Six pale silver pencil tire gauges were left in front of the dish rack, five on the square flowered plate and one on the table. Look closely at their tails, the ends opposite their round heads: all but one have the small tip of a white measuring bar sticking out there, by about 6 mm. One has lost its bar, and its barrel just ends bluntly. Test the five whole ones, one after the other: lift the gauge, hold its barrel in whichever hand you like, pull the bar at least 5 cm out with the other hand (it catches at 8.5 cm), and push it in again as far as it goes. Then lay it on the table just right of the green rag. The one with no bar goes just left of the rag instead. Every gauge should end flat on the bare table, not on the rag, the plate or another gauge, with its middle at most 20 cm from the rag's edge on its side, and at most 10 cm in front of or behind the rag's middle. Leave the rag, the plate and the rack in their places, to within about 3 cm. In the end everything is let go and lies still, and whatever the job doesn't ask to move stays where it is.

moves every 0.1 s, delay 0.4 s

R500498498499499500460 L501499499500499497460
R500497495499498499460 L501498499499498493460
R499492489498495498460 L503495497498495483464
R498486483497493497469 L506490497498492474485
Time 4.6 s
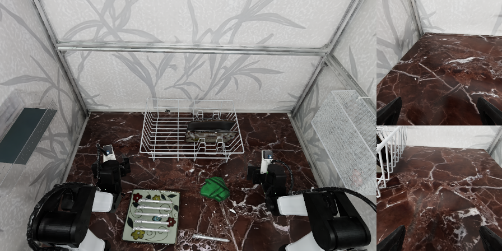C550 R587711378505543590600495497094 L427699371469535588595507530094

R493484476493488494477 L510485497498489462492
R486487470490484492492 L513486495496487454500
R468495465485479490500 L515492491493486448500
R453501463481476488500 L515497488490485445500
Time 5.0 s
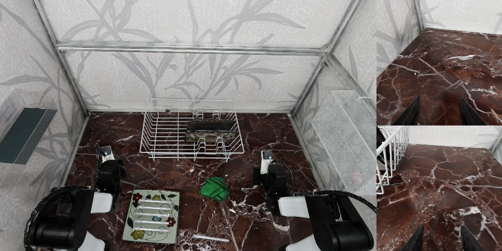C550 R586710376502545589600495500039 L427699370469540586594500534045

R432506466478474487500 L516499486489485443500
R423505471479473486500 L516497485489485442500
R421507474479475485500 L517494485491486445500
R427509475480477483500 L518491486492487448500
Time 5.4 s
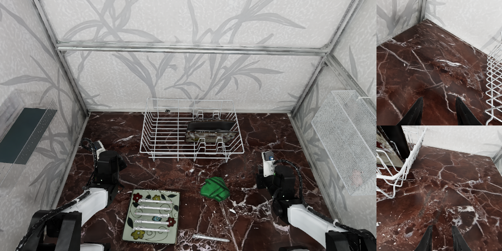C550 R579703367491551586598487518024 L429691370479551584578456546041

R429509477480478482500 L517492490494490459500
R430506478482478483500 L515491493495493468500
R430504479483478483500 L512492497497497480500
R431504478483477483500 L508490499499499488500
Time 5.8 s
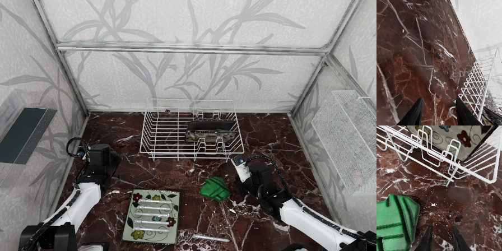C550 R552703358472566570585483550024 L429691367494562578543431559041

R434505478483477484500 L505489501501500494500
R437506476483477484500 L503488502502500497500
R441506474484478485500 L502487503502500498500
R443506473484479486500 L501488503
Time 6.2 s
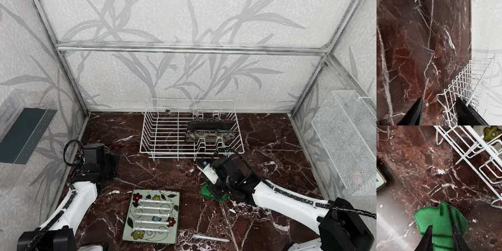C550 R525705351467581548565483574024 L431692364505567574516426565041

R448507473485480487500 L501490503
R452508474485482487500 L501494502
R462510474486482487500
R468512474486482486500
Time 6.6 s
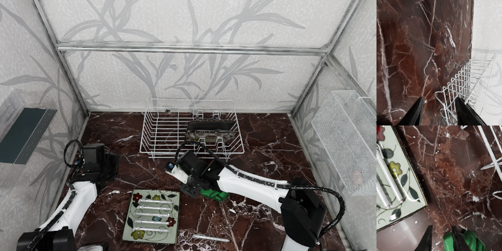C550 R498706346469591527541487590024 L432691364507566574513425565041

R482513475486483486500
R489513478487484487500
R501512479489488488500
R505509481491491490500
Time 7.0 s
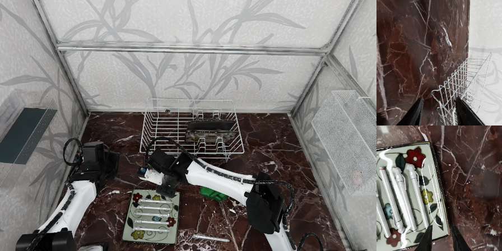C550 R479707341472595513524494597024 L432689364508566575513425565041

R509507482493494492500
R508504485494496494500
R507503488496497495500
R506503490496498495500
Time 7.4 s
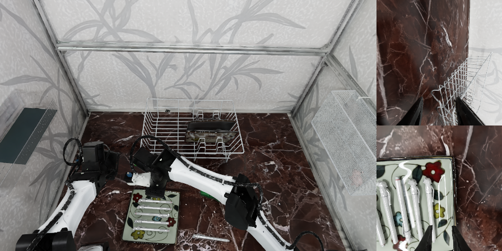C550 R474710339478597503512500599024 L432689364508566575513425565041

R504503491497498496500
R504504491497498496500
R505504491497498496500
R503503494498498498500
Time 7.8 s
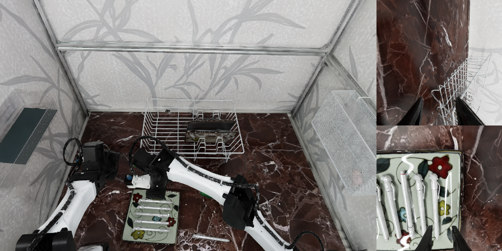C550 R475710337480598500511502599024 L432689364508566575513425565041

R502501497
hold
hold
hold
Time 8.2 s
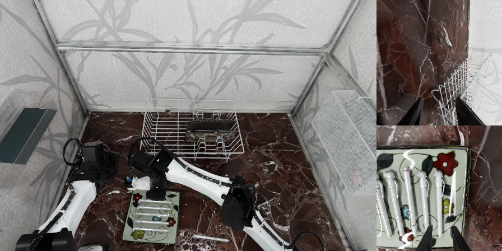C550 R475711335483598498509504600024 L432689364508566575513425565041

R500506500
R498512500
R496516500
R493516501501499501500
R493517501
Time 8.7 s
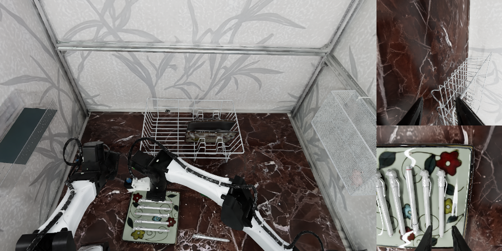C550 R476712335484599497508505600024 L432689364508566575513425565041

R494519501
R497521501
R497522501
R496518502
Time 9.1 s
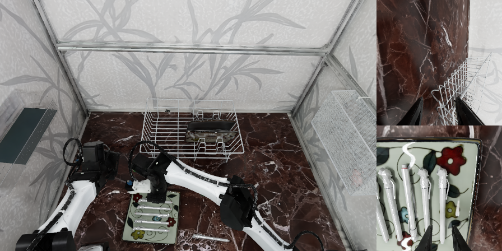C550 R476715334484599496508505600024 L432689364508566575513425565041

R496516502
R497513502
R497511501
R497509501
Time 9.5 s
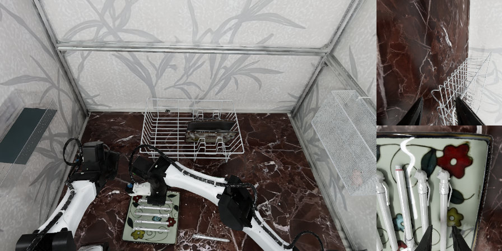C550 R476720334484599496507505600024 L432689364508566575513425565041

R498508501
R499508500
R500508500
R500508500
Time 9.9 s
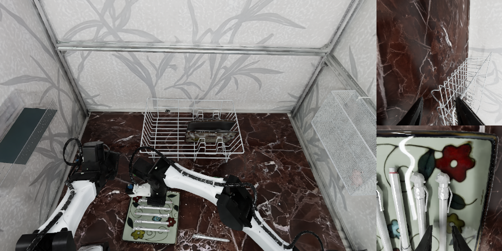C550 R475722335483599497507504600024 L432689364508566575513425565041

R500507500
R500504500
hold
hold
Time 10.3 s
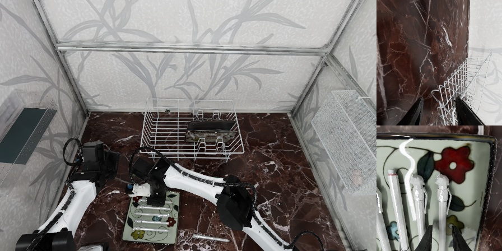C550 R475722335483599497507504600024 L432689364508566575513425565041

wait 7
R500504500
R500506500
R500508500
R500510500
R500510500
R500510500
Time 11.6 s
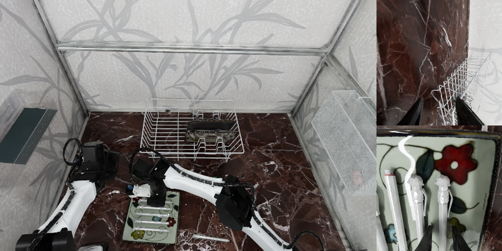C550 R475723335483599497507504600024 L432689364508566575513425565041

R500510500
R500510500
R500510500
R500510500
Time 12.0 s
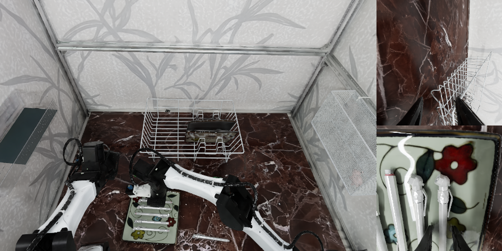C550 R475723335483598497507504600024 L432689364508566575513425565041

R500510501
R500510501
R501510501
R501510501
R501510501
R501510501
R501510501
R501505500500500499476
R500500500500500499476
R502496499499500498491
R502494499499500498492
R502487499499500498492
R502481499
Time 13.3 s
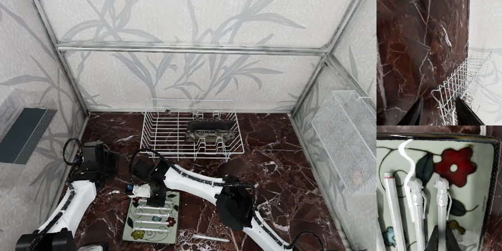C550 R474724335482598498507504600009 L432689364508566575513425565041

R509468500499505499492
R516455501500510500492
R530452504500525501492 L506501496501503500500
R541446508502540502492 L512501493502505499500
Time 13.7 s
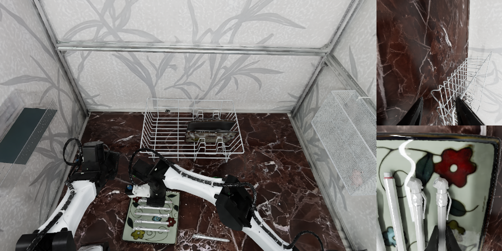C550 R474724335483598497507504600009 L432689364508566575513425565041

R555447512503551503492 L531503482504511498500
R560453521506558504492 L547506471505517496500
R563463524506561504492 L566511459505523495500
R561470524507562504492 L574512455506526494500
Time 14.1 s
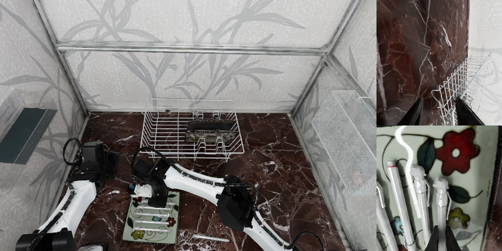C550 R479721332487599495517507598009 L432689365508565575513424564041

R557473522507562504492 L577512454507527493500
R557473521507562504492 L576512454507527493500
R554473520507559504492 L574511455507526492500
R552474519507556503492 L573509456507525492500
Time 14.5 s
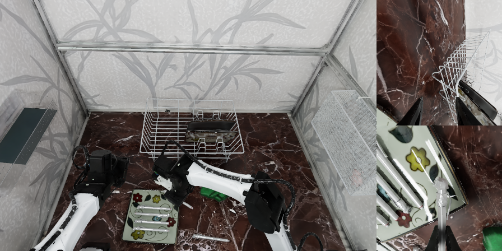C550 R499713334490599503563504577009 L446689357522560577522420556041

R540476516507544503492 L571508458508523492500
R530478513506533502492 L570507460509522492500
R518480509506521501492 L567505463509520492500
R512481507505513501492 L565504465509519492500
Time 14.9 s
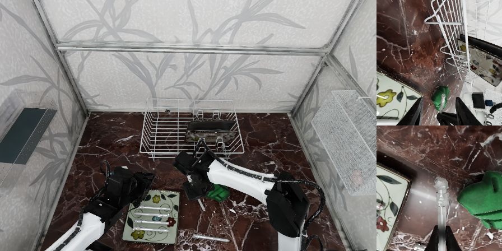C550 R519711339496599510597502525009 L474694342554552566535415538041

R510482506505508501492 L556499471509514491500
R509482505505506500492 L549494475509511490500
R508481506505505501492 L539491483508507490500
R507480507505504501492 L534490489506506491500
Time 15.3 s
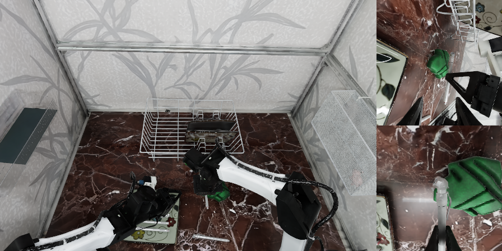C550 R524710341498599513600502501009 L498699329573547549542412522041

R507483506504503501492 L529487494506506491500
R505488505503502500492 L526485496506507491500
R501494503 L522487496506508492500
R498497502 L519491496505509494500
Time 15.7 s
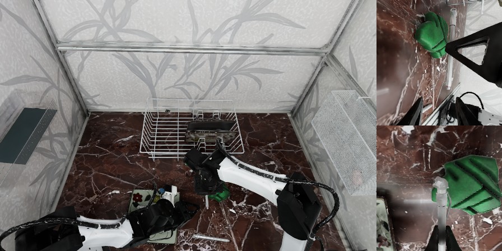C550 R525708342498599515600503498009 L512702322581542541542410511041

R497498502 L516493499504508495500
R497499501 L513494504503506496500
R498501500 L509495505502504497500
L507495506502503497500
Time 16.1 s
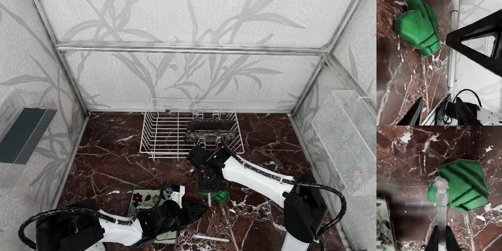C550 R527706343499599516600502496009 L518701322584537539538408507041

L505495501501503497500
L503496499501503498500
L502496497501503498500
L502496497501502498500
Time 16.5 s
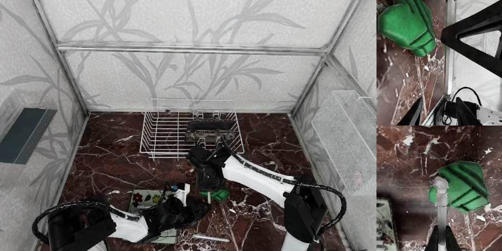C550 R526705343498599517600502496009 L521701325586535536536407503041

L502496498
L502497498
L501498498
L501499498
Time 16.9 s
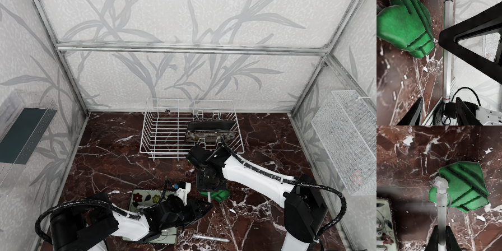C550 R526705343498599517600502496009 L522701325587534535536407503041

hold
hold
L499502499
L499502499
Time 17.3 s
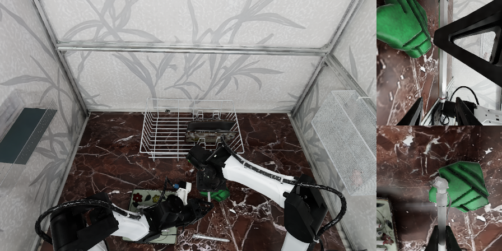C550 R526705343498598517600502496009 L522700325588533535534406502041

L499502499
L499502499
L499502499
L499502499
L501501501
L503500502
L503500502
L504498502
L504497502
L504497502
L503497502
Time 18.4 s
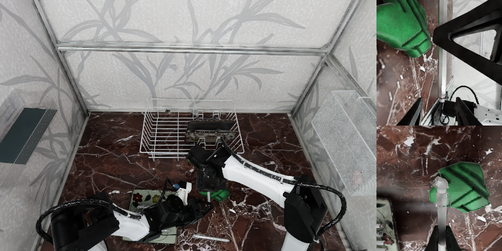C550 R526705343498598518600503496009 L522701325588533535534406502041

L503497502
L502497501
hold
hold
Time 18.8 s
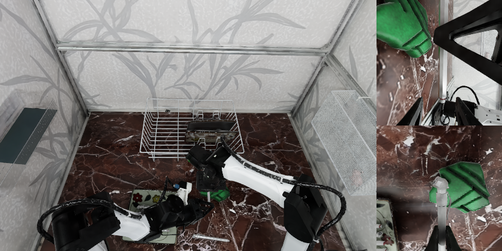C550 R526705343498598517600503496009 L523701325588533535534406502041

hold
hold
hold
hold
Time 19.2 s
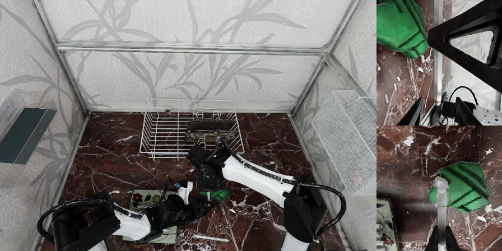C550 R526705343498598517600503496009 L523700325588532535534406502041

hold
hold
L500498501500500500460
L500498501500500500460
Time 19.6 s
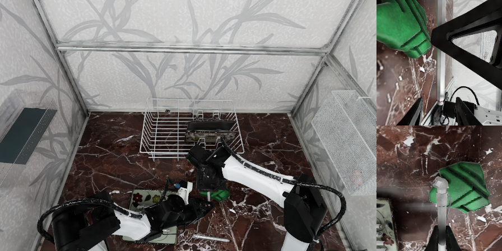C550 R526705343498598517600503496009 L523700325588533534535406502041

L500498500500500500481
L501498500500500499494
L500498500500500499494
L500498500501500499494
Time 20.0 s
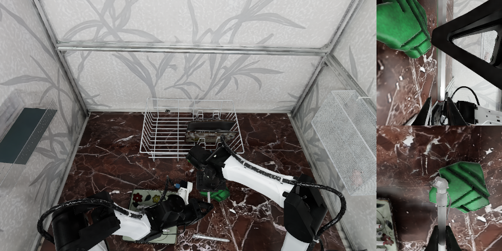C550 R526705343498598517600503496009 L523700325588533534535406502007

L500498496
L500499492
L499499482
L498499471
L497499463
L496499463
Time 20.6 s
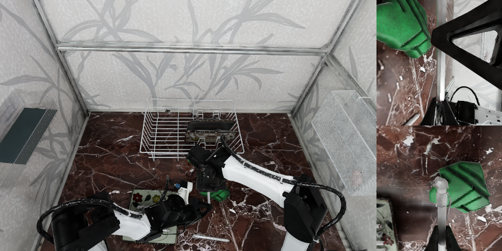C550 R526705343498598517600503496009 L523700325588534534535406502007

L496499470
L496499478
L497499488
L497499495
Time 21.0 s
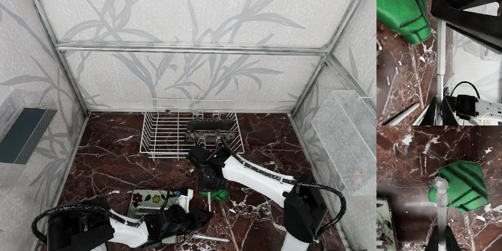C550 R527705343499599517600502495009 L523700315588534534535406502007

L497499499
L497499499
L497499499
L497499498
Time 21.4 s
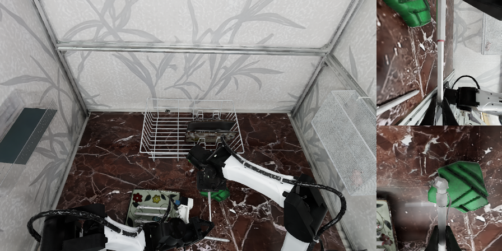C550 R527705343499599517600502496009 L523700309588534534535406502007

L497499499
L498498500
L499498501
L499498501
L499498501
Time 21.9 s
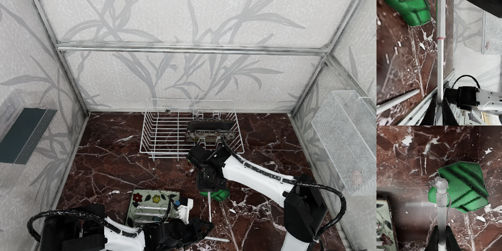C550 R527705343498599517600503495009 L523700309588534534535407501007

L500498502
L500498502
L500498502
L500499502
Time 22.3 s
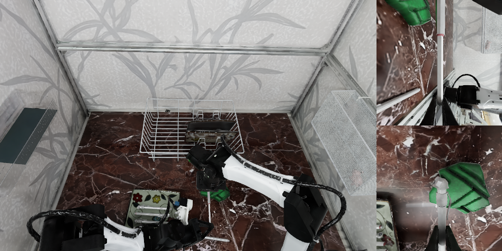C550 R526705344498598517600503495009 L523701308588533534535406500007

L500498502
L500498501
hold
L501499508
L501499516
L502499527
L503499537
R504499501 L506499540
R505499501 L507499538
R504500500 L507499528
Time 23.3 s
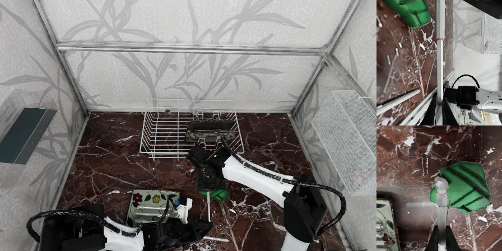C550 R526705343497598517600504495009 L522700310588533534535406501007

R504499500 L506499519
R504500500 L506499510
R504500500 L506499506
R503499500 L506499505
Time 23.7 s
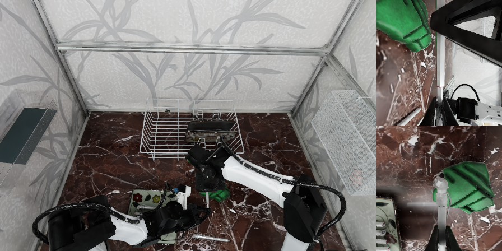C550 R525705343496598517600505497009 L522700322587533536535406501007

R503499501 L506499505
R503499501 L506499505
R502499501 L505499505
L504499505
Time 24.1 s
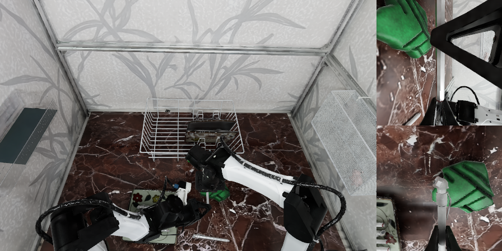C550 R525705343496598517600504496009 L522700325588533535534406501007

L502500503
R498500499 L501500502
R498501498
R497501499
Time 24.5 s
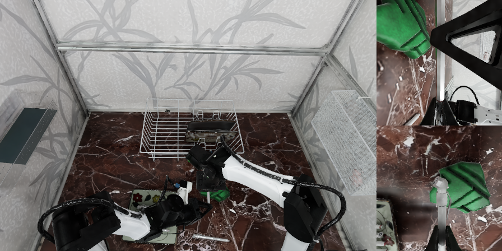C550 R526705344499598518600502495009 L523700326588532534534406501007

R497501498
R497501498
R497501498 L500501501500500501534
R497501498 L500501501500500501534
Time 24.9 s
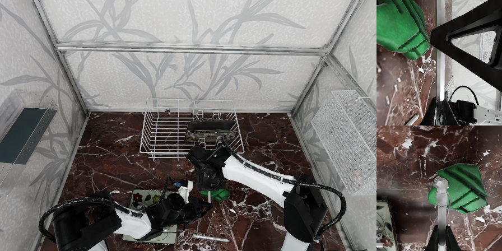C550 R527705344499598518600502495009 L523700326589532533534406501007

R497500499 L499502500499500501524
R494500501 L498507493498501502500
R494500502500501503492 L498508492498502503500
R494500502 L497508493498502502500
R495500502 L493507487498501502500
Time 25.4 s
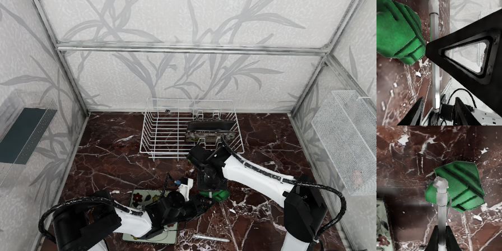C550 R528705343501599517600500496009 L524698328588530536532405501040

R496499502 L489505479498501502500
R504500501 L479502488497497503500
R513502499 L471498504496492503500
R536506496 L456498521494485505500
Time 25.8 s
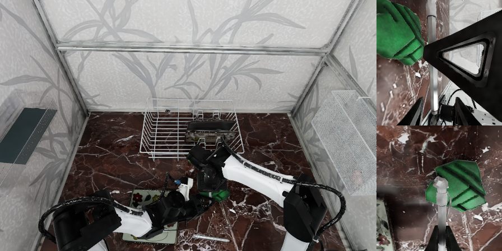C550 R527706343500599516600501496009 L524699328588531536533406501040

R554506493 L443503532492480507500
R568507494503500502492 L431507537489476510500
R570511495504498503492 L425511538486475511500
R555519497504496502492 L421515538484474513500
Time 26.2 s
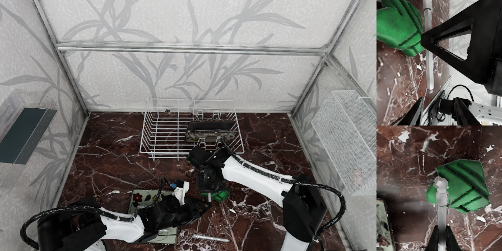C550 R530709341500599514600501496009 L517695326587531539532405503040

R540525499504495502492 L420517536482474513500
R519525504504495502492 L422515534481475512500
R508523505504495503492 L426506535482477510500
R500516508505496503492 L428502534483478509500
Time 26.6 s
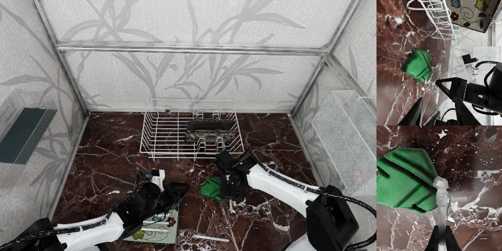C550 R551713338500599514600501491009 L497690338574534559531406515040

R499514508504498502492 L430501533484479508500
R500512506503499501492 L437503529484481507500
R501510504 L442504527485483506500
R502506502 L459504518488488505500
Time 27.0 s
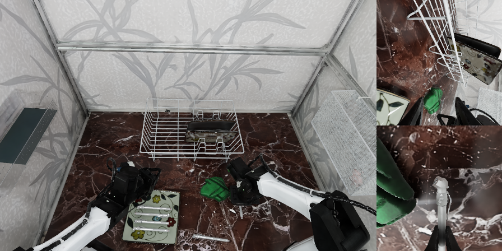C550 R559722337499599515600502495009 L467689353543550575529414541040

R502504502 L472503511491492504500
R502502501 L487504503494497502500
R503502500 L494504500495499502500
R503502499 L497503499497500501500
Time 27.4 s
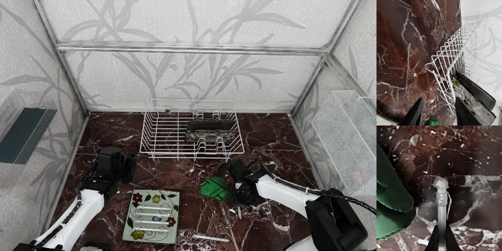C550 R558725338498599516600503496009 L449687362523560577523420556040

R503502499 L499502500
R503502499
R503501499
R502501500
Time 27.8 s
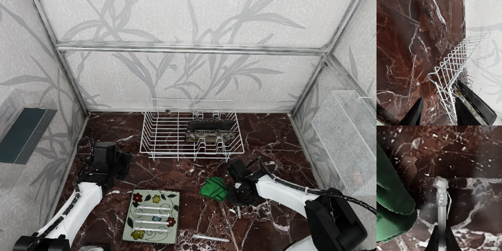C550 R558725339497598517600504496009 L445687364519564574521423560040

hold
hold
hold
hold
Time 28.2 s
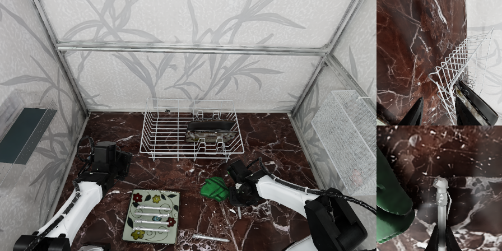C550 R559726338498599517600503496009 L445687364519565574522424561040

hold
hold
hold
R501500500500500500519
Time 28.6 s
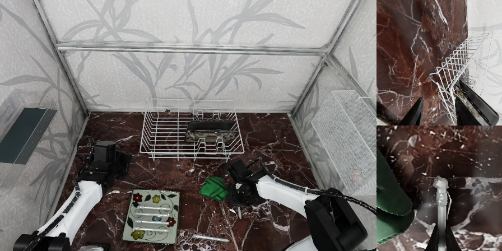C550 R559726338498599517600503496009 L445688364519565573522424562040

R501500500500500500519
R500499500500500500516
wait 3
R499495500
R499490501
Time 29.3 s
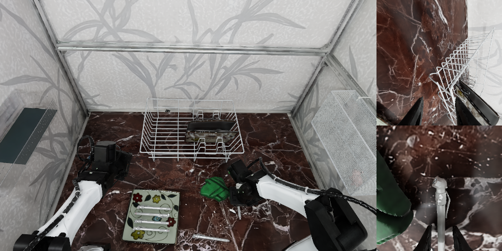C550 R559726338498599517600503496026 L445688364519565573522424562040

R499484502
R498476504
R495465505
R494458502
R481461498501489500500
R469468494499479500500
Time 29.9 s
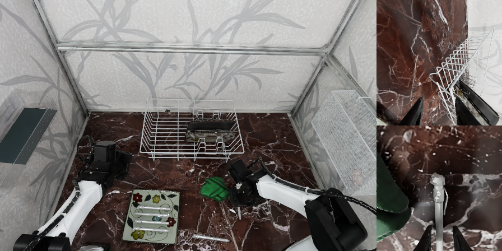C550 R559724338499599515600502496026 L445688364519565573522424562040

R445479489499469499500
R429487488498464499500
R417496488498459499500
R414499489498457500500
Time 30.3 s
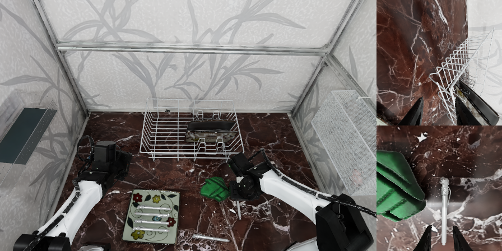C550 R556714340496598518600504500026 L445688364519565573522424562040

R414498490499456501500
R412497491499454501500
R412497490499455501500
R414499488499456501500
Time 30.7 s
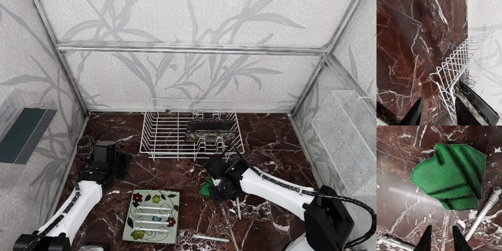C550 R534711336492599515592502538026 L445688364519565573522424562040

R420502486498459500500
R426504486498461500500
R439507486497462499500
R451510486497463498500
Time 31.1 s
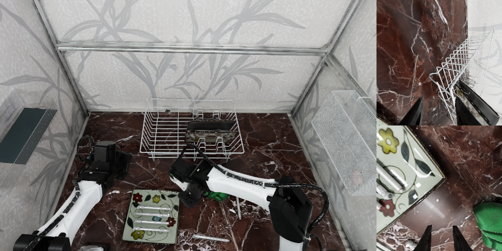C550 R505712333486598510566502575026 L445688364519565573522424562040

R470510487497470498500
R482509488497476498500
R493505488497485498500
R495501491497491499500
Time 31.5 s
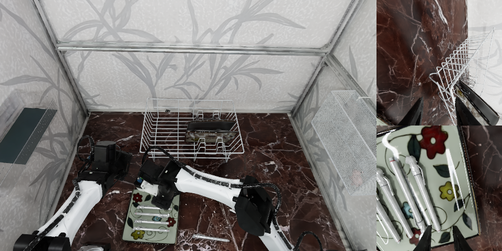C550 R480714331482598505533502594026 L445688364519565573522424562040

R496499491497495500500
R496499492497496501500
R495499492497497501500
R495500492497498501500
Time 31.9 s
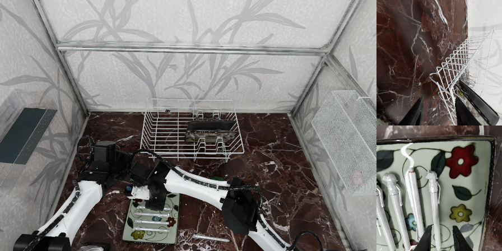C550 R475717330484599500512502599026 L445688364519565573522424562040

R496500493
R497500495
R499500497
hold
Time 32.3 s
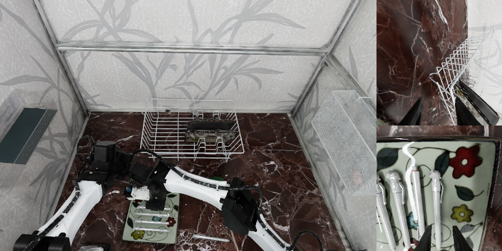C550 R475717329484599499509503600026 L445688364519565573522424562040

hold
hold
hold
R499507502
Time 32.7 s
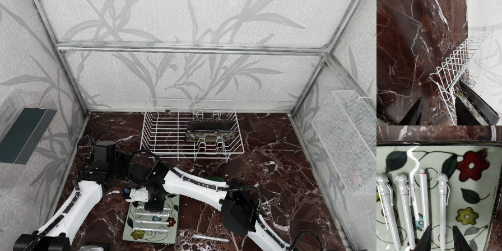C550 R474717328483599497508505600026 L445688364519565573522424562040

R498514502501499500500
R498519502
R500523501
R501520500
R501516501
R500510501
R501507501
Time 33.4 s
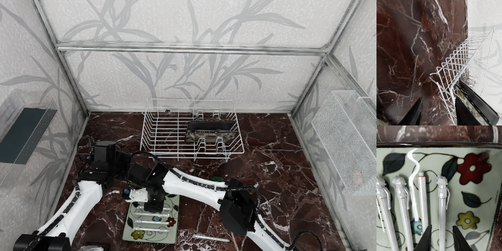C550 R474719328483598497508505600026 L445688364519565573522424562040

R502506500
R502506500
R502506500
R502505500
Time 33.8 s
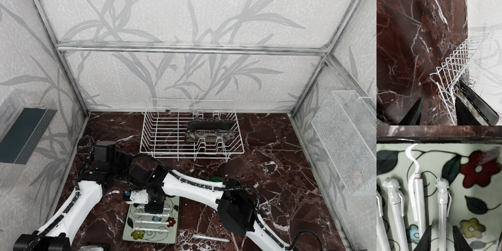C550 R473722328483598497508505600026 L445688364519565573522424562040

R501503500
hold
hold
hold
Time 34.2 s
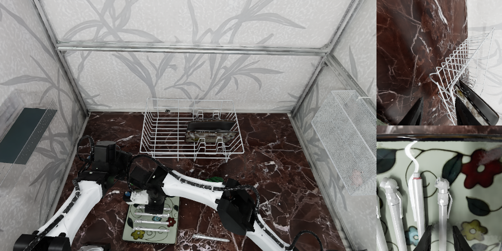C550 R474723328483598497508505600026 L445688364519565573522424562040

R500500500500500500473
R500500500500500500473
R500498499500500500489
R501495499500500499492
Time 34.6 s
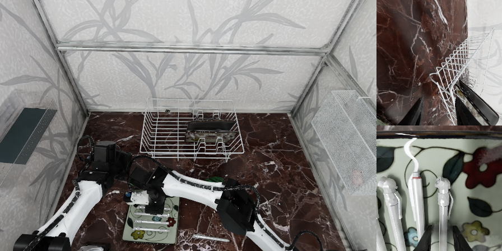C550 R474724328483599497508505600026 L445688364519565573522424562040

R501488499500500499492
R500481499500500500492
R507467502500505500492
R512456505500509501492
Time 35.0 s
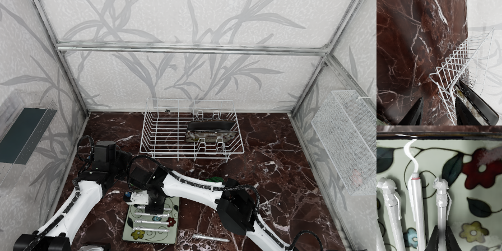C550 R474724328483598497507504600009 L445688364519565573522424562040

R528454509501525501492
R539449514502540502492
R555452519503552503492 L506501496500502500500
R563461526504558504492 L512501492501504499500
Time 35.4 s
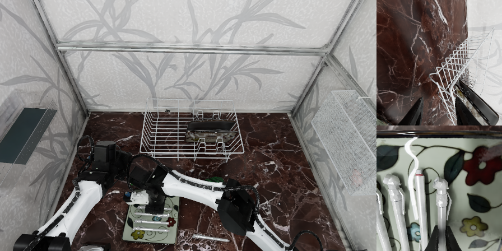C550 R475722327486599496509505599009 L445687364519565573522424562040

R566473528504561504492 L530504481503510498500
R561478528504561504492 L545506470505516496500
R556480528505561504492 L561512457506522495500
R556480526506561504492 L568514452507524494500
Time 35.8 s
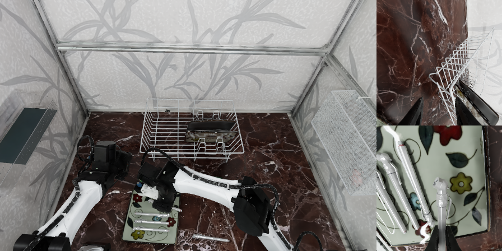C550 R487713328487599500539505592009 L445687364519565573522424561040

R555481524506558504492 L573513450507526493500
R553481522505555503492 L572512451508526492500
R539482519505543503492 L570510454509524492500
R529485514505533502492 L569509455510523491500
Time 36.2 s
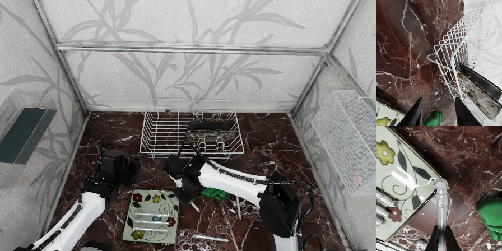C550 R508711335492599508583502556009 L458688356533560573530420552040

R518487507504520501492 L569507457511522491500
R512488504503512501492 L568506459511522491500
R508488504503507501492 L561503464510518491500
R507487503503505501492 L555499468510514491500
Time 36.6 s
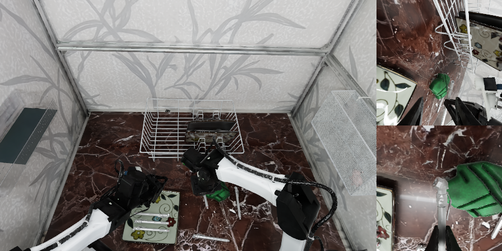C550 R523708342497599513599502510009 L483693341559552561539415535040

R506487503503504501492 L544496477509510491500
R506487503503504500492 L536494483508508491500
R505489503503503500492 L528491491507506492500
R504493503502502500492 L525488494507506492500
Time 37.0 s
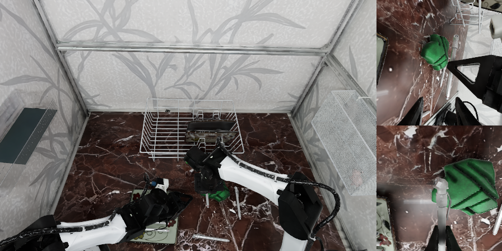C550 R525708342498599514600502500009 L505699328576546546542411519040

R502497503 L522487496507508492500
R501498502 L519490496507509493500
L515493500506508495500
L514494503505506496500
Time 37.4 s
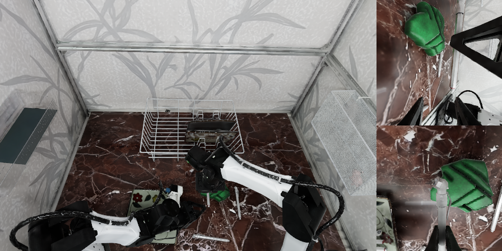C550 R526706342498599516600502497009 L517701322583540539539409510040

L511494506504505497500
L508495506503504497500
L505496502503503498500
L504497499502503499500
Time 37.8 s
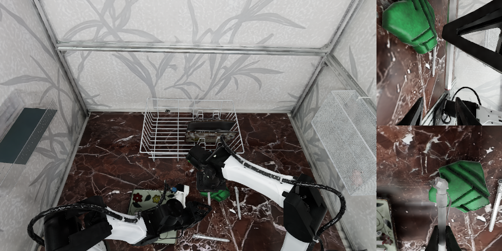C550 R526705343498599516600502496009 L521701323586536536536407505040

L503497497502503499500
L503497497502503499500
L502498497502503499500
L501498497502503499500
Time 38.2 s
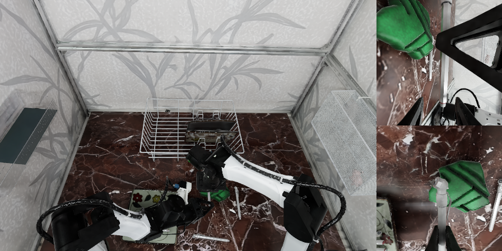C550 R526705343498599517600502496009 L523701325587534536535407504040

L501498497
hold
hold
hold
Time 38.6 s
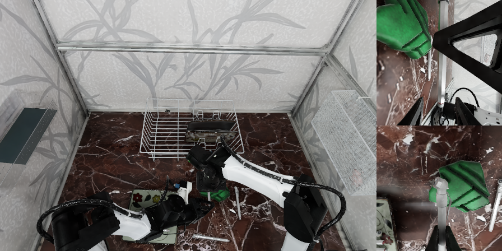C550 R526705343498599517600502496009 L523700325588533535534406503040

L499502500
L499503500
L499503500
L498502500
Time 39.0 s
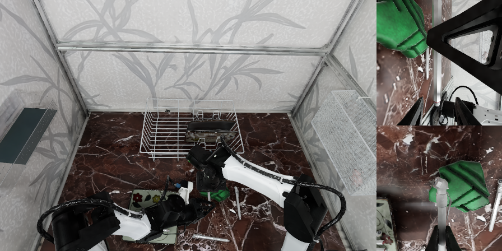C550 R526705343498599517600502496009 L524700325588532534534406501040

L499502500
L498502500
L499501499
L499501499
L499502498
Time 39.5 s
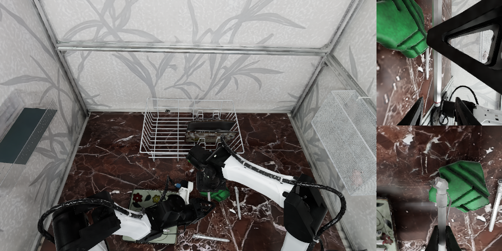C550 R526705343498599517600502496009 L524700325588532534534406501040

L499502497
L499502497
L499501498
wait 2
L499500499500499500460
L499500500500499500460
L500499500500499500482
L500499500500499500494
L500499500500499500494
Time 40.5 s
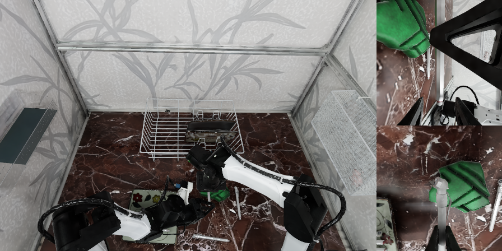C550 R526705343498599517600503496009 L523700325588533534534406501029

L500499500500499500494
L500499496
L499499492
L499499481
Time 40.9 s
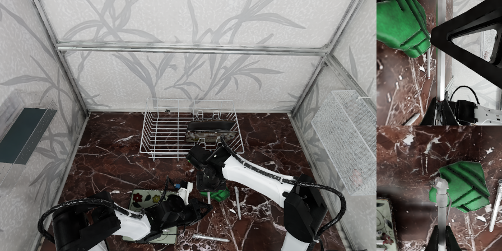C550 R526705343498599517600503496009 L523700325588533534534406501007

L499499473
L499499467
L498499468
L498499475
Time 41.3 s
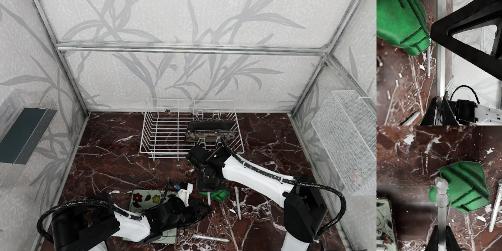C550 R526705343498599517600503497009 L523700323588533535534406502007

L499499481
L499498491
L500499497
hold
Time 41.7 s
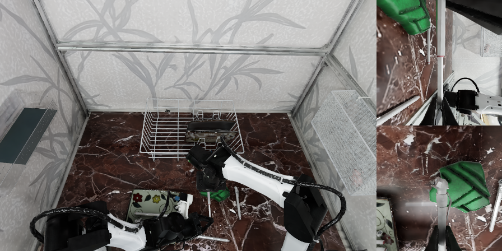C550 R526705343498599517600503496009 L523700312588533534534406501007

L500499502
L500499502
L500499502
L500499502
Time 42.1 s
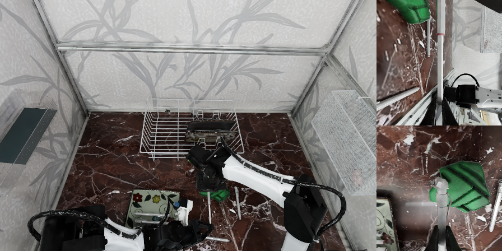C550 R526705343498599517600503496009 L523700308588533534534406501007

L500499502
L500499502
L500499502
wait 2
L500499508
L501499515
L502499527
L503499537
R502501499 L504499540
R503502498 L505499537
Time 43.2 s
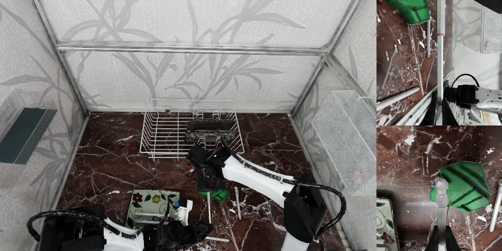C550 R526705343497598517600503496009 L523700309588533535535406501007

R503501499 L505499526
R503501499 L505500518499503499494
R503501499 L504500509499503499494
R502501499 L504500504
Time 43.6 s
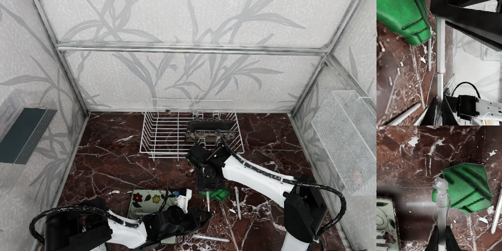C550 R525705344496598517600504498009 L522700321587533536535407501007

R502501500 L504500501
L504500502
L504500502
L504500502
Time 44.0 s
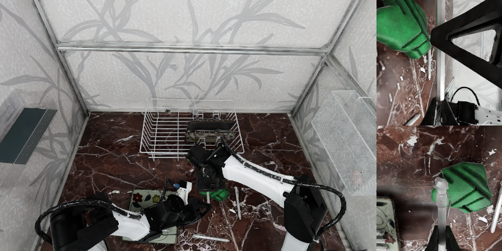C550 R525705343497598517600504497009 L522700325587533535535406501007

L503500502
L502500501
hold
hold
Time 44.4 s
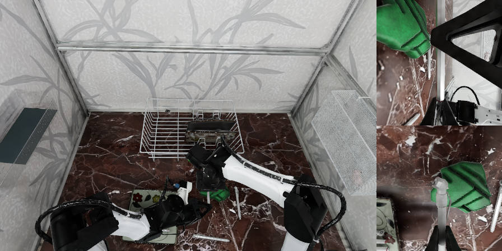C550 R526705343497599517600503496009 L523700325588533534535406501007

hold
hold
hold
L500500500499500500534
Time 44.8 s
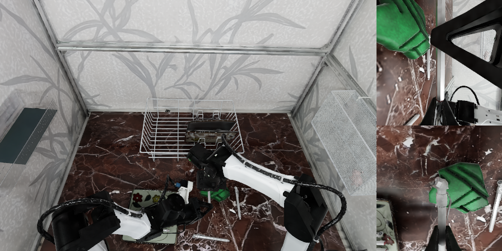C550 R527705344498599517600503495009 L523700326588533534535406501007

R499501499 L500500500499500500534
R499501499 L500500500500500500524
R498501499 L500502497
R498501498 L500502497
R498501499 L500502497
R498501499 L496501490
R498501499 L492499482
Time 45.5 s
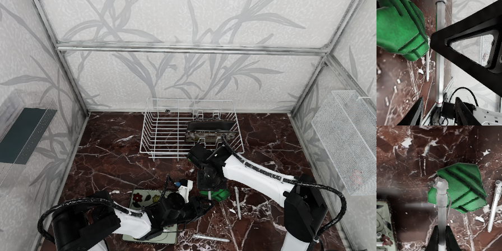C550 R527705344499598517600502496009 L523700326588532534534406502039

R505502498 L479498491497496501500
R512503498 L467496504495492501500
R531506495 L451495522491485502500
R545504495 L439498532487480503500
R563504496502500503492 L427502535483478505500
R570505497502500504492 L422506535479477506500
R565512497502498503492 L419512533476478507500
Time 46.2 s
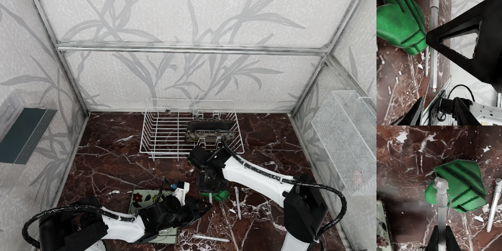C550 R529707342500599516600500496009 L519697325587532537533406504039

R557518498502496503492 L420514530473479506500
R538523500502494503492 L424509530473480505500
R525526502503494504492 L427502529474481502500
R510524506504495504492 L434501525476483501500
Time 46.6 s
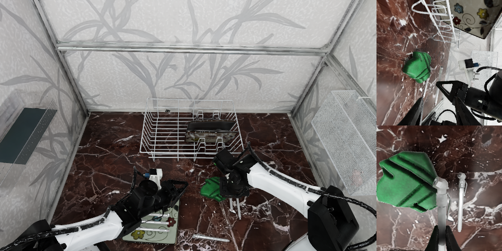C550 R552710339501599515600500492009 L495690339574535558527406522039

R502521508504496504492 L440503521477485501500
R497515510504497504492 L459507511481491501500
R496514510504498504492 L474506504485495500500
R497512507502499503492 L491506495490500499500
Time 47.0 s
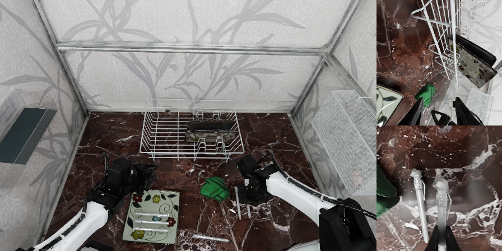C550 R568720336502599513600499493009 L464687355550552570515416552039

R498510505 L499505492494502499500
R498506504 L502503492496503499500
R498504503 L503501494498503499500
R499504502 L503500495498503499500
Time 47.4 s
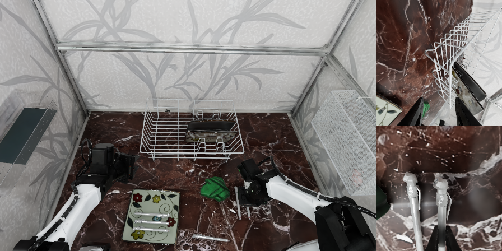C550 R567724337500599516600501496009 L452687360541561568509424564039

R499504501 L502499496499503499500
R499503501 L502499497
R500503500 L501498498
R500503500 L501498499
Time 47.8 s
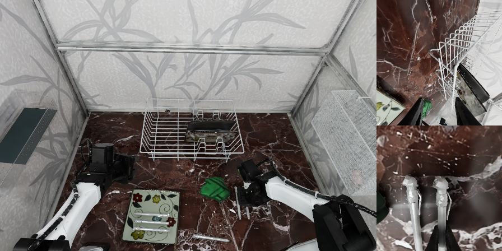C550 R567725338499598517600502496009 L452688359541564565509426567039

R500502500
hold
hold
hold
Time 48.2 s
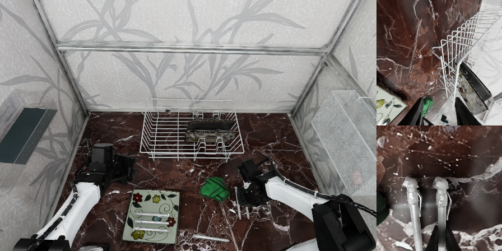C550 R567725338498599517600502496009 L453689359543564563510427567039

hold
R500500500500500500519
R500500500500500500519
R500500500500500500515
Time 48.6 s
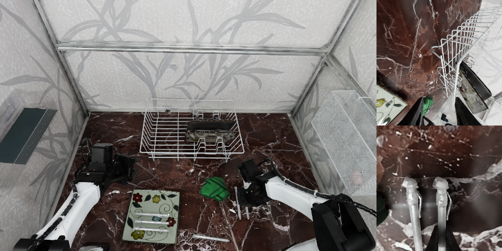C550 R567726338497599517600503496009 L453689359544564563510427567039

hold
hold
hold
R500495501
R500491501
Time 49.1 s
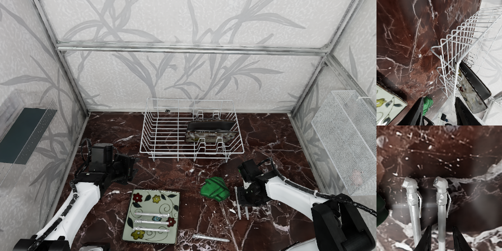C550 R566726338497599517600503496026 L453688359544564563510427567039

R499484502
R499477503
R496465504
R494457502
R479459497503490502500
R465465492503480503500
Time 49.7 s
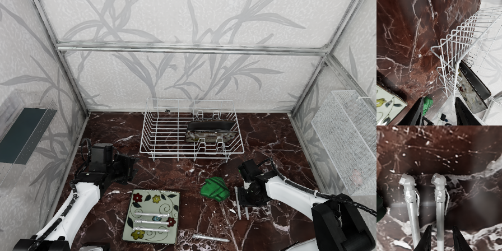C550 R567724338498599515600503496026 L453688359544564564510427567039

R441478485503470503500
R425485484504466504500
R414490486505463505500
R410493489506461506500
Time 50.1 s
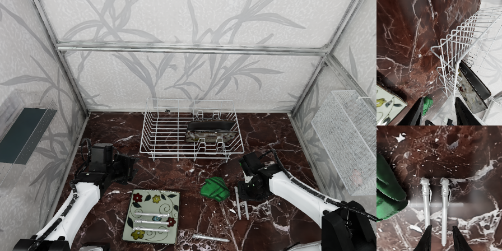C550 R563715339496598518600504500026 L453688359544564564510427567039

R408493493508460508500
R405492494509459510500
R403491494509458510500
R402491493509457510500
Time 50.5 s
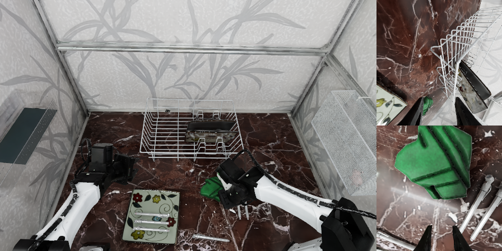C550 R541712332487598516592506538026 L453688359544564564510427567039

R401492491508459510500
R402494489507461510500
R411498488507462510500
R421502488507461510500
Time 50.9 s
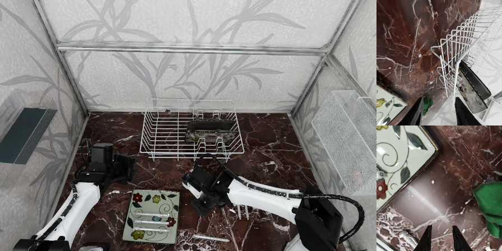C550 R510714327474596512564508576026 L453688359544564564510427567039

R445502491505468508500
R461501493504475507500
R476495495503484506500
R482491496502490505500
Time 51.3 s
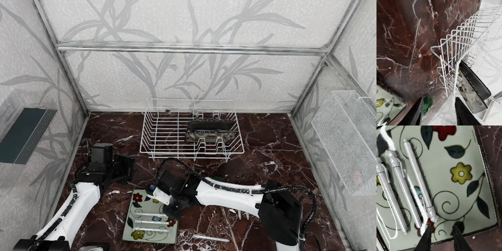C550 R483716323465593504530507595026 L453688359544564564510426567039

R485490497502494505500
R486490497501496505500
R488492496501497504500
R488492496501497504500
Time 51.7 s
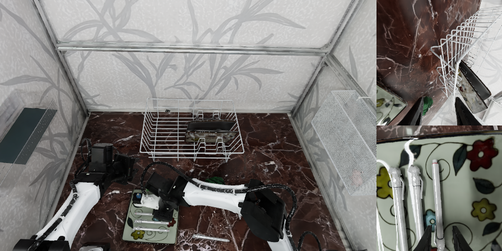C550 R477719322462593499512505599026 L453688359544564564510426567039

R489492497501498504500
R492494499500499503500
R496497500
hold
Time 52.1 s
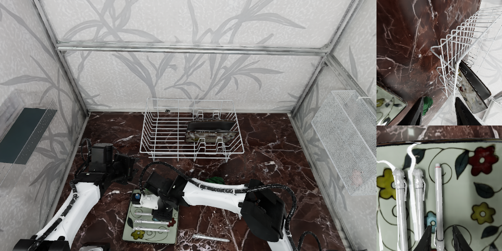C550 R476718322461592499509505599026 L453688359544564564510426567039

hold
R501502500
R501502500
hold
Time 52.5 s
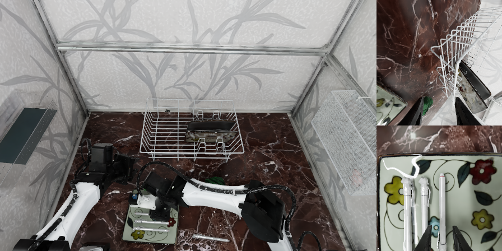C550 R473716321458591499507505600026 L453688359544564564510426567039

hold
hold
R500507501
R500514501500499500500
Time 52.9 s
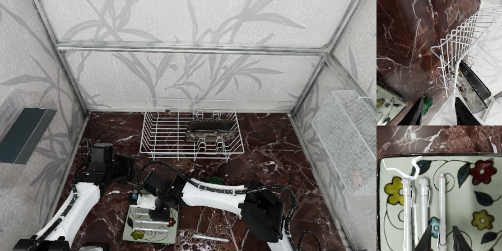C550 R473717321458591499507505600026 L453688359544564564510426567039

R500519501
R502522500
R504519499
R505515499
R504509500
R504507500
R505507499
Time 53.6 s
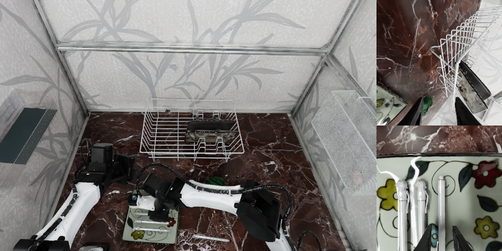C550 R472720322458591499507505600026 L453688359543564564510426567039

R506507499
R506508499
R506507499
R504504499
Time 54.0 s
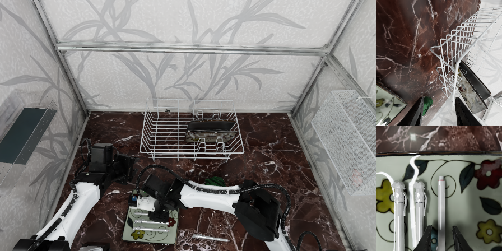C550 R472722322457590499507505600026 L453688359543564564510426567039

R502502499
hold
hold
hold
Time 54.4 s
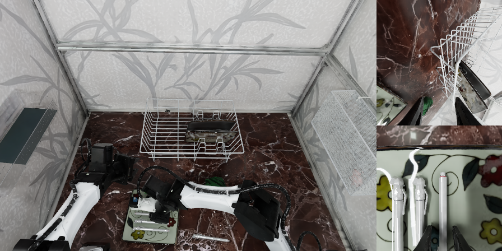C550 R473723321458591498507505600026 L453688359543564564510426567039

hold
R501500500500500499474
R501500500500500499474
R501498500500500499489
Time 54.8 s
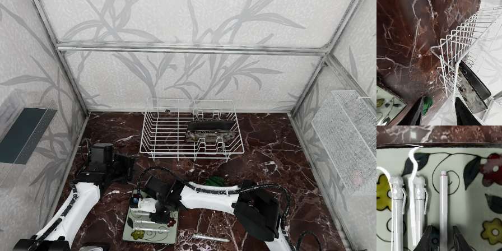C550 R473723321458591498506505600026 L453688359543564564510426567039

R501495500500500499492
R500489500500500500492
R500483500500500500492
R507469499500502500492
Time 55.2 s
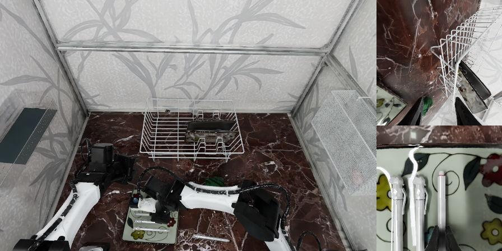C550 R473723321458591498506505600009 L453688359543564564510426567039

R513455498500505500492
R528449495501514501492 L507501497501502500500
R539446494502523503492 L513502493502505499500
R555458491503530503492 L530506484504512497500
R562472491502532501492 L546512474505518495500
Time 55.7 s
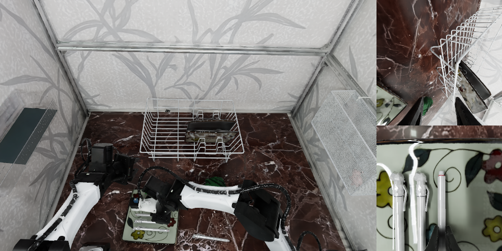C550 R475723320461592497507506600009 L453688359543564564510426567039

R564481491503535501492 L564518463506525492500
R562483493504537502492 L573517458508530490500
R563482493505539503492 L577513458511532489500
R564482494505540504492 L578509459513532488500
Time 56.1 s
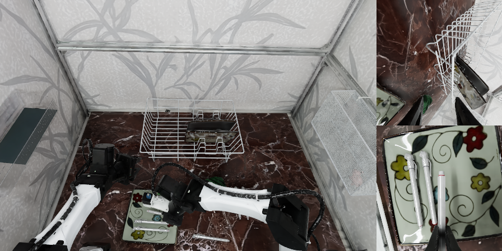C550 R489711317461592504525507597009 L456687357547561564513423563039

R562484495504538503492 L578508460513530488500
R560487496504536502492 L578508461512528488500
R546490499504529501492 L567505466511523489500
R535492500503523500492 L557500472511519489500
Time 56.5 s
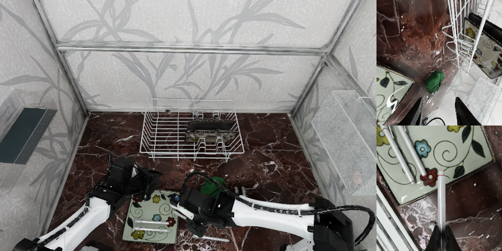C550 R511709312466593516554505584009 L478694346568553551525418552039

R520494503503515499492 L540497480510515490500
R512495505503510499492 L530498484509513491500
R507495505504506500492 L523499486507510493500
R505494505504504500492 L521499483505509495500
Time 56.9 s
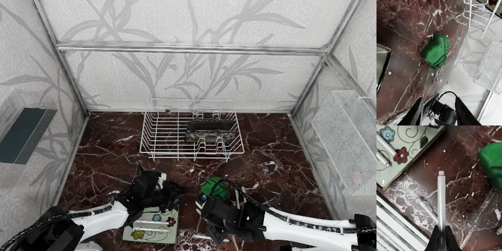C550 R528706309471592527578506563009 L504700335586542528531411534039

R504494505505504500492 L517499483504507496500
R503493505505503500492 L514500486503504497500
R502494505504502500492 L509502492502502498500
R501495504503502500492 L504504496
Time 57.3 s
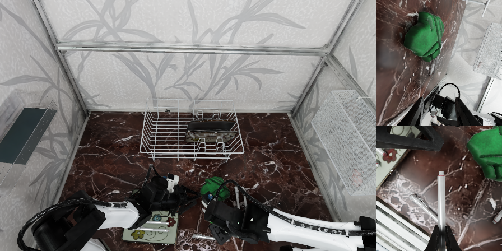C550 R530706309473592528581506558009 L512701332590536524529408527039

R500497503 L501504498
R499497501 L500504497
R498497500 L500505497
R498497500 L500505497
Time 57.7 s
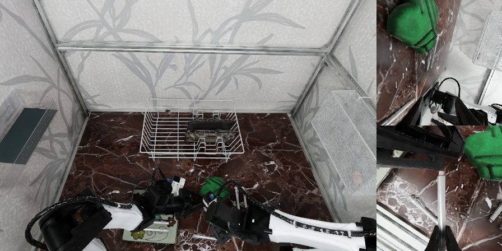C550 R531706310474591531582504557009 L516700329592532520527407523039

R498497500 L500506496
R497497501 L499505496
R497498500 L499504497
R497498500 L498503498
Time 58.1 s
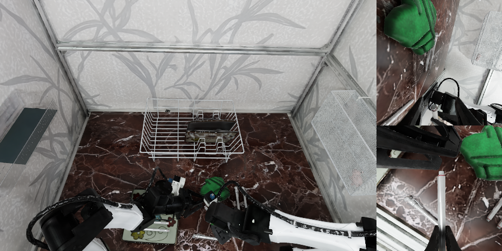C550 R532705311475591533583502556009 L516700330593531521527406522039

R498499500 L499503499
R498499500 L499502499
hold
hold
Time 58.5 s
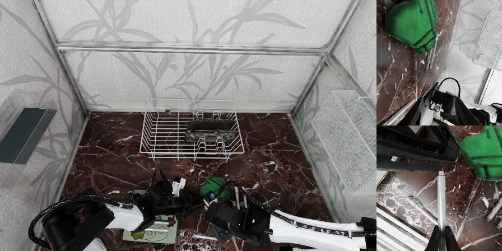C550 R532705311475591533583502556009 L516700329593532520527406522039

hold
hold
L503500499
L507501499
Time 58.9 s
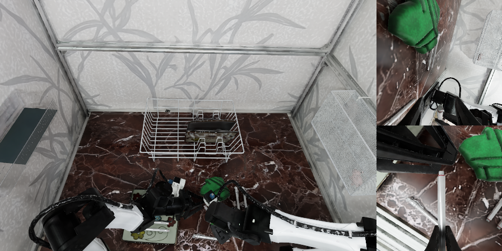C550 R531705311475591533583503556009 L516701329593532520527407523039

L506500499
L504499502
L503495504
L503495504
L503495504
L503495504
L503495503
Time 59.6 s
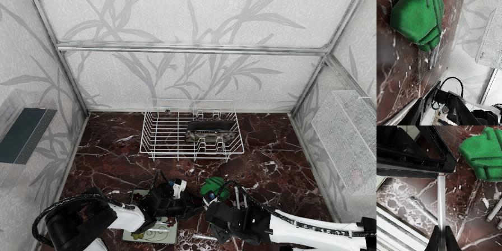C550 R531705311475591533583503556009 L517702328592533519529407523039

L503495503
L503495503
L502496502
L501498501
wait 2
L500500500500500500460
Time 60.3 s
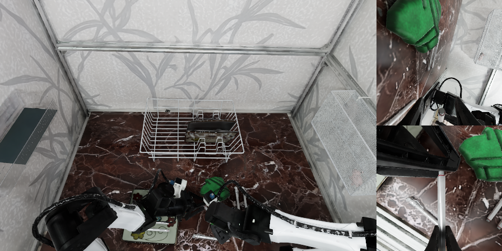C550 R531705311475591533583503556009 L517702328592532520528407523039

L500500500500500500460
L500500500500500500482
L500500500500500500494
L500500500500500500494
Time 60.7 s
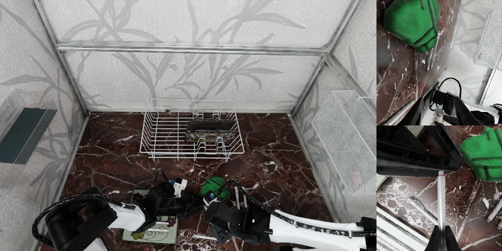C550 R531705311475591533583503556009 L518701328593532520527407523029

L500500500500500500494
L498500504
L495500507
L490500515
L484499523
L481499528
L480499529
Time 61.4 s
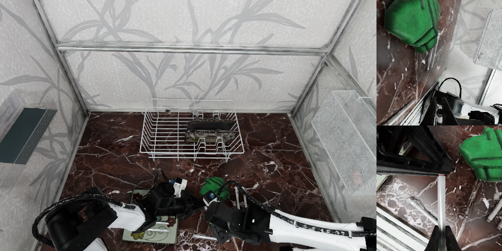C550 R531705311475591533583503556009 L517701329593532520527407523007

L484499523
L488499518
L494499509
L497499504
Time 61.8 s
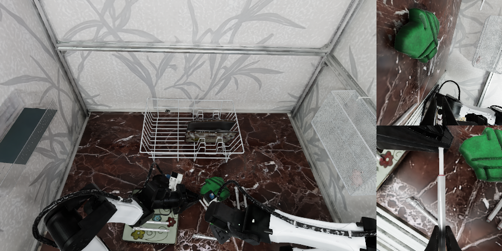C550 R531705311475591533583503556009 L512701336593532520527406523007

hold
hold
hold
L504499495
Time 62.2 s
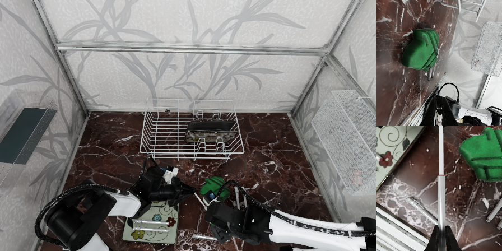C550 R531705311475591533583503556009 L509701341593532520527406522007

L508499489
L515499478
L520499469
L521499466
L517499468500497500494
R500500500500497500492 L511499478500496500494
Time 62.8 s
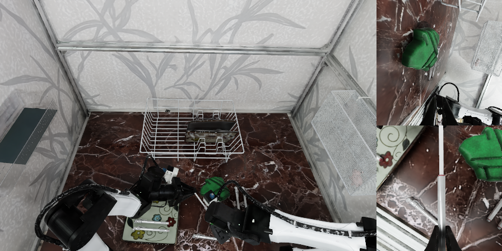C550 R531705311475591533584503555009 L510701339593532519528407522007

R499500500500497500492 L506499486500496499494
R499500500500497500492 L500499494500496499494
R498499500 L499499495
R497499500 L499498495
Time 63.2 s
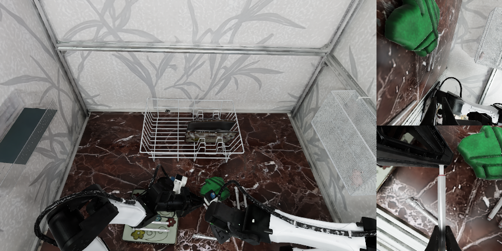C550 R531705311475591533584504553009 L518701330593533517529407522007

R497499500 L499498495
R497499500 L498498495
R497499500 L498498495
R497499501 L499498496
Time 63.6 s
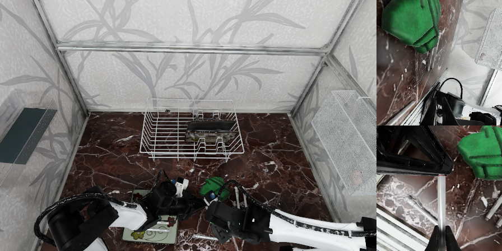C550 R532705311476591533583502555009 L519702329592534519529407523007

R497499501 L500498497
R497499501 L500498498
R497499501 L500498498
R498498502 L501497498
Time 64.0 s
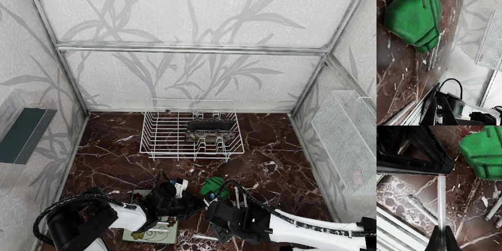C550 R532705310476592532582502557009 L518702328592534521529407524007

R498498502 L501497498
R498498502 L501497498
R498499502 L501498499
R498499502 L501498499
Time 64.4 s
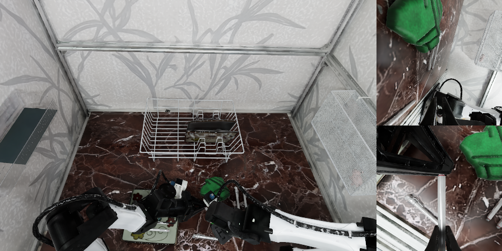C550 R532705310475592532582502557009 L518702328592534521528407524007

R498499502 L501498499
R498499502 L501498499
R498499502 L501498499
R498499502 L501498499501501499534
R498499502 L501498499501501499534
L500500499500501500524
R511505497499500494492 L497507501499499503500
R516507495498499491492 L496509503498498504500
R516507495498499491492 L496509503498498504500
R516507496498499492492 L489507507498498504500
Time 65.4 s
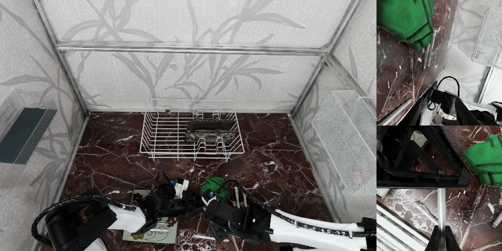C550 R528703312468589534583508556009 L519699327593530520525406521039

R513505496499499493492 L482504511499499503500
R516505502499502495492 L476500516499495504500
R519504507500505496492 L472500516499493506500
R534506519500512498492 L461501520497487512500
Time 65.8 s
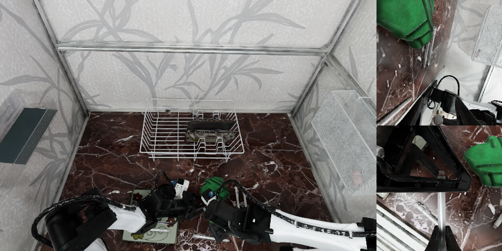C550 R528704311469589533583508556009 L519700327593530519526406522040

R549509529500519498492 L450503528496482516500
R563513537500524498492 L437504539494475520500
R565513538500525498492 L430506546492471523500
R563515536499522499492 L426504549492469525500
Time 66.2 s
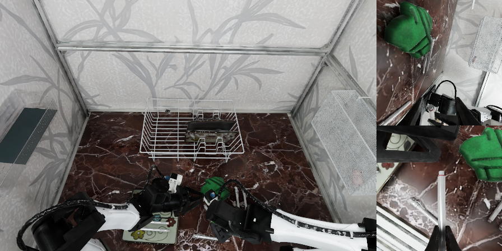C550 R533704313474591533585505552009 L511695333591531527526406523040

R557514534499519500492 L424503548491468526500
R548518531500517501492 L428506542491470525500
R541522530501516502492 L432506537491472523500
R528528524501511502492 L447508525492479519500
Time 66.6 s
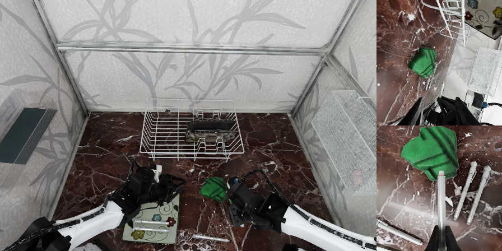C550 R552707325486591540596503526009 L494690343578542547530410531040

R519531520501507502492 L460509518493485515500
R506527515502502503492 L476511508494491511500
R499522512503499503492 L486509504495495507500
R496517510504499504492 L491506503497497505500
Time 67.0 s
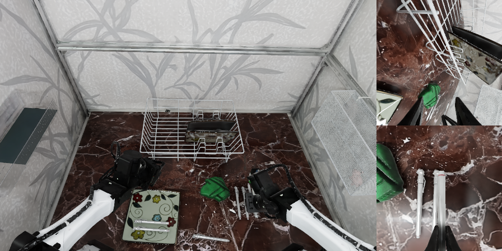C550 R571713335498592540600502501009 L475686356552557564534418545040

R497514508504499503492 L493503504498497504500
R497511506503499503492 L494502505499497504500
R498508505502499503492 L495501505499497503500
R498505504502500503492 L496501504499498503500
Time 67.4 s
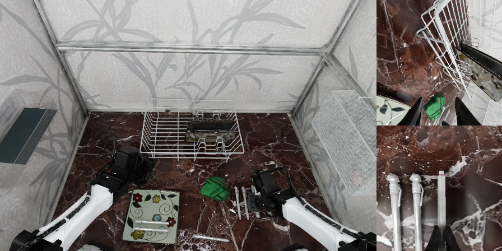C550 R575722338500592539600501496009 L469687358542563565537422551040

R498504503 L497501502
R498505501 L498501500
R499505500
R499505500
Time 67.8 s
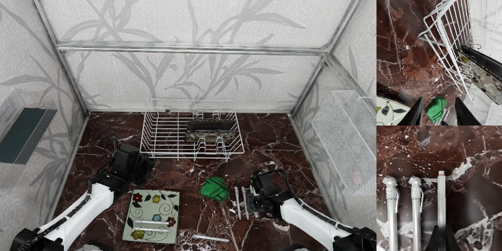C550 R575724339499591541600502497009 L468687359539565565538424553040

R499504500
R499502501
hold
hold
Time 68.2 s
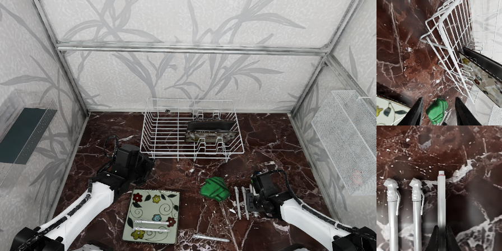C550 R574725339499591542600503497009 L468687359538566565538425554040

hold
hold
R501500499500500499519 L494500502500498499500
R501500499500500499519 L487500504500496499500
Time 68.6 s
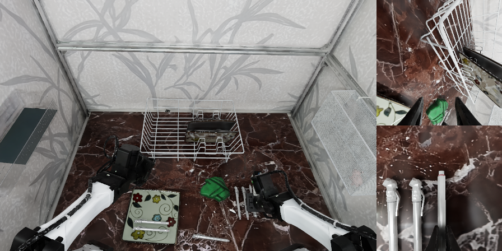C550 R574725339497591542600504497009 L467687359538566565538425554040

R500495501500500499516 L471500509500491499500
R500491502 L459500511500487499500
R500484502 L452500512500484500500
R499477504 L452500511500484500500
R497465504 L463500507500488500500
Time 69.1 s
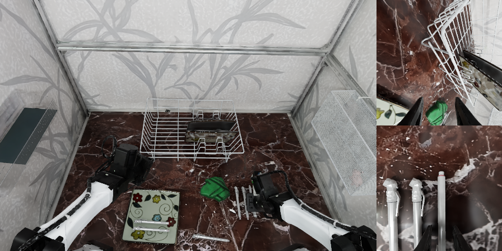C550 R574725340497591542600505497026 L463687360534566567536425556040

R496458500 L473500505500491499500
R480461491498490498500 L487500502500496499500
R463468483495480496500 L495500501
R442482476493473494500
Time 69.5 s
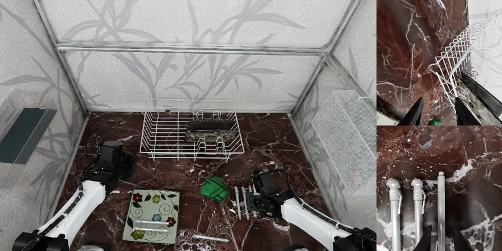C550 R574722340497591541600504497026 L449687363523566572526425561040

R432491472493471493500
R424497472493469492500
R423496475495469493500
R420494479497469494500
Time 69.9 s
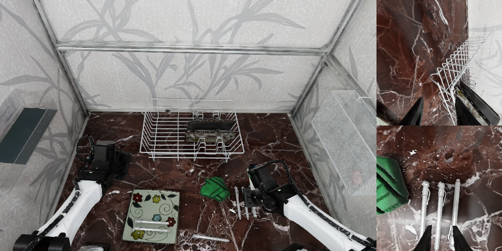C550 R565711339491590542599505511026 L444687364518566573522425562040

R418494479497467495500
R417495477496465495500
R416496475495464495500
R418497473495464495500
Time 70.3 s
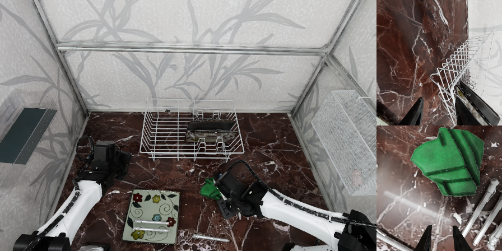C550 R539712328484594529588500548026 L444687364518566573522425562040

R420497472495464494500
R426500472495466494500
R431502472494468493500
R445507473494469493500
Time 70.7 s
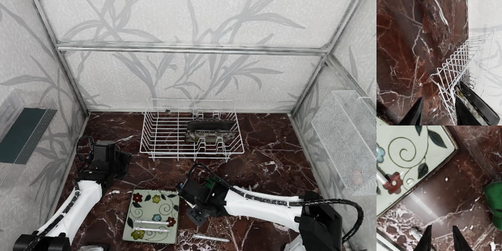C550 R506712320479596518562499579026 L444687364518566573522425562040

R456510475494469492500
R475511479495474492500
R487509483496479493500
R499505486496487494500
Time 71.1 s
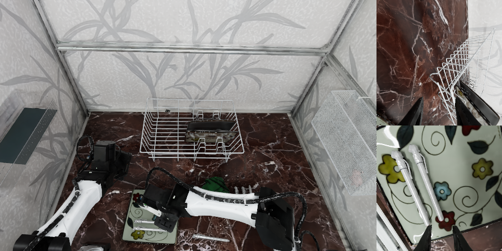C550 R483713314477597509536500593026 L444687364519566573522425562040

R503500489497492495500
R503498490498495497500
R502498491498497497500
R502498491498497498500
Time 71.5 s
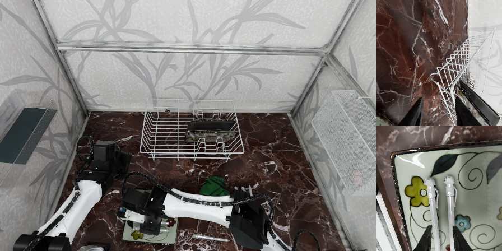C550 R472718310481598500513502599026 L444687364519566573522425562040

R502498491498498498500
R501499493498498498500
R501499495
hold
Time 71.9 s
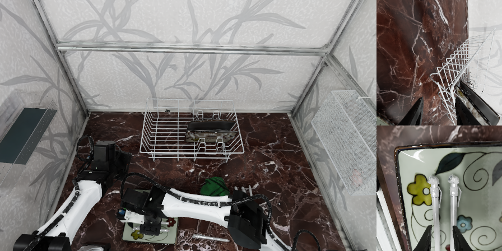C550 R473717310482598500510502599026 L444688364519566573522425562040

R502501500
hold
hold
hold
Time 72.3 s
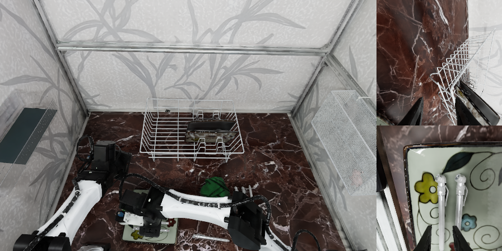C550 R473717308483599498508504600026 L444688364519566573522425562040

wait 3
R499507501
R498513501500499501500
R498518501
R500522500
R501519500
R501514501
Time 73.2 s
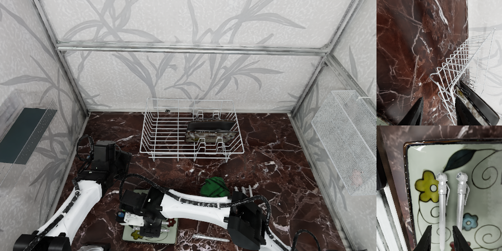C550 R473717308484599497508504600026 L444687364519566573522425562040

R500508501
R501506500
R502506500
R503506500
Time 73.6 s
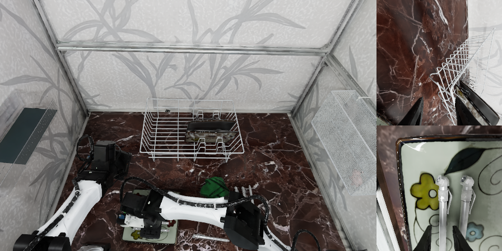C550 R473722308483599497507504600026 L444687364519566573522425562040

R503506500
R503504500
R501502501
R501501501
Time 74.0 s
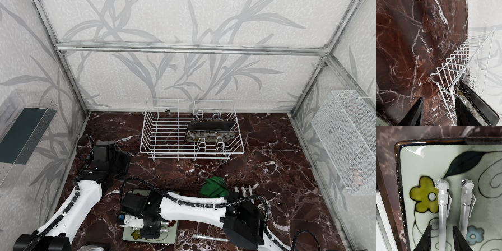C550 R472722308482598497507504600026 L444687364519566573522425562040

hold
R500500500500500500473
R500500499500500500473
R500497500500500499489
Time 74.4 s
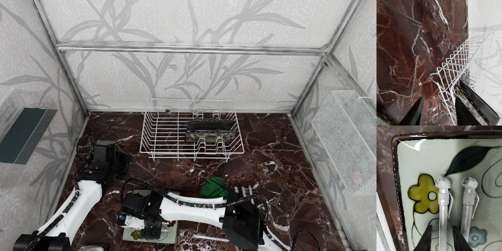C550 R473723308483599497507504600026 L444687364519566573522425562040

R501494500500500499492
R501488500500501499492
R501482500500500499492
R507468505500505499492
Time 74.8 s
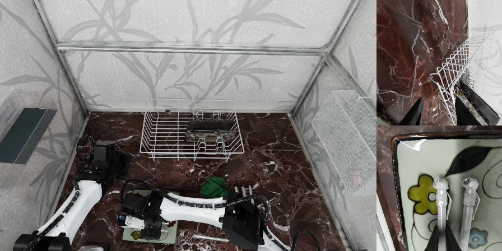C550 R473724308483598497507504600009 L444687364519566573522425562040

R511455510501510501492
R526452519501526502492
R540449530502540503492
R557455540503551503492 L507501496501502500500
R565465546503556502492 L513502492502504499500
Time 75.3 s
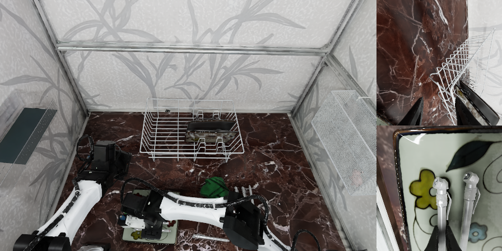C550 R475722307486599496508505600009 L444687364519566573522425562040

R566476547504558501492 L530504481504510498500
R562480547504559501492 L545507469505515496500
R559481546505559502492 L561507459507521495500
R559480545506559502492 L568506456509524493500
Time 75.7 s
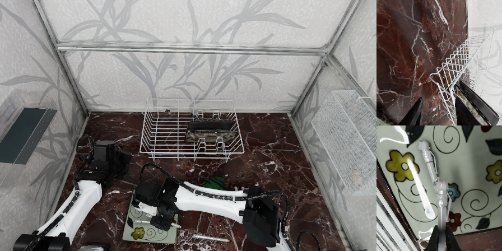C550 R490712317486599501547506588009 L445687364519565573522424561040

R556480542506556502492 L572506454509525492500
R553481539506552501492 L572506454509525491500
R541483529505541500492 L571505456510524491500
R532485520505530499492 L570504458511523491500
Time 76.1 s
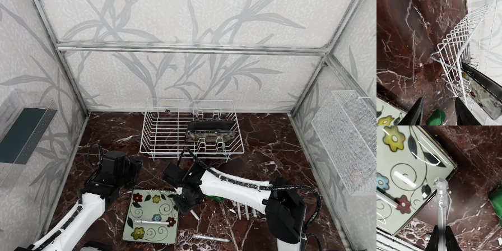C550 R510710331492599508588504548009 L461690353536560571532420551040

R519486510504518499492 L569502460512522491500
R511487504504510499492 L569500461512521490500
R508486503504506499492 L562497466512517490500
R507486503504504499492 L557493471511513489500
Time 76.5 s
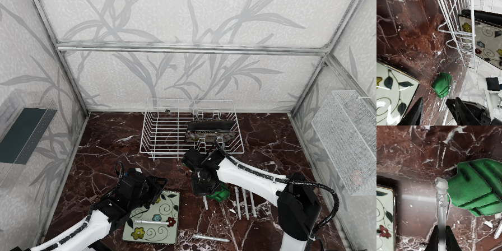C550 R524709342496599513600503504009 L485695338562552558540415534040

R507486503504503499492 L545490480510509489500
R506486503504503499492 L537489487509506490500
R505488503504502499492 L530485494508505490500
R503492503503501499492 L527484497507506491500
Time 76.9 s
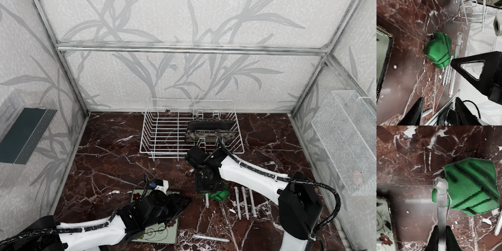C550 R525709342497599513600503498009 L505700327576547545543412519040

R501496502 L524483499507507491500
R500498502 L522484498508509492500
R498498502 L519488501506508494500
R498498502 L517489505505506495500
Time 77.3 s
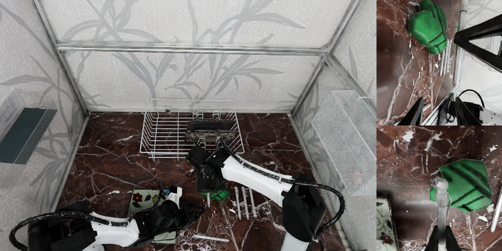C550 R526706343498599516600502496009 L516703322582541539540409511040

R497498502 L514489507504504495500
R498498502 L510491509504503496500
R498498501 L507492505504502497500
L506492502503502497500
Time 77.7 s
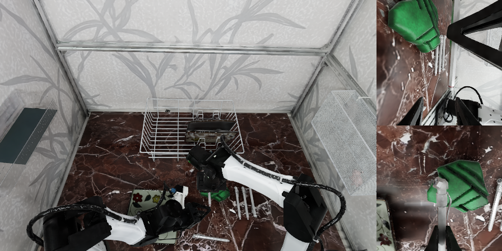C550 R527706343499599516600501496009 L520702322586537535538408506040

L506491500503502497500
L506491500503502497500
L505492500503502498500
L505492500503502498500
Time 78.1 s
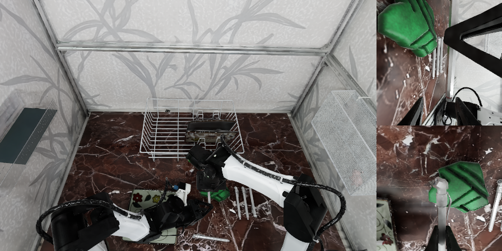C550 R527705343499599517600502496009 L522702324586536535537407505040

L504493500502502498500
L503496500
L501498500
hold
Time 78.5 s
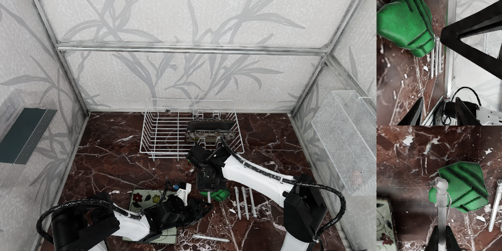C550 R526705343499599517600502496009 L522701325587534535535407503040

hold
hold
L501500501
L502501502
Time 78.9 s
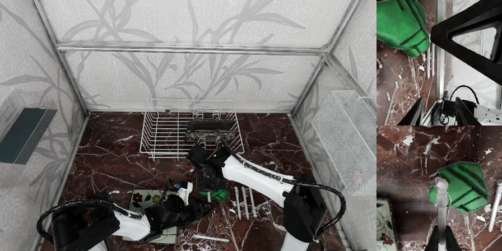C550 R526705343499599517600502496009 L523700324588533534534406502040

L502501501
hold
hold
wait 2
L500500500500499500460
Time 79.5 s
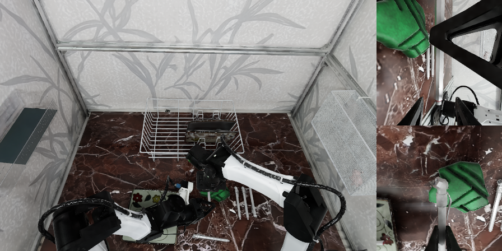C550 R526705343498599517600502496009 L524700325588533534534406501040

L500500500500499500460
L500500500500499500482
L500500501500499500494
L499500501500499500494
L500500501500500500494
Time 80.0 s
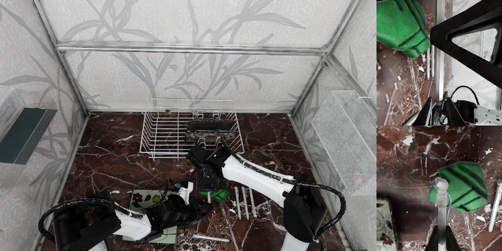C550 R527705343499599517600502496009 L524700325588533534534406502007

L500500496
L500500492
L499500481
L498500471
L496500462
R498500502 L494500461
R498500502 L494500469
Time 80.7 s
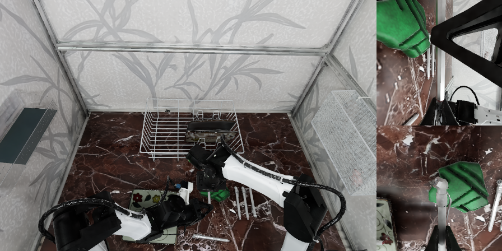C550 R527705343499599517600502497009 L524700324588533534534406502007

R497500502 L494500477
R497500501 L495500488
R498500501 L495500494
R498500502 L495500497
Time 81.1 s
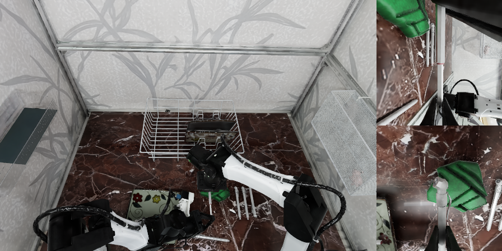C550 R527705343499599516600501497009 L524700314588533534534406502007

R498500501 L495500497
R498500501 L495500497
R498500501 L496500498
L497500499
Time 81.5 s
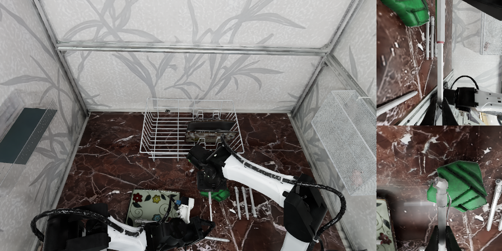C550 R527705343499599516600501497009 L524700310588533534534406502007

hold
hold
hold
hold
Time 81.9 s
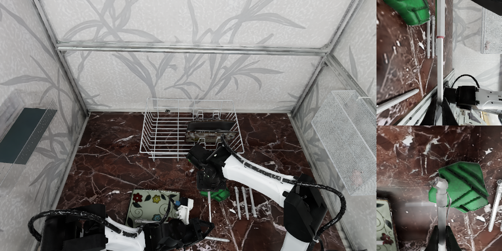C550 R527705343498599517600502496009 L523700309588533534535406501007

L500500508
L500500515
L501500527
R502501499 L503499537
R504501498 L505499540
R506502498 L507499539
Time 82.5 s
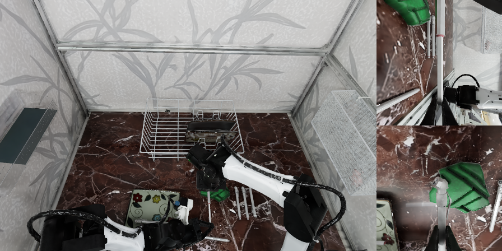C550 R526705344498599517600503496009 L523700309588533534535406501007

R506501498 L507499529
R505501498 L506499520
R504501498 L505500510
R504501499 L505500506
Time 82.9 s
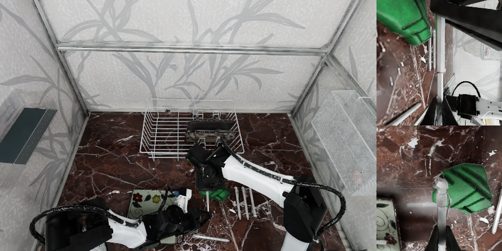C550 R525705344496598518600504496009 L522700319588533535535406500007

R503501499 L505500505
R503501499 L505500505
R502501499 L505500505
R502501499 L504500504
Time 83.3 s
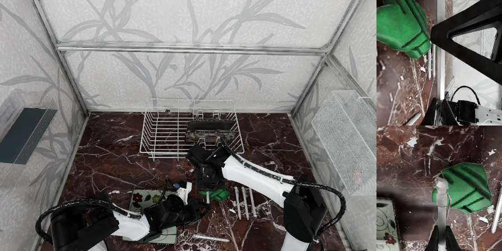C550 R525705344497598517600504496009 L522700325588533535535406501007

L503500503
L502500502
R498501499 L501500502
R498501499
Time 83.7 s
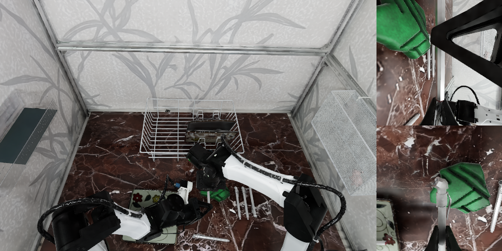C550 R526705344497599517600503495009 L523700325588533534534406501007

R498501499
R498501498
R498501498
R497501498 L500500501500499500534
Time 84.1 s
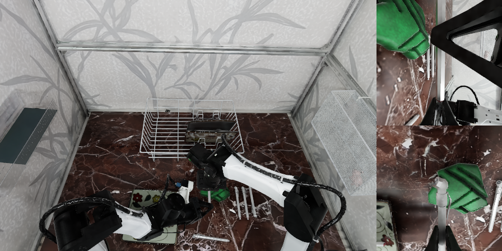C550 R527705344498598517600502495009 L524700326589533533534406501007

R498501498 L500500501500499500534
R498501499 L499501500500499500525
R501501502 L498505496
R502501503 L497506496
R501501503 L497506495
L493504488
L489502480
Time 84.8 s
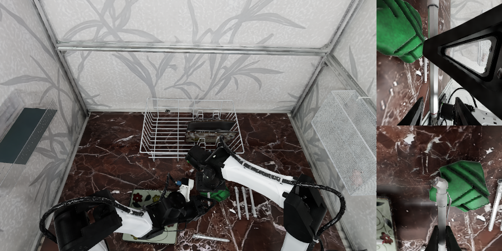C550 R526705343499599517600502497009 L524699327588531535533406501039

R507501501 L484499484499499502500
R513502500 L482492492499498502500
R533505497 L473492501497495505500
R548502495 L465498502494494509500
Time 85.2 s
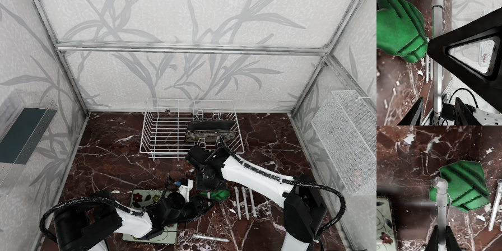C550 R526705343499599517600502497009 L523700326588533535534406502039

R565500494502500502492 L457504504492493512500
R572500496503499503492 L453508503491492515500
R575503495503497503492 L448514501489492518500
R575506495503495502492 L445516499487492519500
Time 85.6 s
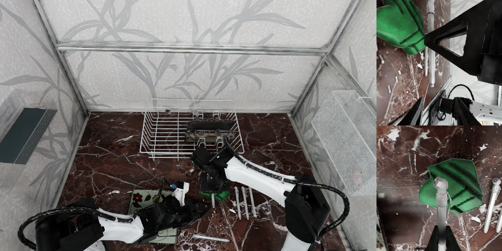C550 R536709341501599514600500495009 L517695324587533537534406503039

R566511496503493502492 L447516499487493519500
R557516497503492501492 L451514497487495518500
R540522500503491501492 L465510494490498515500
R527526502503491501492 L475507492492500511500
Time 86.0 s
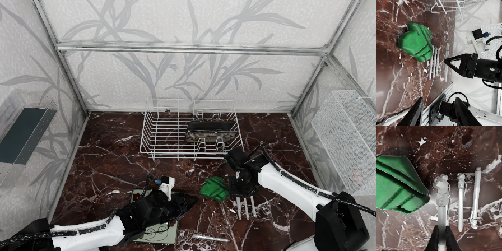C550 R560710340500599514599502489009 L506691326581540544539409510039

R512524505504492501492 L486507490494503508500
R504522507504493502492 L492504493496503505500
R499517508504495502492 L498499494498504503500
R498515508503497501492 L500495495499503501500
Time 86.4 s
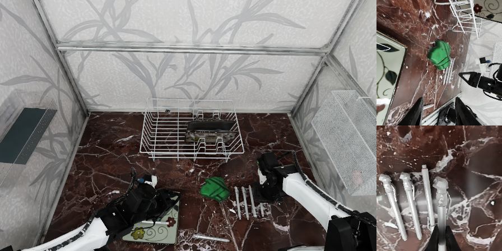C550 R580716337500599514599502489009 L492691328570554547549416523039

R497511507503498501492 L501494497500503500500
R497509506 L501494497
R498506504 L501494498
R498503502 L501496498
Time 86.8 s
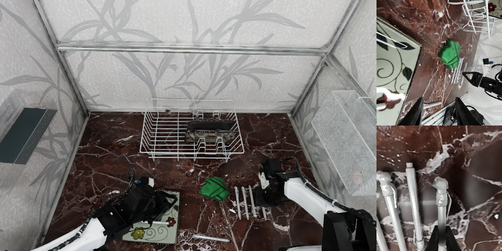C550 R583723337498599515600503495009 L489694326567560545554420527039

R498502502 L501498499
R498502501
R498502500
R499502500
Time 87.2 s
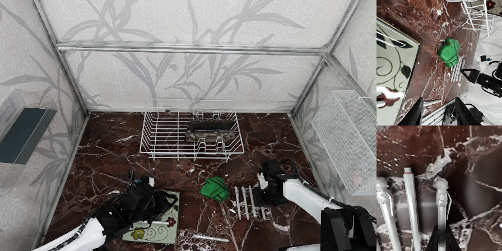C550 R582725338498599517600503496009 L489693326568559544554420526039

R499502499
hold
hold
hold
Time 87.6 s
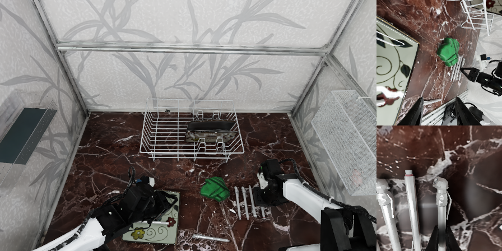C550 R582725338498598517600503496009 L489692326568559543554420525039

hold
R500500500500500500519
R500500500500500500519
R500500500500500500515
hold
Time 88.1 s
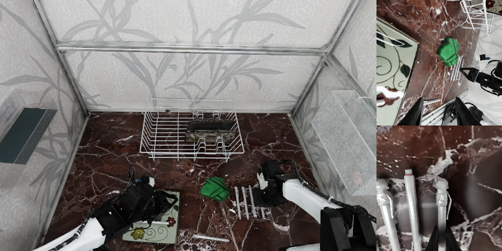C550 R582726338497598517600503496009 L489692326568559543554420525039

hold
hold
R500495500
R500491501
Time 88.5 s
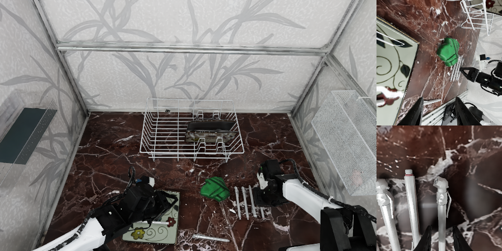C550 R582726338497598517600503496026 L489692326568559543554420525039

R500484501
R500477503
R498465504
R496458501
R486461491501489500500
R476467481499478500500
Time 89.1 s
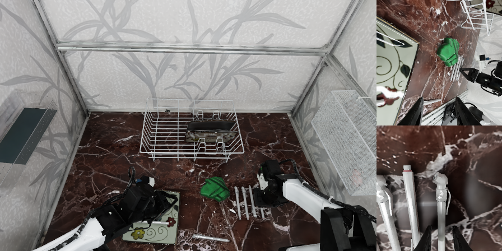C550 R582725337498599515600503496026 L489692326568559543554420525039

R458479467498467499500
R447485460498462499500
R440490457499457500500
R441496455498456500500
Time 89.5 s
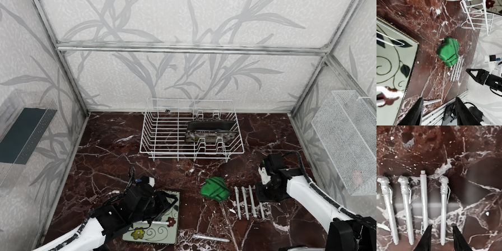C550 R580715338496598519600504501026 L489692326568559543554420525039

R443502454498457499500
R442503454498458499500
R441508456499458499500
R440512460500457500500
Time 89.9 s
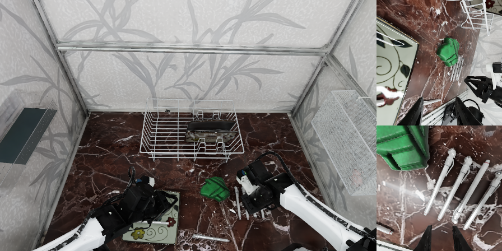C550 R559710325488598515587503549026 L489692326568559543554420525039

R446514471501459502500
R452513481502461504500
R464509492502470506500
R472505497502477506500
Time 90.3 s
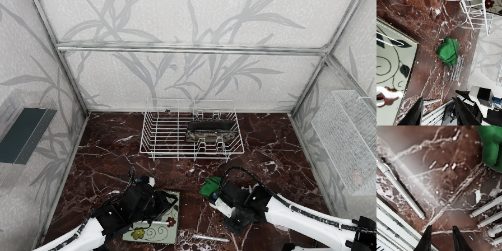C550 R544713309487599505558504581026 L489692326568559543554420525039

R480499499502485506500
R486496500502491504500
R490495500501495503500
R492495500501497503500
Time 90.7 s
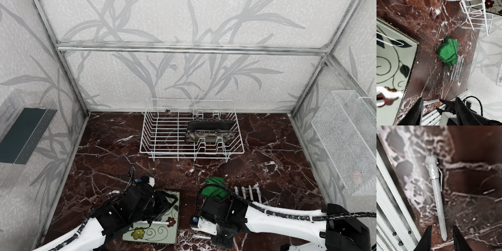C550 R533721302487599498523505597026 L489692326568559543554420525039

R493495500
R493495500
R495495500
R495495500
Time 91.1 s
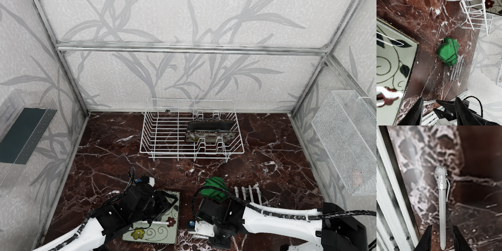C550 R531721301485599499516504599026 L489692326568559543554420525039

R496496500
R498498500
hold
hold
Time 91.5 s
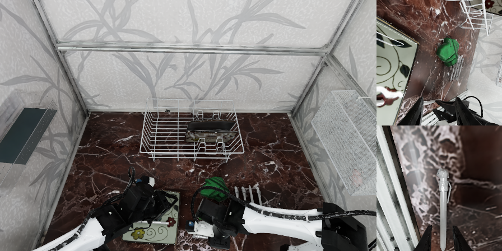C550 R530721301484599499515504599026 L489692326568559543554420525039

hold
R499506502
R497513503500500500500
R498519502
R501524501
R505521499
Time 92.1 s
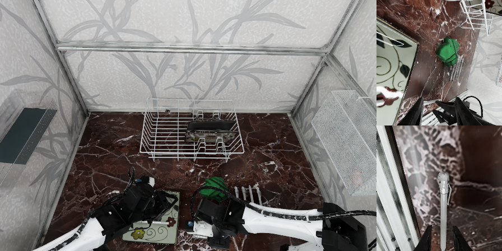C550 R529720301483598499514504599026 L489692326568559543554420525039

R506517499
R506512499
R507511499
R508511498499500497500
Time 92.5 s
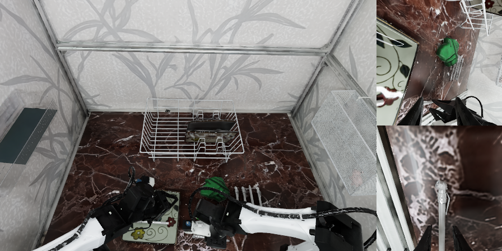C550 R527723302481598499514503599026 L489692326568559543554420525039

R509511497498500496500
R510511497498500496500
R510511497498500496500
R509509497499500497500
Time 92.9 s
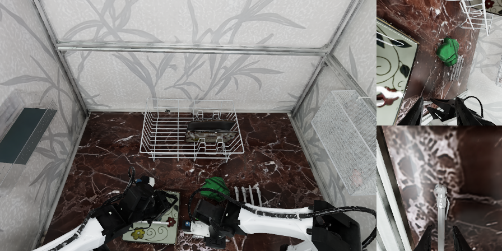C550 R526724303480598500514503599026 L489692326568559543554420525039

R505505498
R501502500
hold
hold
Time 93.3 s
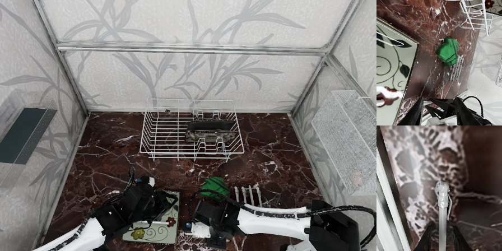C550 R527726302482598499513504599026 L489692326568559543554420525039

R500500500500500500474
R500499500500500500474
R501497499500500499489
R501495499500500499492
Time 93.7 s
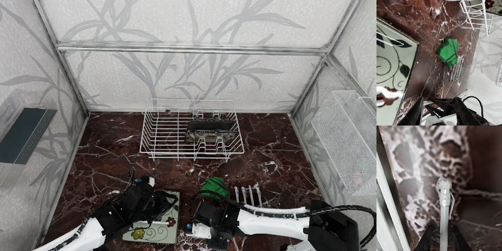C550 R528726301483598498513504599026 L489692326568559543554420525039

R501488499500500499492
R501482500500500499492
R501468507500504500492
R498456514500508501492
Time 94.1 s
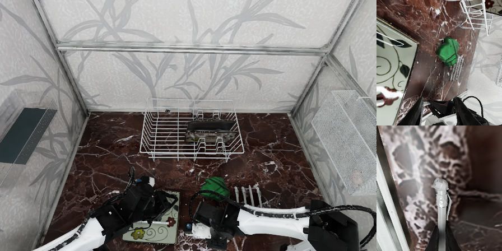C550 R528726302482598499513504599009 L489692326568559543554420525039

R496454523501523502492
R499460528501537501492
R503470536500547499492 L506501498500501499500
R505474544500553498492 L512502497501502497500
R504478552500557498492 L526504494504505493500
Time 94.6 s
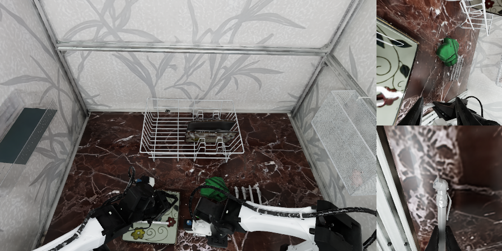C550 R528720304483599499517504598009 L489692326568559543554420525039

R504482554501558498492 L538506491506507491500
R504483552501558499492 L546511489506507490500
R504483551502558499492 L548511490507505489500
R504483547502555499492 L543505494507503488500
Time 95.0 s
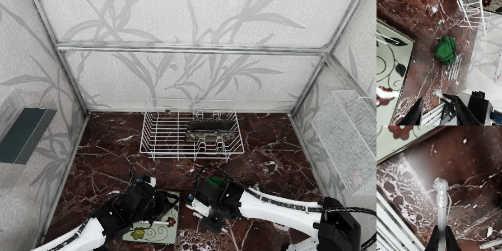C550 R526712315483598505556506583009 L492691325570557543552418523039

R504484544502552498492 L537498498508502487500
R506486533502541498492 L529494501508501487500
R507488524502532498492 L524495501507501489500
R508490512503520498492 L519496501506502490500
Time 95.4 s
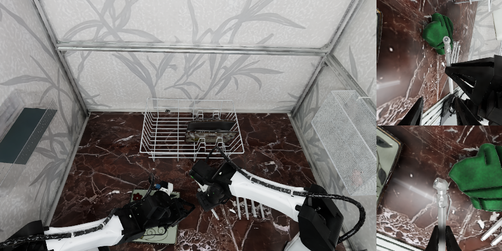C550 R525709333490599512594505535009 L508699321578552535550415515039

R507490507503512498492 L516496501505502491500
R505491506503507498492 L513497501505503491500
R504491506503505498492 L511496500505504492500
R504491506503504498492 L510497503505504493500
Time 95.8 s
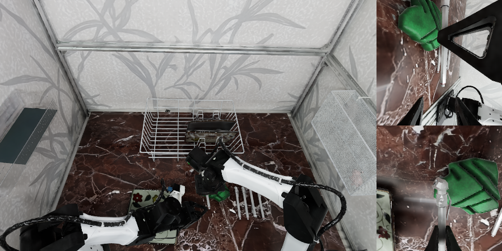C550 R525707341495599514600505505009 L517699321583544536543410509039

R503491507503503498492 L508499506504503495500
R503492506503502498492 L507499507503503497500
R503495504502502499492 L506497509503502497500
R503499502 L504494506503502497500
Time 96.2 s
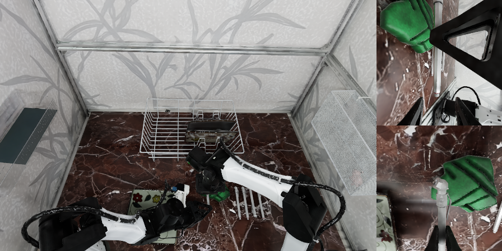C550 R525707341497599514600504498009 L521700322586536536537407505040

L503496502502503498500
L501498499502503499500
L500499499502502500500
hold
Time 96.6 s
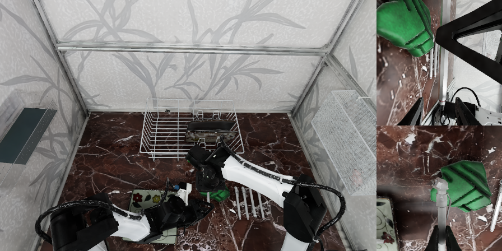C550 R526705343498599517600503497009 L523701325587534536535407504040

hold
L500500499501502500460
L500500499501501500460
L500501499500501500482
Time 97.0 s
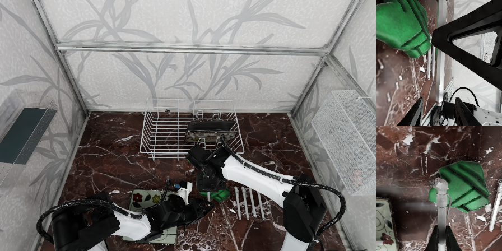C550 R526705343498599517600502496009 L523700325587533535535406503040

L500499500501500499494
L500499499500500499494
L500499499500500499494
L499499495
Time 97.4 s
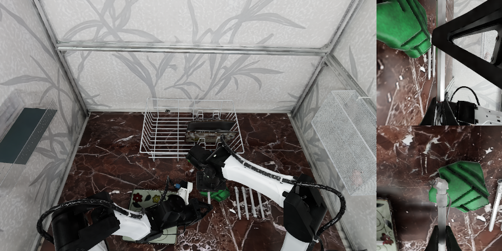C550 R526705343499599517600502496009 L523700325588534534535406502007

L499499491
L499500480
L497500471
R498500499 L496499463
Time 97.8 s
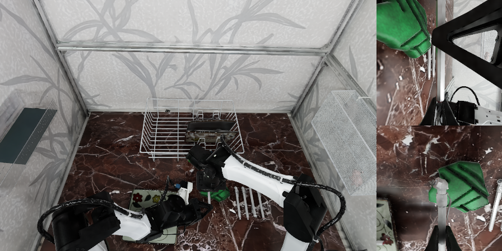C550 R527705343499599517600502496009 L523700325588533534535406502007

R497500499 L496499462
R497500499 L496499470
R498500499 L496499478
R497500499 L496499488
R498500499 L496499494
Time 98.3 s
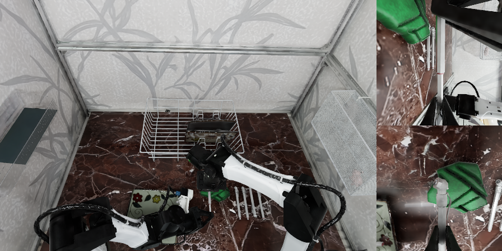C550 R527705344499599517600502495009 L524701316588533534534406501007

R498500500 L496499498
R498500500 L496500498
R498500500 L496500498
L497500499
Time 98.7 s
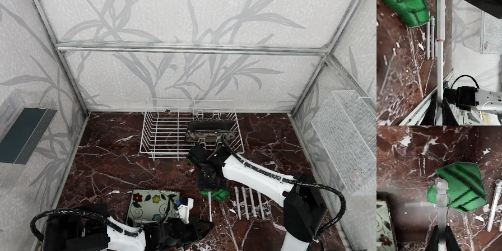C550 R527705343499599517600502495009 L524700309588532534534406501007

L498500500
hold
hold
hold
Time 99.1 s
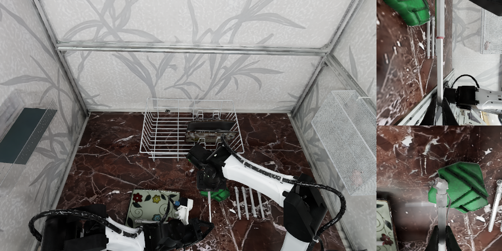C550 R527705344498599517600503496009 L523700309588533534535406501007

L500500508
L500500515
L501500527
L502500537
R503500499 L504499541
R506500498500500497492 L506499540
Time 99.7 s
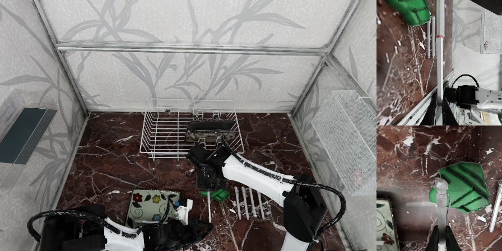C550 R526705344498599517600503496009 L523700309588533534535406501007

R506500499500500497492 L506499530
R506500499500500497492 L506499521
R505500499 L506500512
R505500499 L506500508
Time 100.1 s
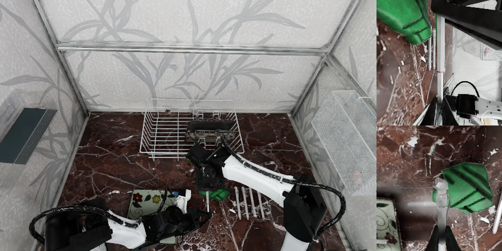C550 R525705344496598517600505496009 L522700321588533535535406501007

R504500500 L505500507
R504500501 L505500506
R503500501 L505500506
R503500501 L504500506
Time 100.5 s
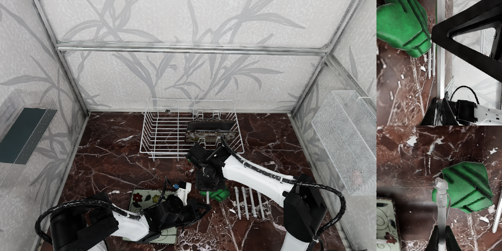C550 R525705343496599516600505496009 L522700325588533535534406502007

R503500501 L504500505
L502500503
L501500502
hold
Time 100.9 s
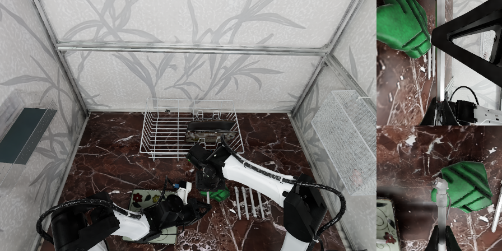C550 R526705343497599516600504496009 L522700325588532534534406502007

R498500499
R498500498
R498500499
R498500499
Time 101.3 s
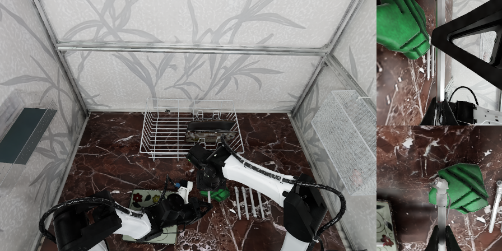C550 R527705344499598518600502495009 L523700326588532534534406502007

R498500498 L500500501501500501534
R498500498 L500500500500500501534
R498500499 L500501500500500501524
R497498501 L498505496
R497498501 L497505496
R497498501 L497504497
R497498501 L494502489
R497498501 L490500482
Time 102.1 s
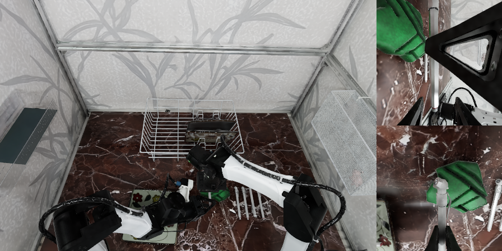C550 R527706343500599517600501496009 L524699327588532534533406502039

R505499501 L479498491499497501500
R513500500 L473497503497493502500
R537503498 L460497520495486504500
R557506496 L448500530492481506500
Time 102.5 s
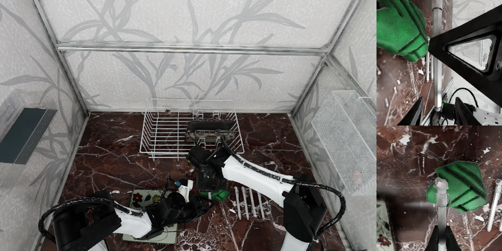C550 R527706343500599517600501496009 L523700325588533535534406502039

R576508496 L435503536489477508500
R581508497 L429506538487476510500
R582510497501497501492 L425511538484475511500
R582512496501495501492 L425514536483476512500
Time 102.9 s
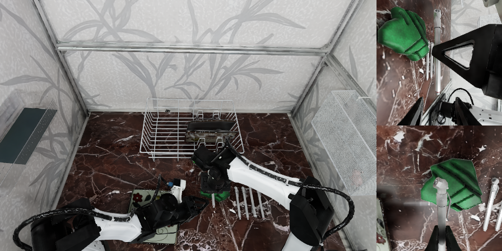C550 R533706342499599516600502496009 L515695327585532541534406504039

R575515496501494501492 L428510535482476510500
R568518496501492500492 L432502535483478508500
R551524499501491500492 L434499534485479507500
R539530501501491501492 L435498534485480507500
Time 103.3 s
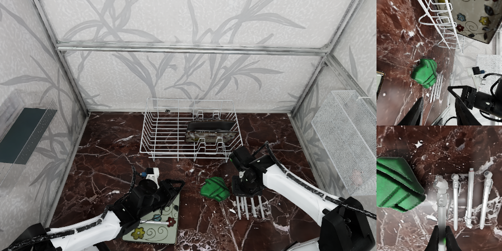C550 R562708340499599516599502490009 L492691341568540562535409521039

R521531503501491501492 L442500530486482507500
R510530505501493501492 L448501527487484506500
R502526507501494501492 L464502517489489504500
R500522506502497502492 L475503511492493503500
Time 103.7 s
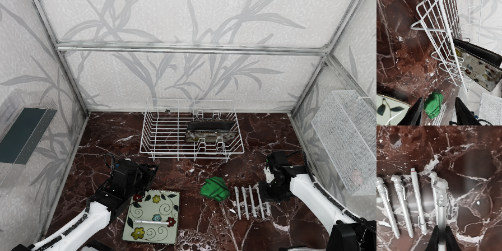C550 R586714337500599516599502489009 L468689354543553573531415542039

R499517506 L488503503494497502500
R500514504 L495503500496499501500
R500510503
R500508502
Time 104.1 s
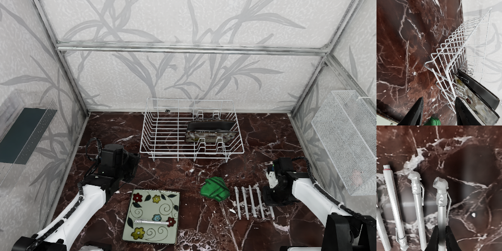C550 R590721337499599516600502495009 L452687363526562574527422556039

R500507500
R500507499 L500498502
R500507499 L500499502
R500506498
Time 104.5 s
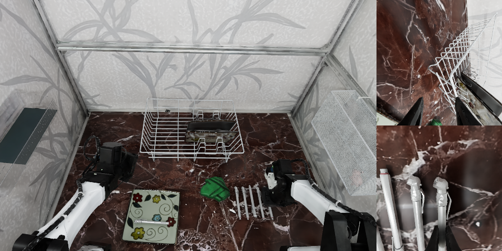C550 R590724338498598518600503496009 L450688363524565572527424560039

R500504499
hold
hold
hold
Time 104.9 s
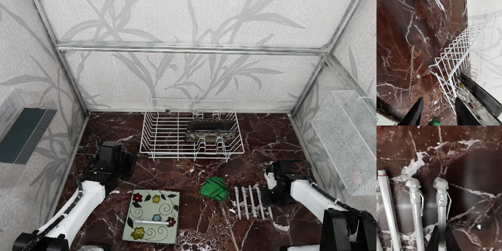C550 R590725338497598518600503496009 L450687363524565572527425560039

hold
hold
R500500499499500499519
R500500499499500499519
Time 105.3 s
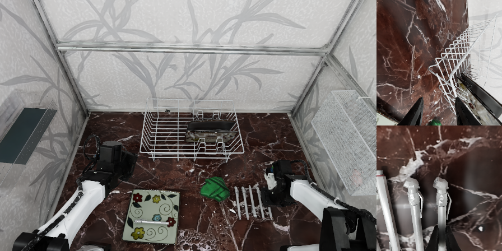C550 R590726338497598517600504496009 L450688363524566572527425560039

R500500499499500499516
hold
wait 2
R500495500
R501490501
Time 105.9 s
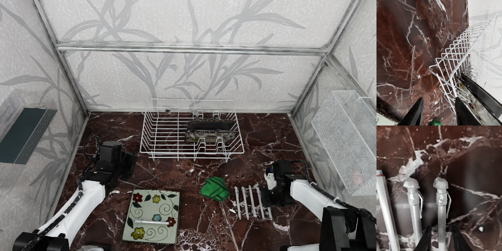C550 R590726338497598517600504496026 L450688363524566572527425560039

R501483503
R501476506
R499467505
R497461502
R480462496503492501500
R464466491503483502500
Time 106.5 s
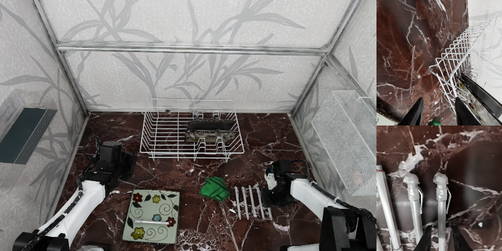C550 R590724337497599515600504496026 L450688363524566572527425560039

R443478485503478503500
R432485484503477504500
R423491486504475504500
R421494487504475505500
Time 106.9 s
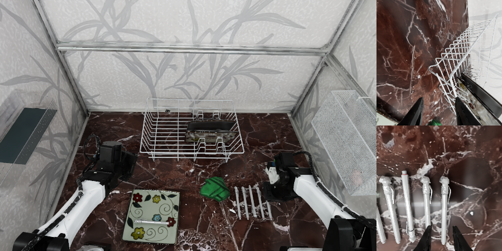C550 R587714339496598518600504500026 L450688363524566572527425560039

R418495490506474506500
R415494494507474508500
R412493497508474509500
R409491498508473510500
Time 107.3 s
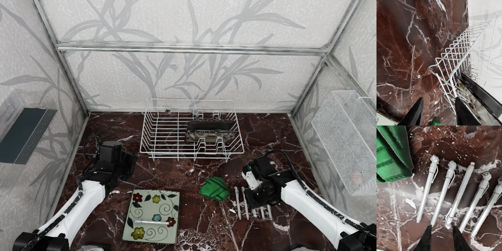C550 R565711332489598516595505532026 L450688363524566572527425560039

R407491497508472511500
R405491495508471511500
R405491493508470511500
R404491492507468511500
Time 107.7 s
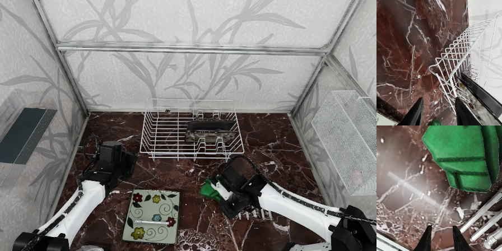C550 R540713325482597513579507561026 L450688363524566572527425560039

R404492491507469511500
R404493490506470510500
R413497489506470510500
R421501489506470509500
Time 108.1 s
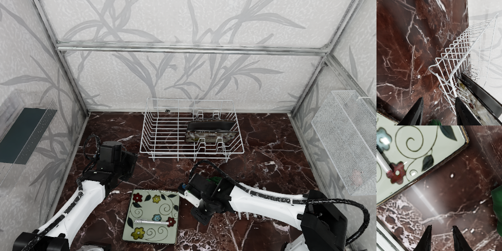C550 R512714321473596510556508582026 L450688363524566572527425560039

R445503491505475508500
R460502494504479507500
R476497496502486506500
R482492498502491506500
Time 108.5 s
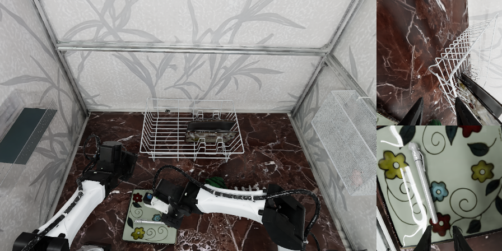C550 R485715317465594504529507596026 L450688363524566572527425560039

R485490499501495506500
R487490499501496506500
R487490499501497506500
R487490499501498506500
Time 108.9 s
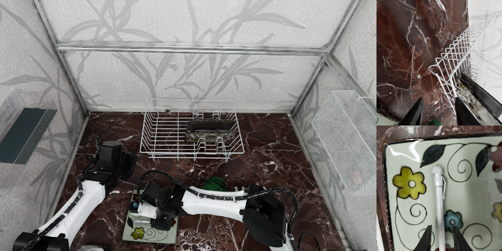C550 R476719315464593499511505599026 L450688363524566572527425560039

R488491500501498505500
R491492499501499504500
R494495499
R498499499
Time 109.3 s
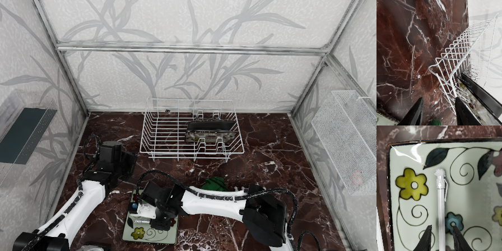C550 R475719315462592499509505599026 L450688363524566572527425560039

hold
hold
hold
R500507501
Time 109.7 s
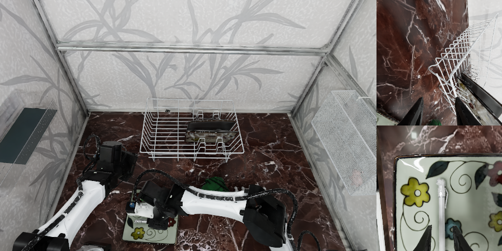C550 R472717315459591499507505600026 L450688363524566572527425560039

R499514501
R499520501
R502526500
R505526498499500497500
R507522498499500497500
R506516498
R506513498
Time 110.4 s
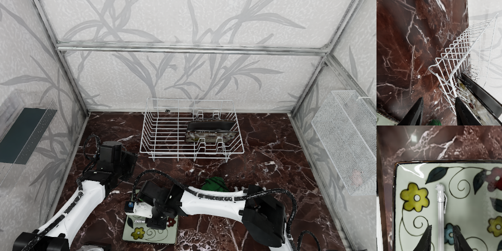C550 R470718315456590500507504600026 L450688363524566572527425560039

R507513498499500497500
R507513498499500497500
R508513498498500496500
R507512498499500497500
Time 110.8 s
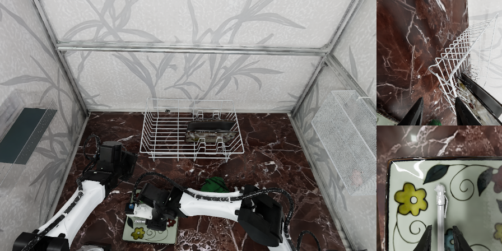C550 R470720315456590500507504600026 L450688363524566572527425560039

R505508499
R504504499
hold
hold
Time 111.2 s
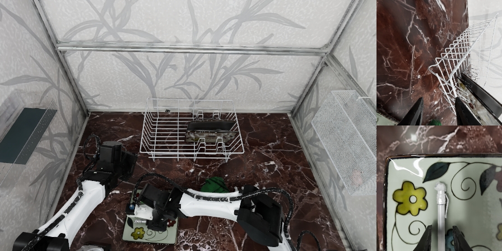C550 R471722315457590499507504600026 L450688363524566572527425560039

hold
R500500500500500500473
R500500500500500500473
R500498500500500499489
R500495500500500499492
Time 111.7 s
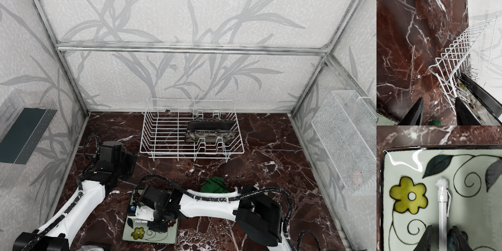C550 R472723315458591499507505600026 L450688363524566572527425560039

R500487500500500499492
R500479500500500499492
R503458502
R503438505
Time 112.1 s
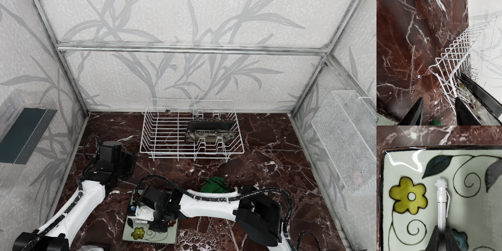C550 R472724315458591499507504600009 L450688363524566572527425560039

R506436509
R511440512501500504492
R512458509
R510474507
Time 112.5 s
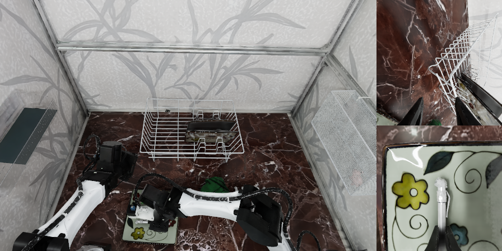C550 R473720314462592498507505600009 L450688363524566572527425560039

R504481503
R500481501
R499480501501500503492
R498480501501500503492
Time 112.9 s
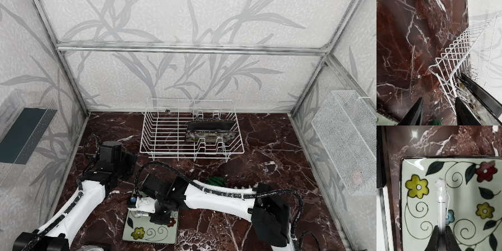C550 R475710317460592498507505600009 L450688363524566572527425560039

R497480502501500504492
R496482502501500504492
R498489501
R499497501
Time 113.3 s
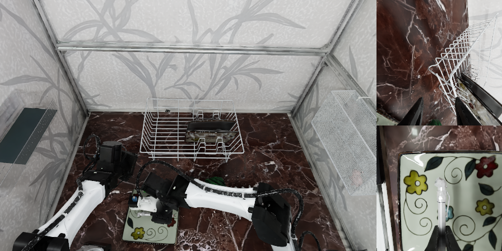C550 R476710317462592497507506600009 L450688363524566572527425560039

R501503500
R501503501
R500503501
R500503501
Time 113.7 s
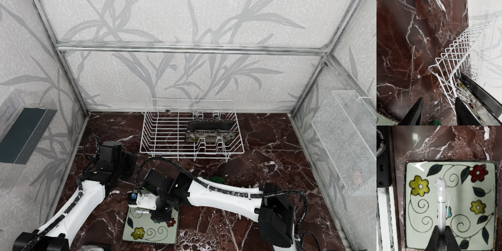C550 R475704317458591498506505600009 L450688363524566572527425560039

R500503501
R500503501
R500503501
R500503500
R500503500
R500503500
R503503503500504499492
R506502505500508500492
R517501514500521500492
R527501522501532499492
R537496530501544500492
R539490536503552501492
R542488539504557502492
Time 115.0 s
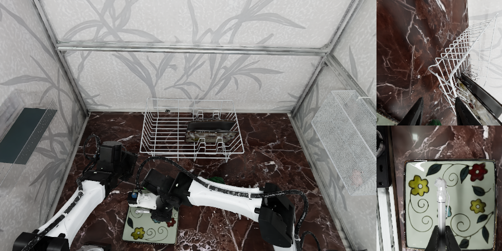C550 R476704317458591499509506599009 L450688363524566572527425560039

R544490540504559501492
R548495541503560501492
R552499541503561500492
R553505536503561498492
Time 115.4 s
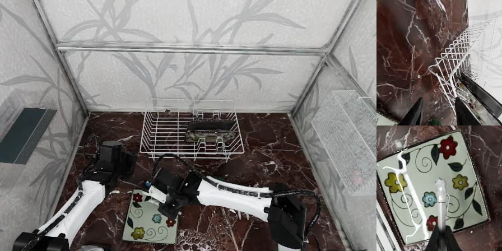C550 R486705325463592512545506589009 L450688363524566572527425560039

R550508531503560498492
R543518524503550497492
R537528522503541497492
R527540516503527496492
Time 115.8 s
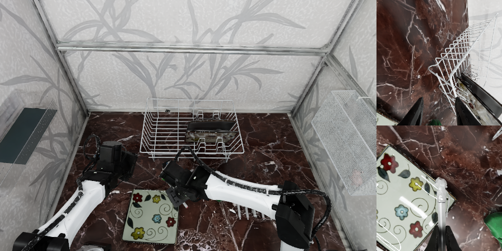C550 R497703338475592531586506551009 L450688363524566572527425560039

R521549510503516496492
R514546505503509496492
R508539505504506497492
R504527508505504498492
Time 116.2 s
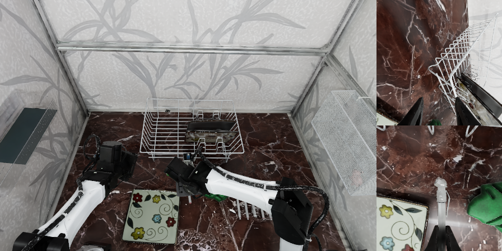C550 R508708346492592539600506505009 L450688363524566572527425560039

R505521507505504498492
R507517506504503497492
R509515504504503496492
R510512504503503496492
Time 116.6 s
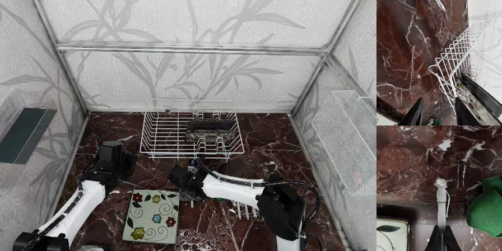C550 R510720346496592538600504500009 L450688363524566572527425560039

R511511503503503495492
R512510502503503495492
R512510502503503495492
R512510501503503495492
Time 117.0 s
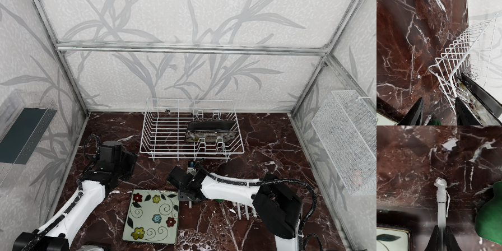C550 R509722347494592539600507500009 L450688363524566572527425560039

R510508501502503495492
R506504501502502497492
R503501501
hold
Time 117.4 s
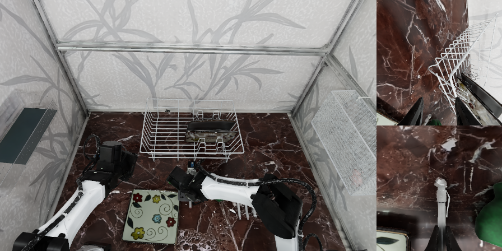C550 R510724347495591540600506499009 L450688363524566572527425560039

hold
hold
hold
R500499500499499500522
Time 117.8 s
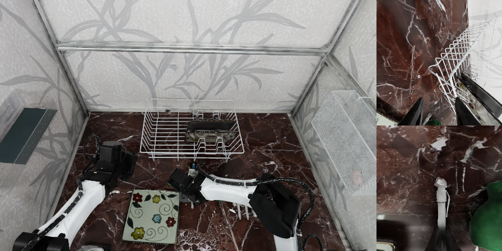C550 R512725348499591542600503497009 L450688363524566572527425560039

R500499500499499500522
R499499499499499500517
hold
hold
hold
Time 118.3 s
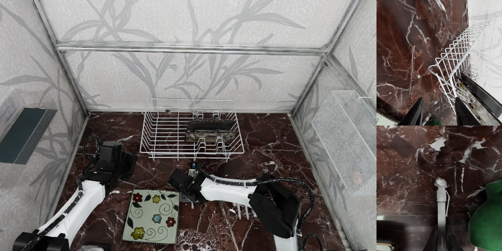C550 R512725348499591542600502497029 L450688363524566572527425560039

R498495500
R497490501
R496483502
R494477503
R496466502
R500457500
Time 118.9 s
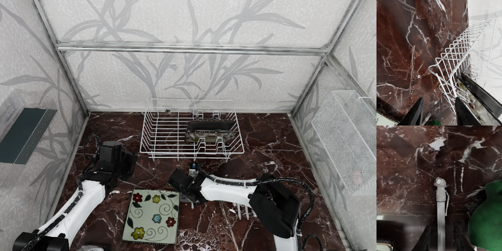C550 R512725348500591542600502497029 L450687363524566572527425560039

R514447498
R527441496501501502500
R551450495
R568464493499502501500
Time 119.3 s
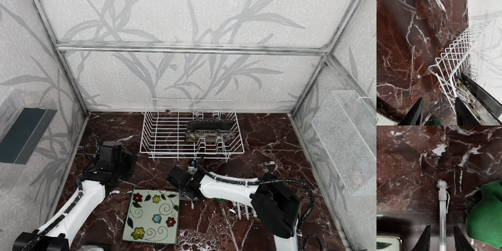C550 R512721348501591541600501497029 L450687363524566572527425560039

R584483490497502499500
R586493489497502498500
R583496490
R581495491498499500500
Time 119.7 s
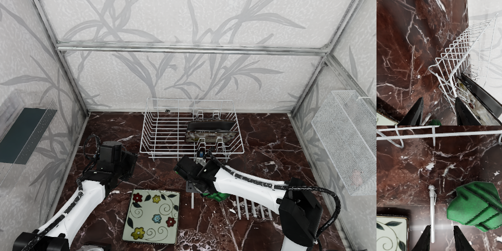C550 R520704349498590544600504495029 L450687363524566572527425560039

R578494492
R576495493499497502500
R569497492499495501500
R564499492498493501500
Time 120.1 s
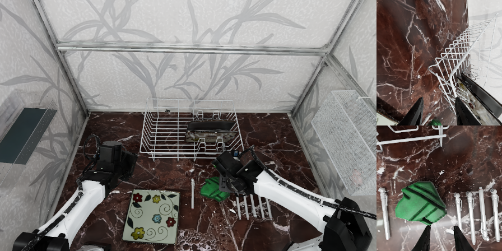C550 R551701347504590542599502487029 L450687363524566572527425560039

R552499494498491501500
R544500495499491502500
R527501496499490502500
R515501498500490502500
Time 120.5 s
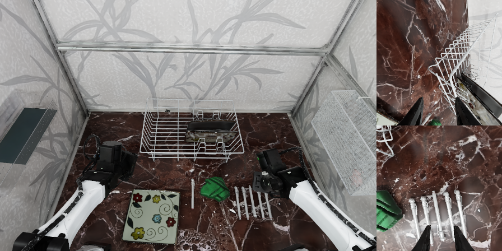C550 R583698346507590542598503478029 L450687363524566572527425560039

R502500500501491502500
R496500501501492503500
R494500502501494503500
R495500501501496503500
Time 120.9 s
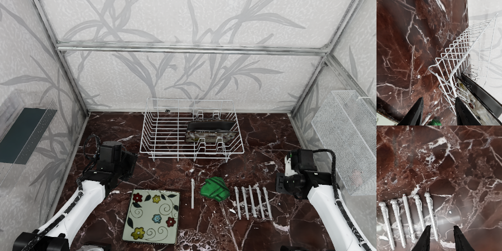C550 R598698344507591541598502478029 L450687363524566572527425560039

R495500501501498502500
R495499501501498502500
R496500501
R497500501
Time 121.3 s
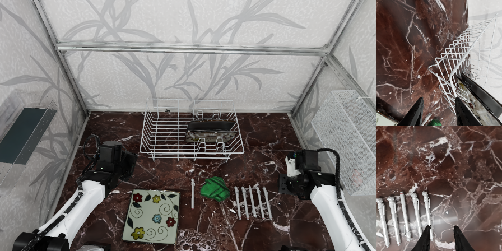C550 R599698344505591541599502484029 L450687363524566572527425560039

R498499501
hold
hold
hold
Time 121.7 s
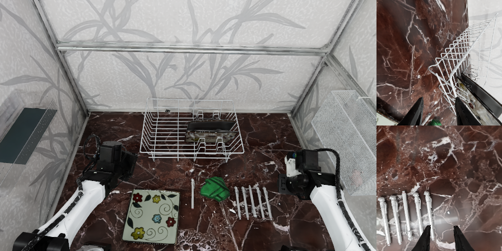C550 R598698344503591541599503485029 L450687363524566572527425560039

hold
hold
hold
hold
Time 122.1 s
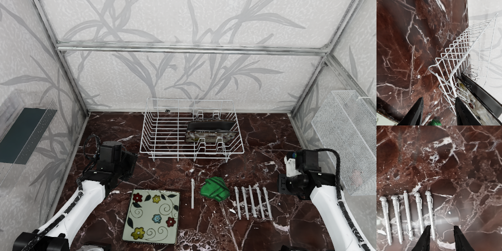C550 R597698344502591541599504486029 L450687363524566572527425560039

hold
hold
hold
hold
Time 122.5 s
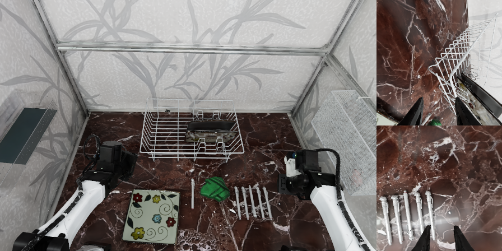C550 R597698344502591541599504486029 L450687363524566572527425560039

hold
hold
hold
hold
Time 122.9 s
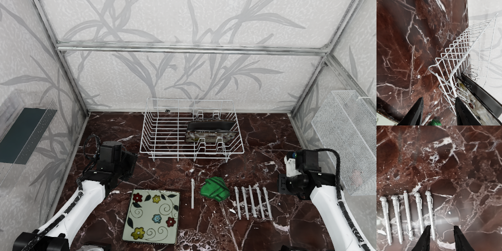C550 R597698344502591541599504486029 L450687363524566572527425560039

done
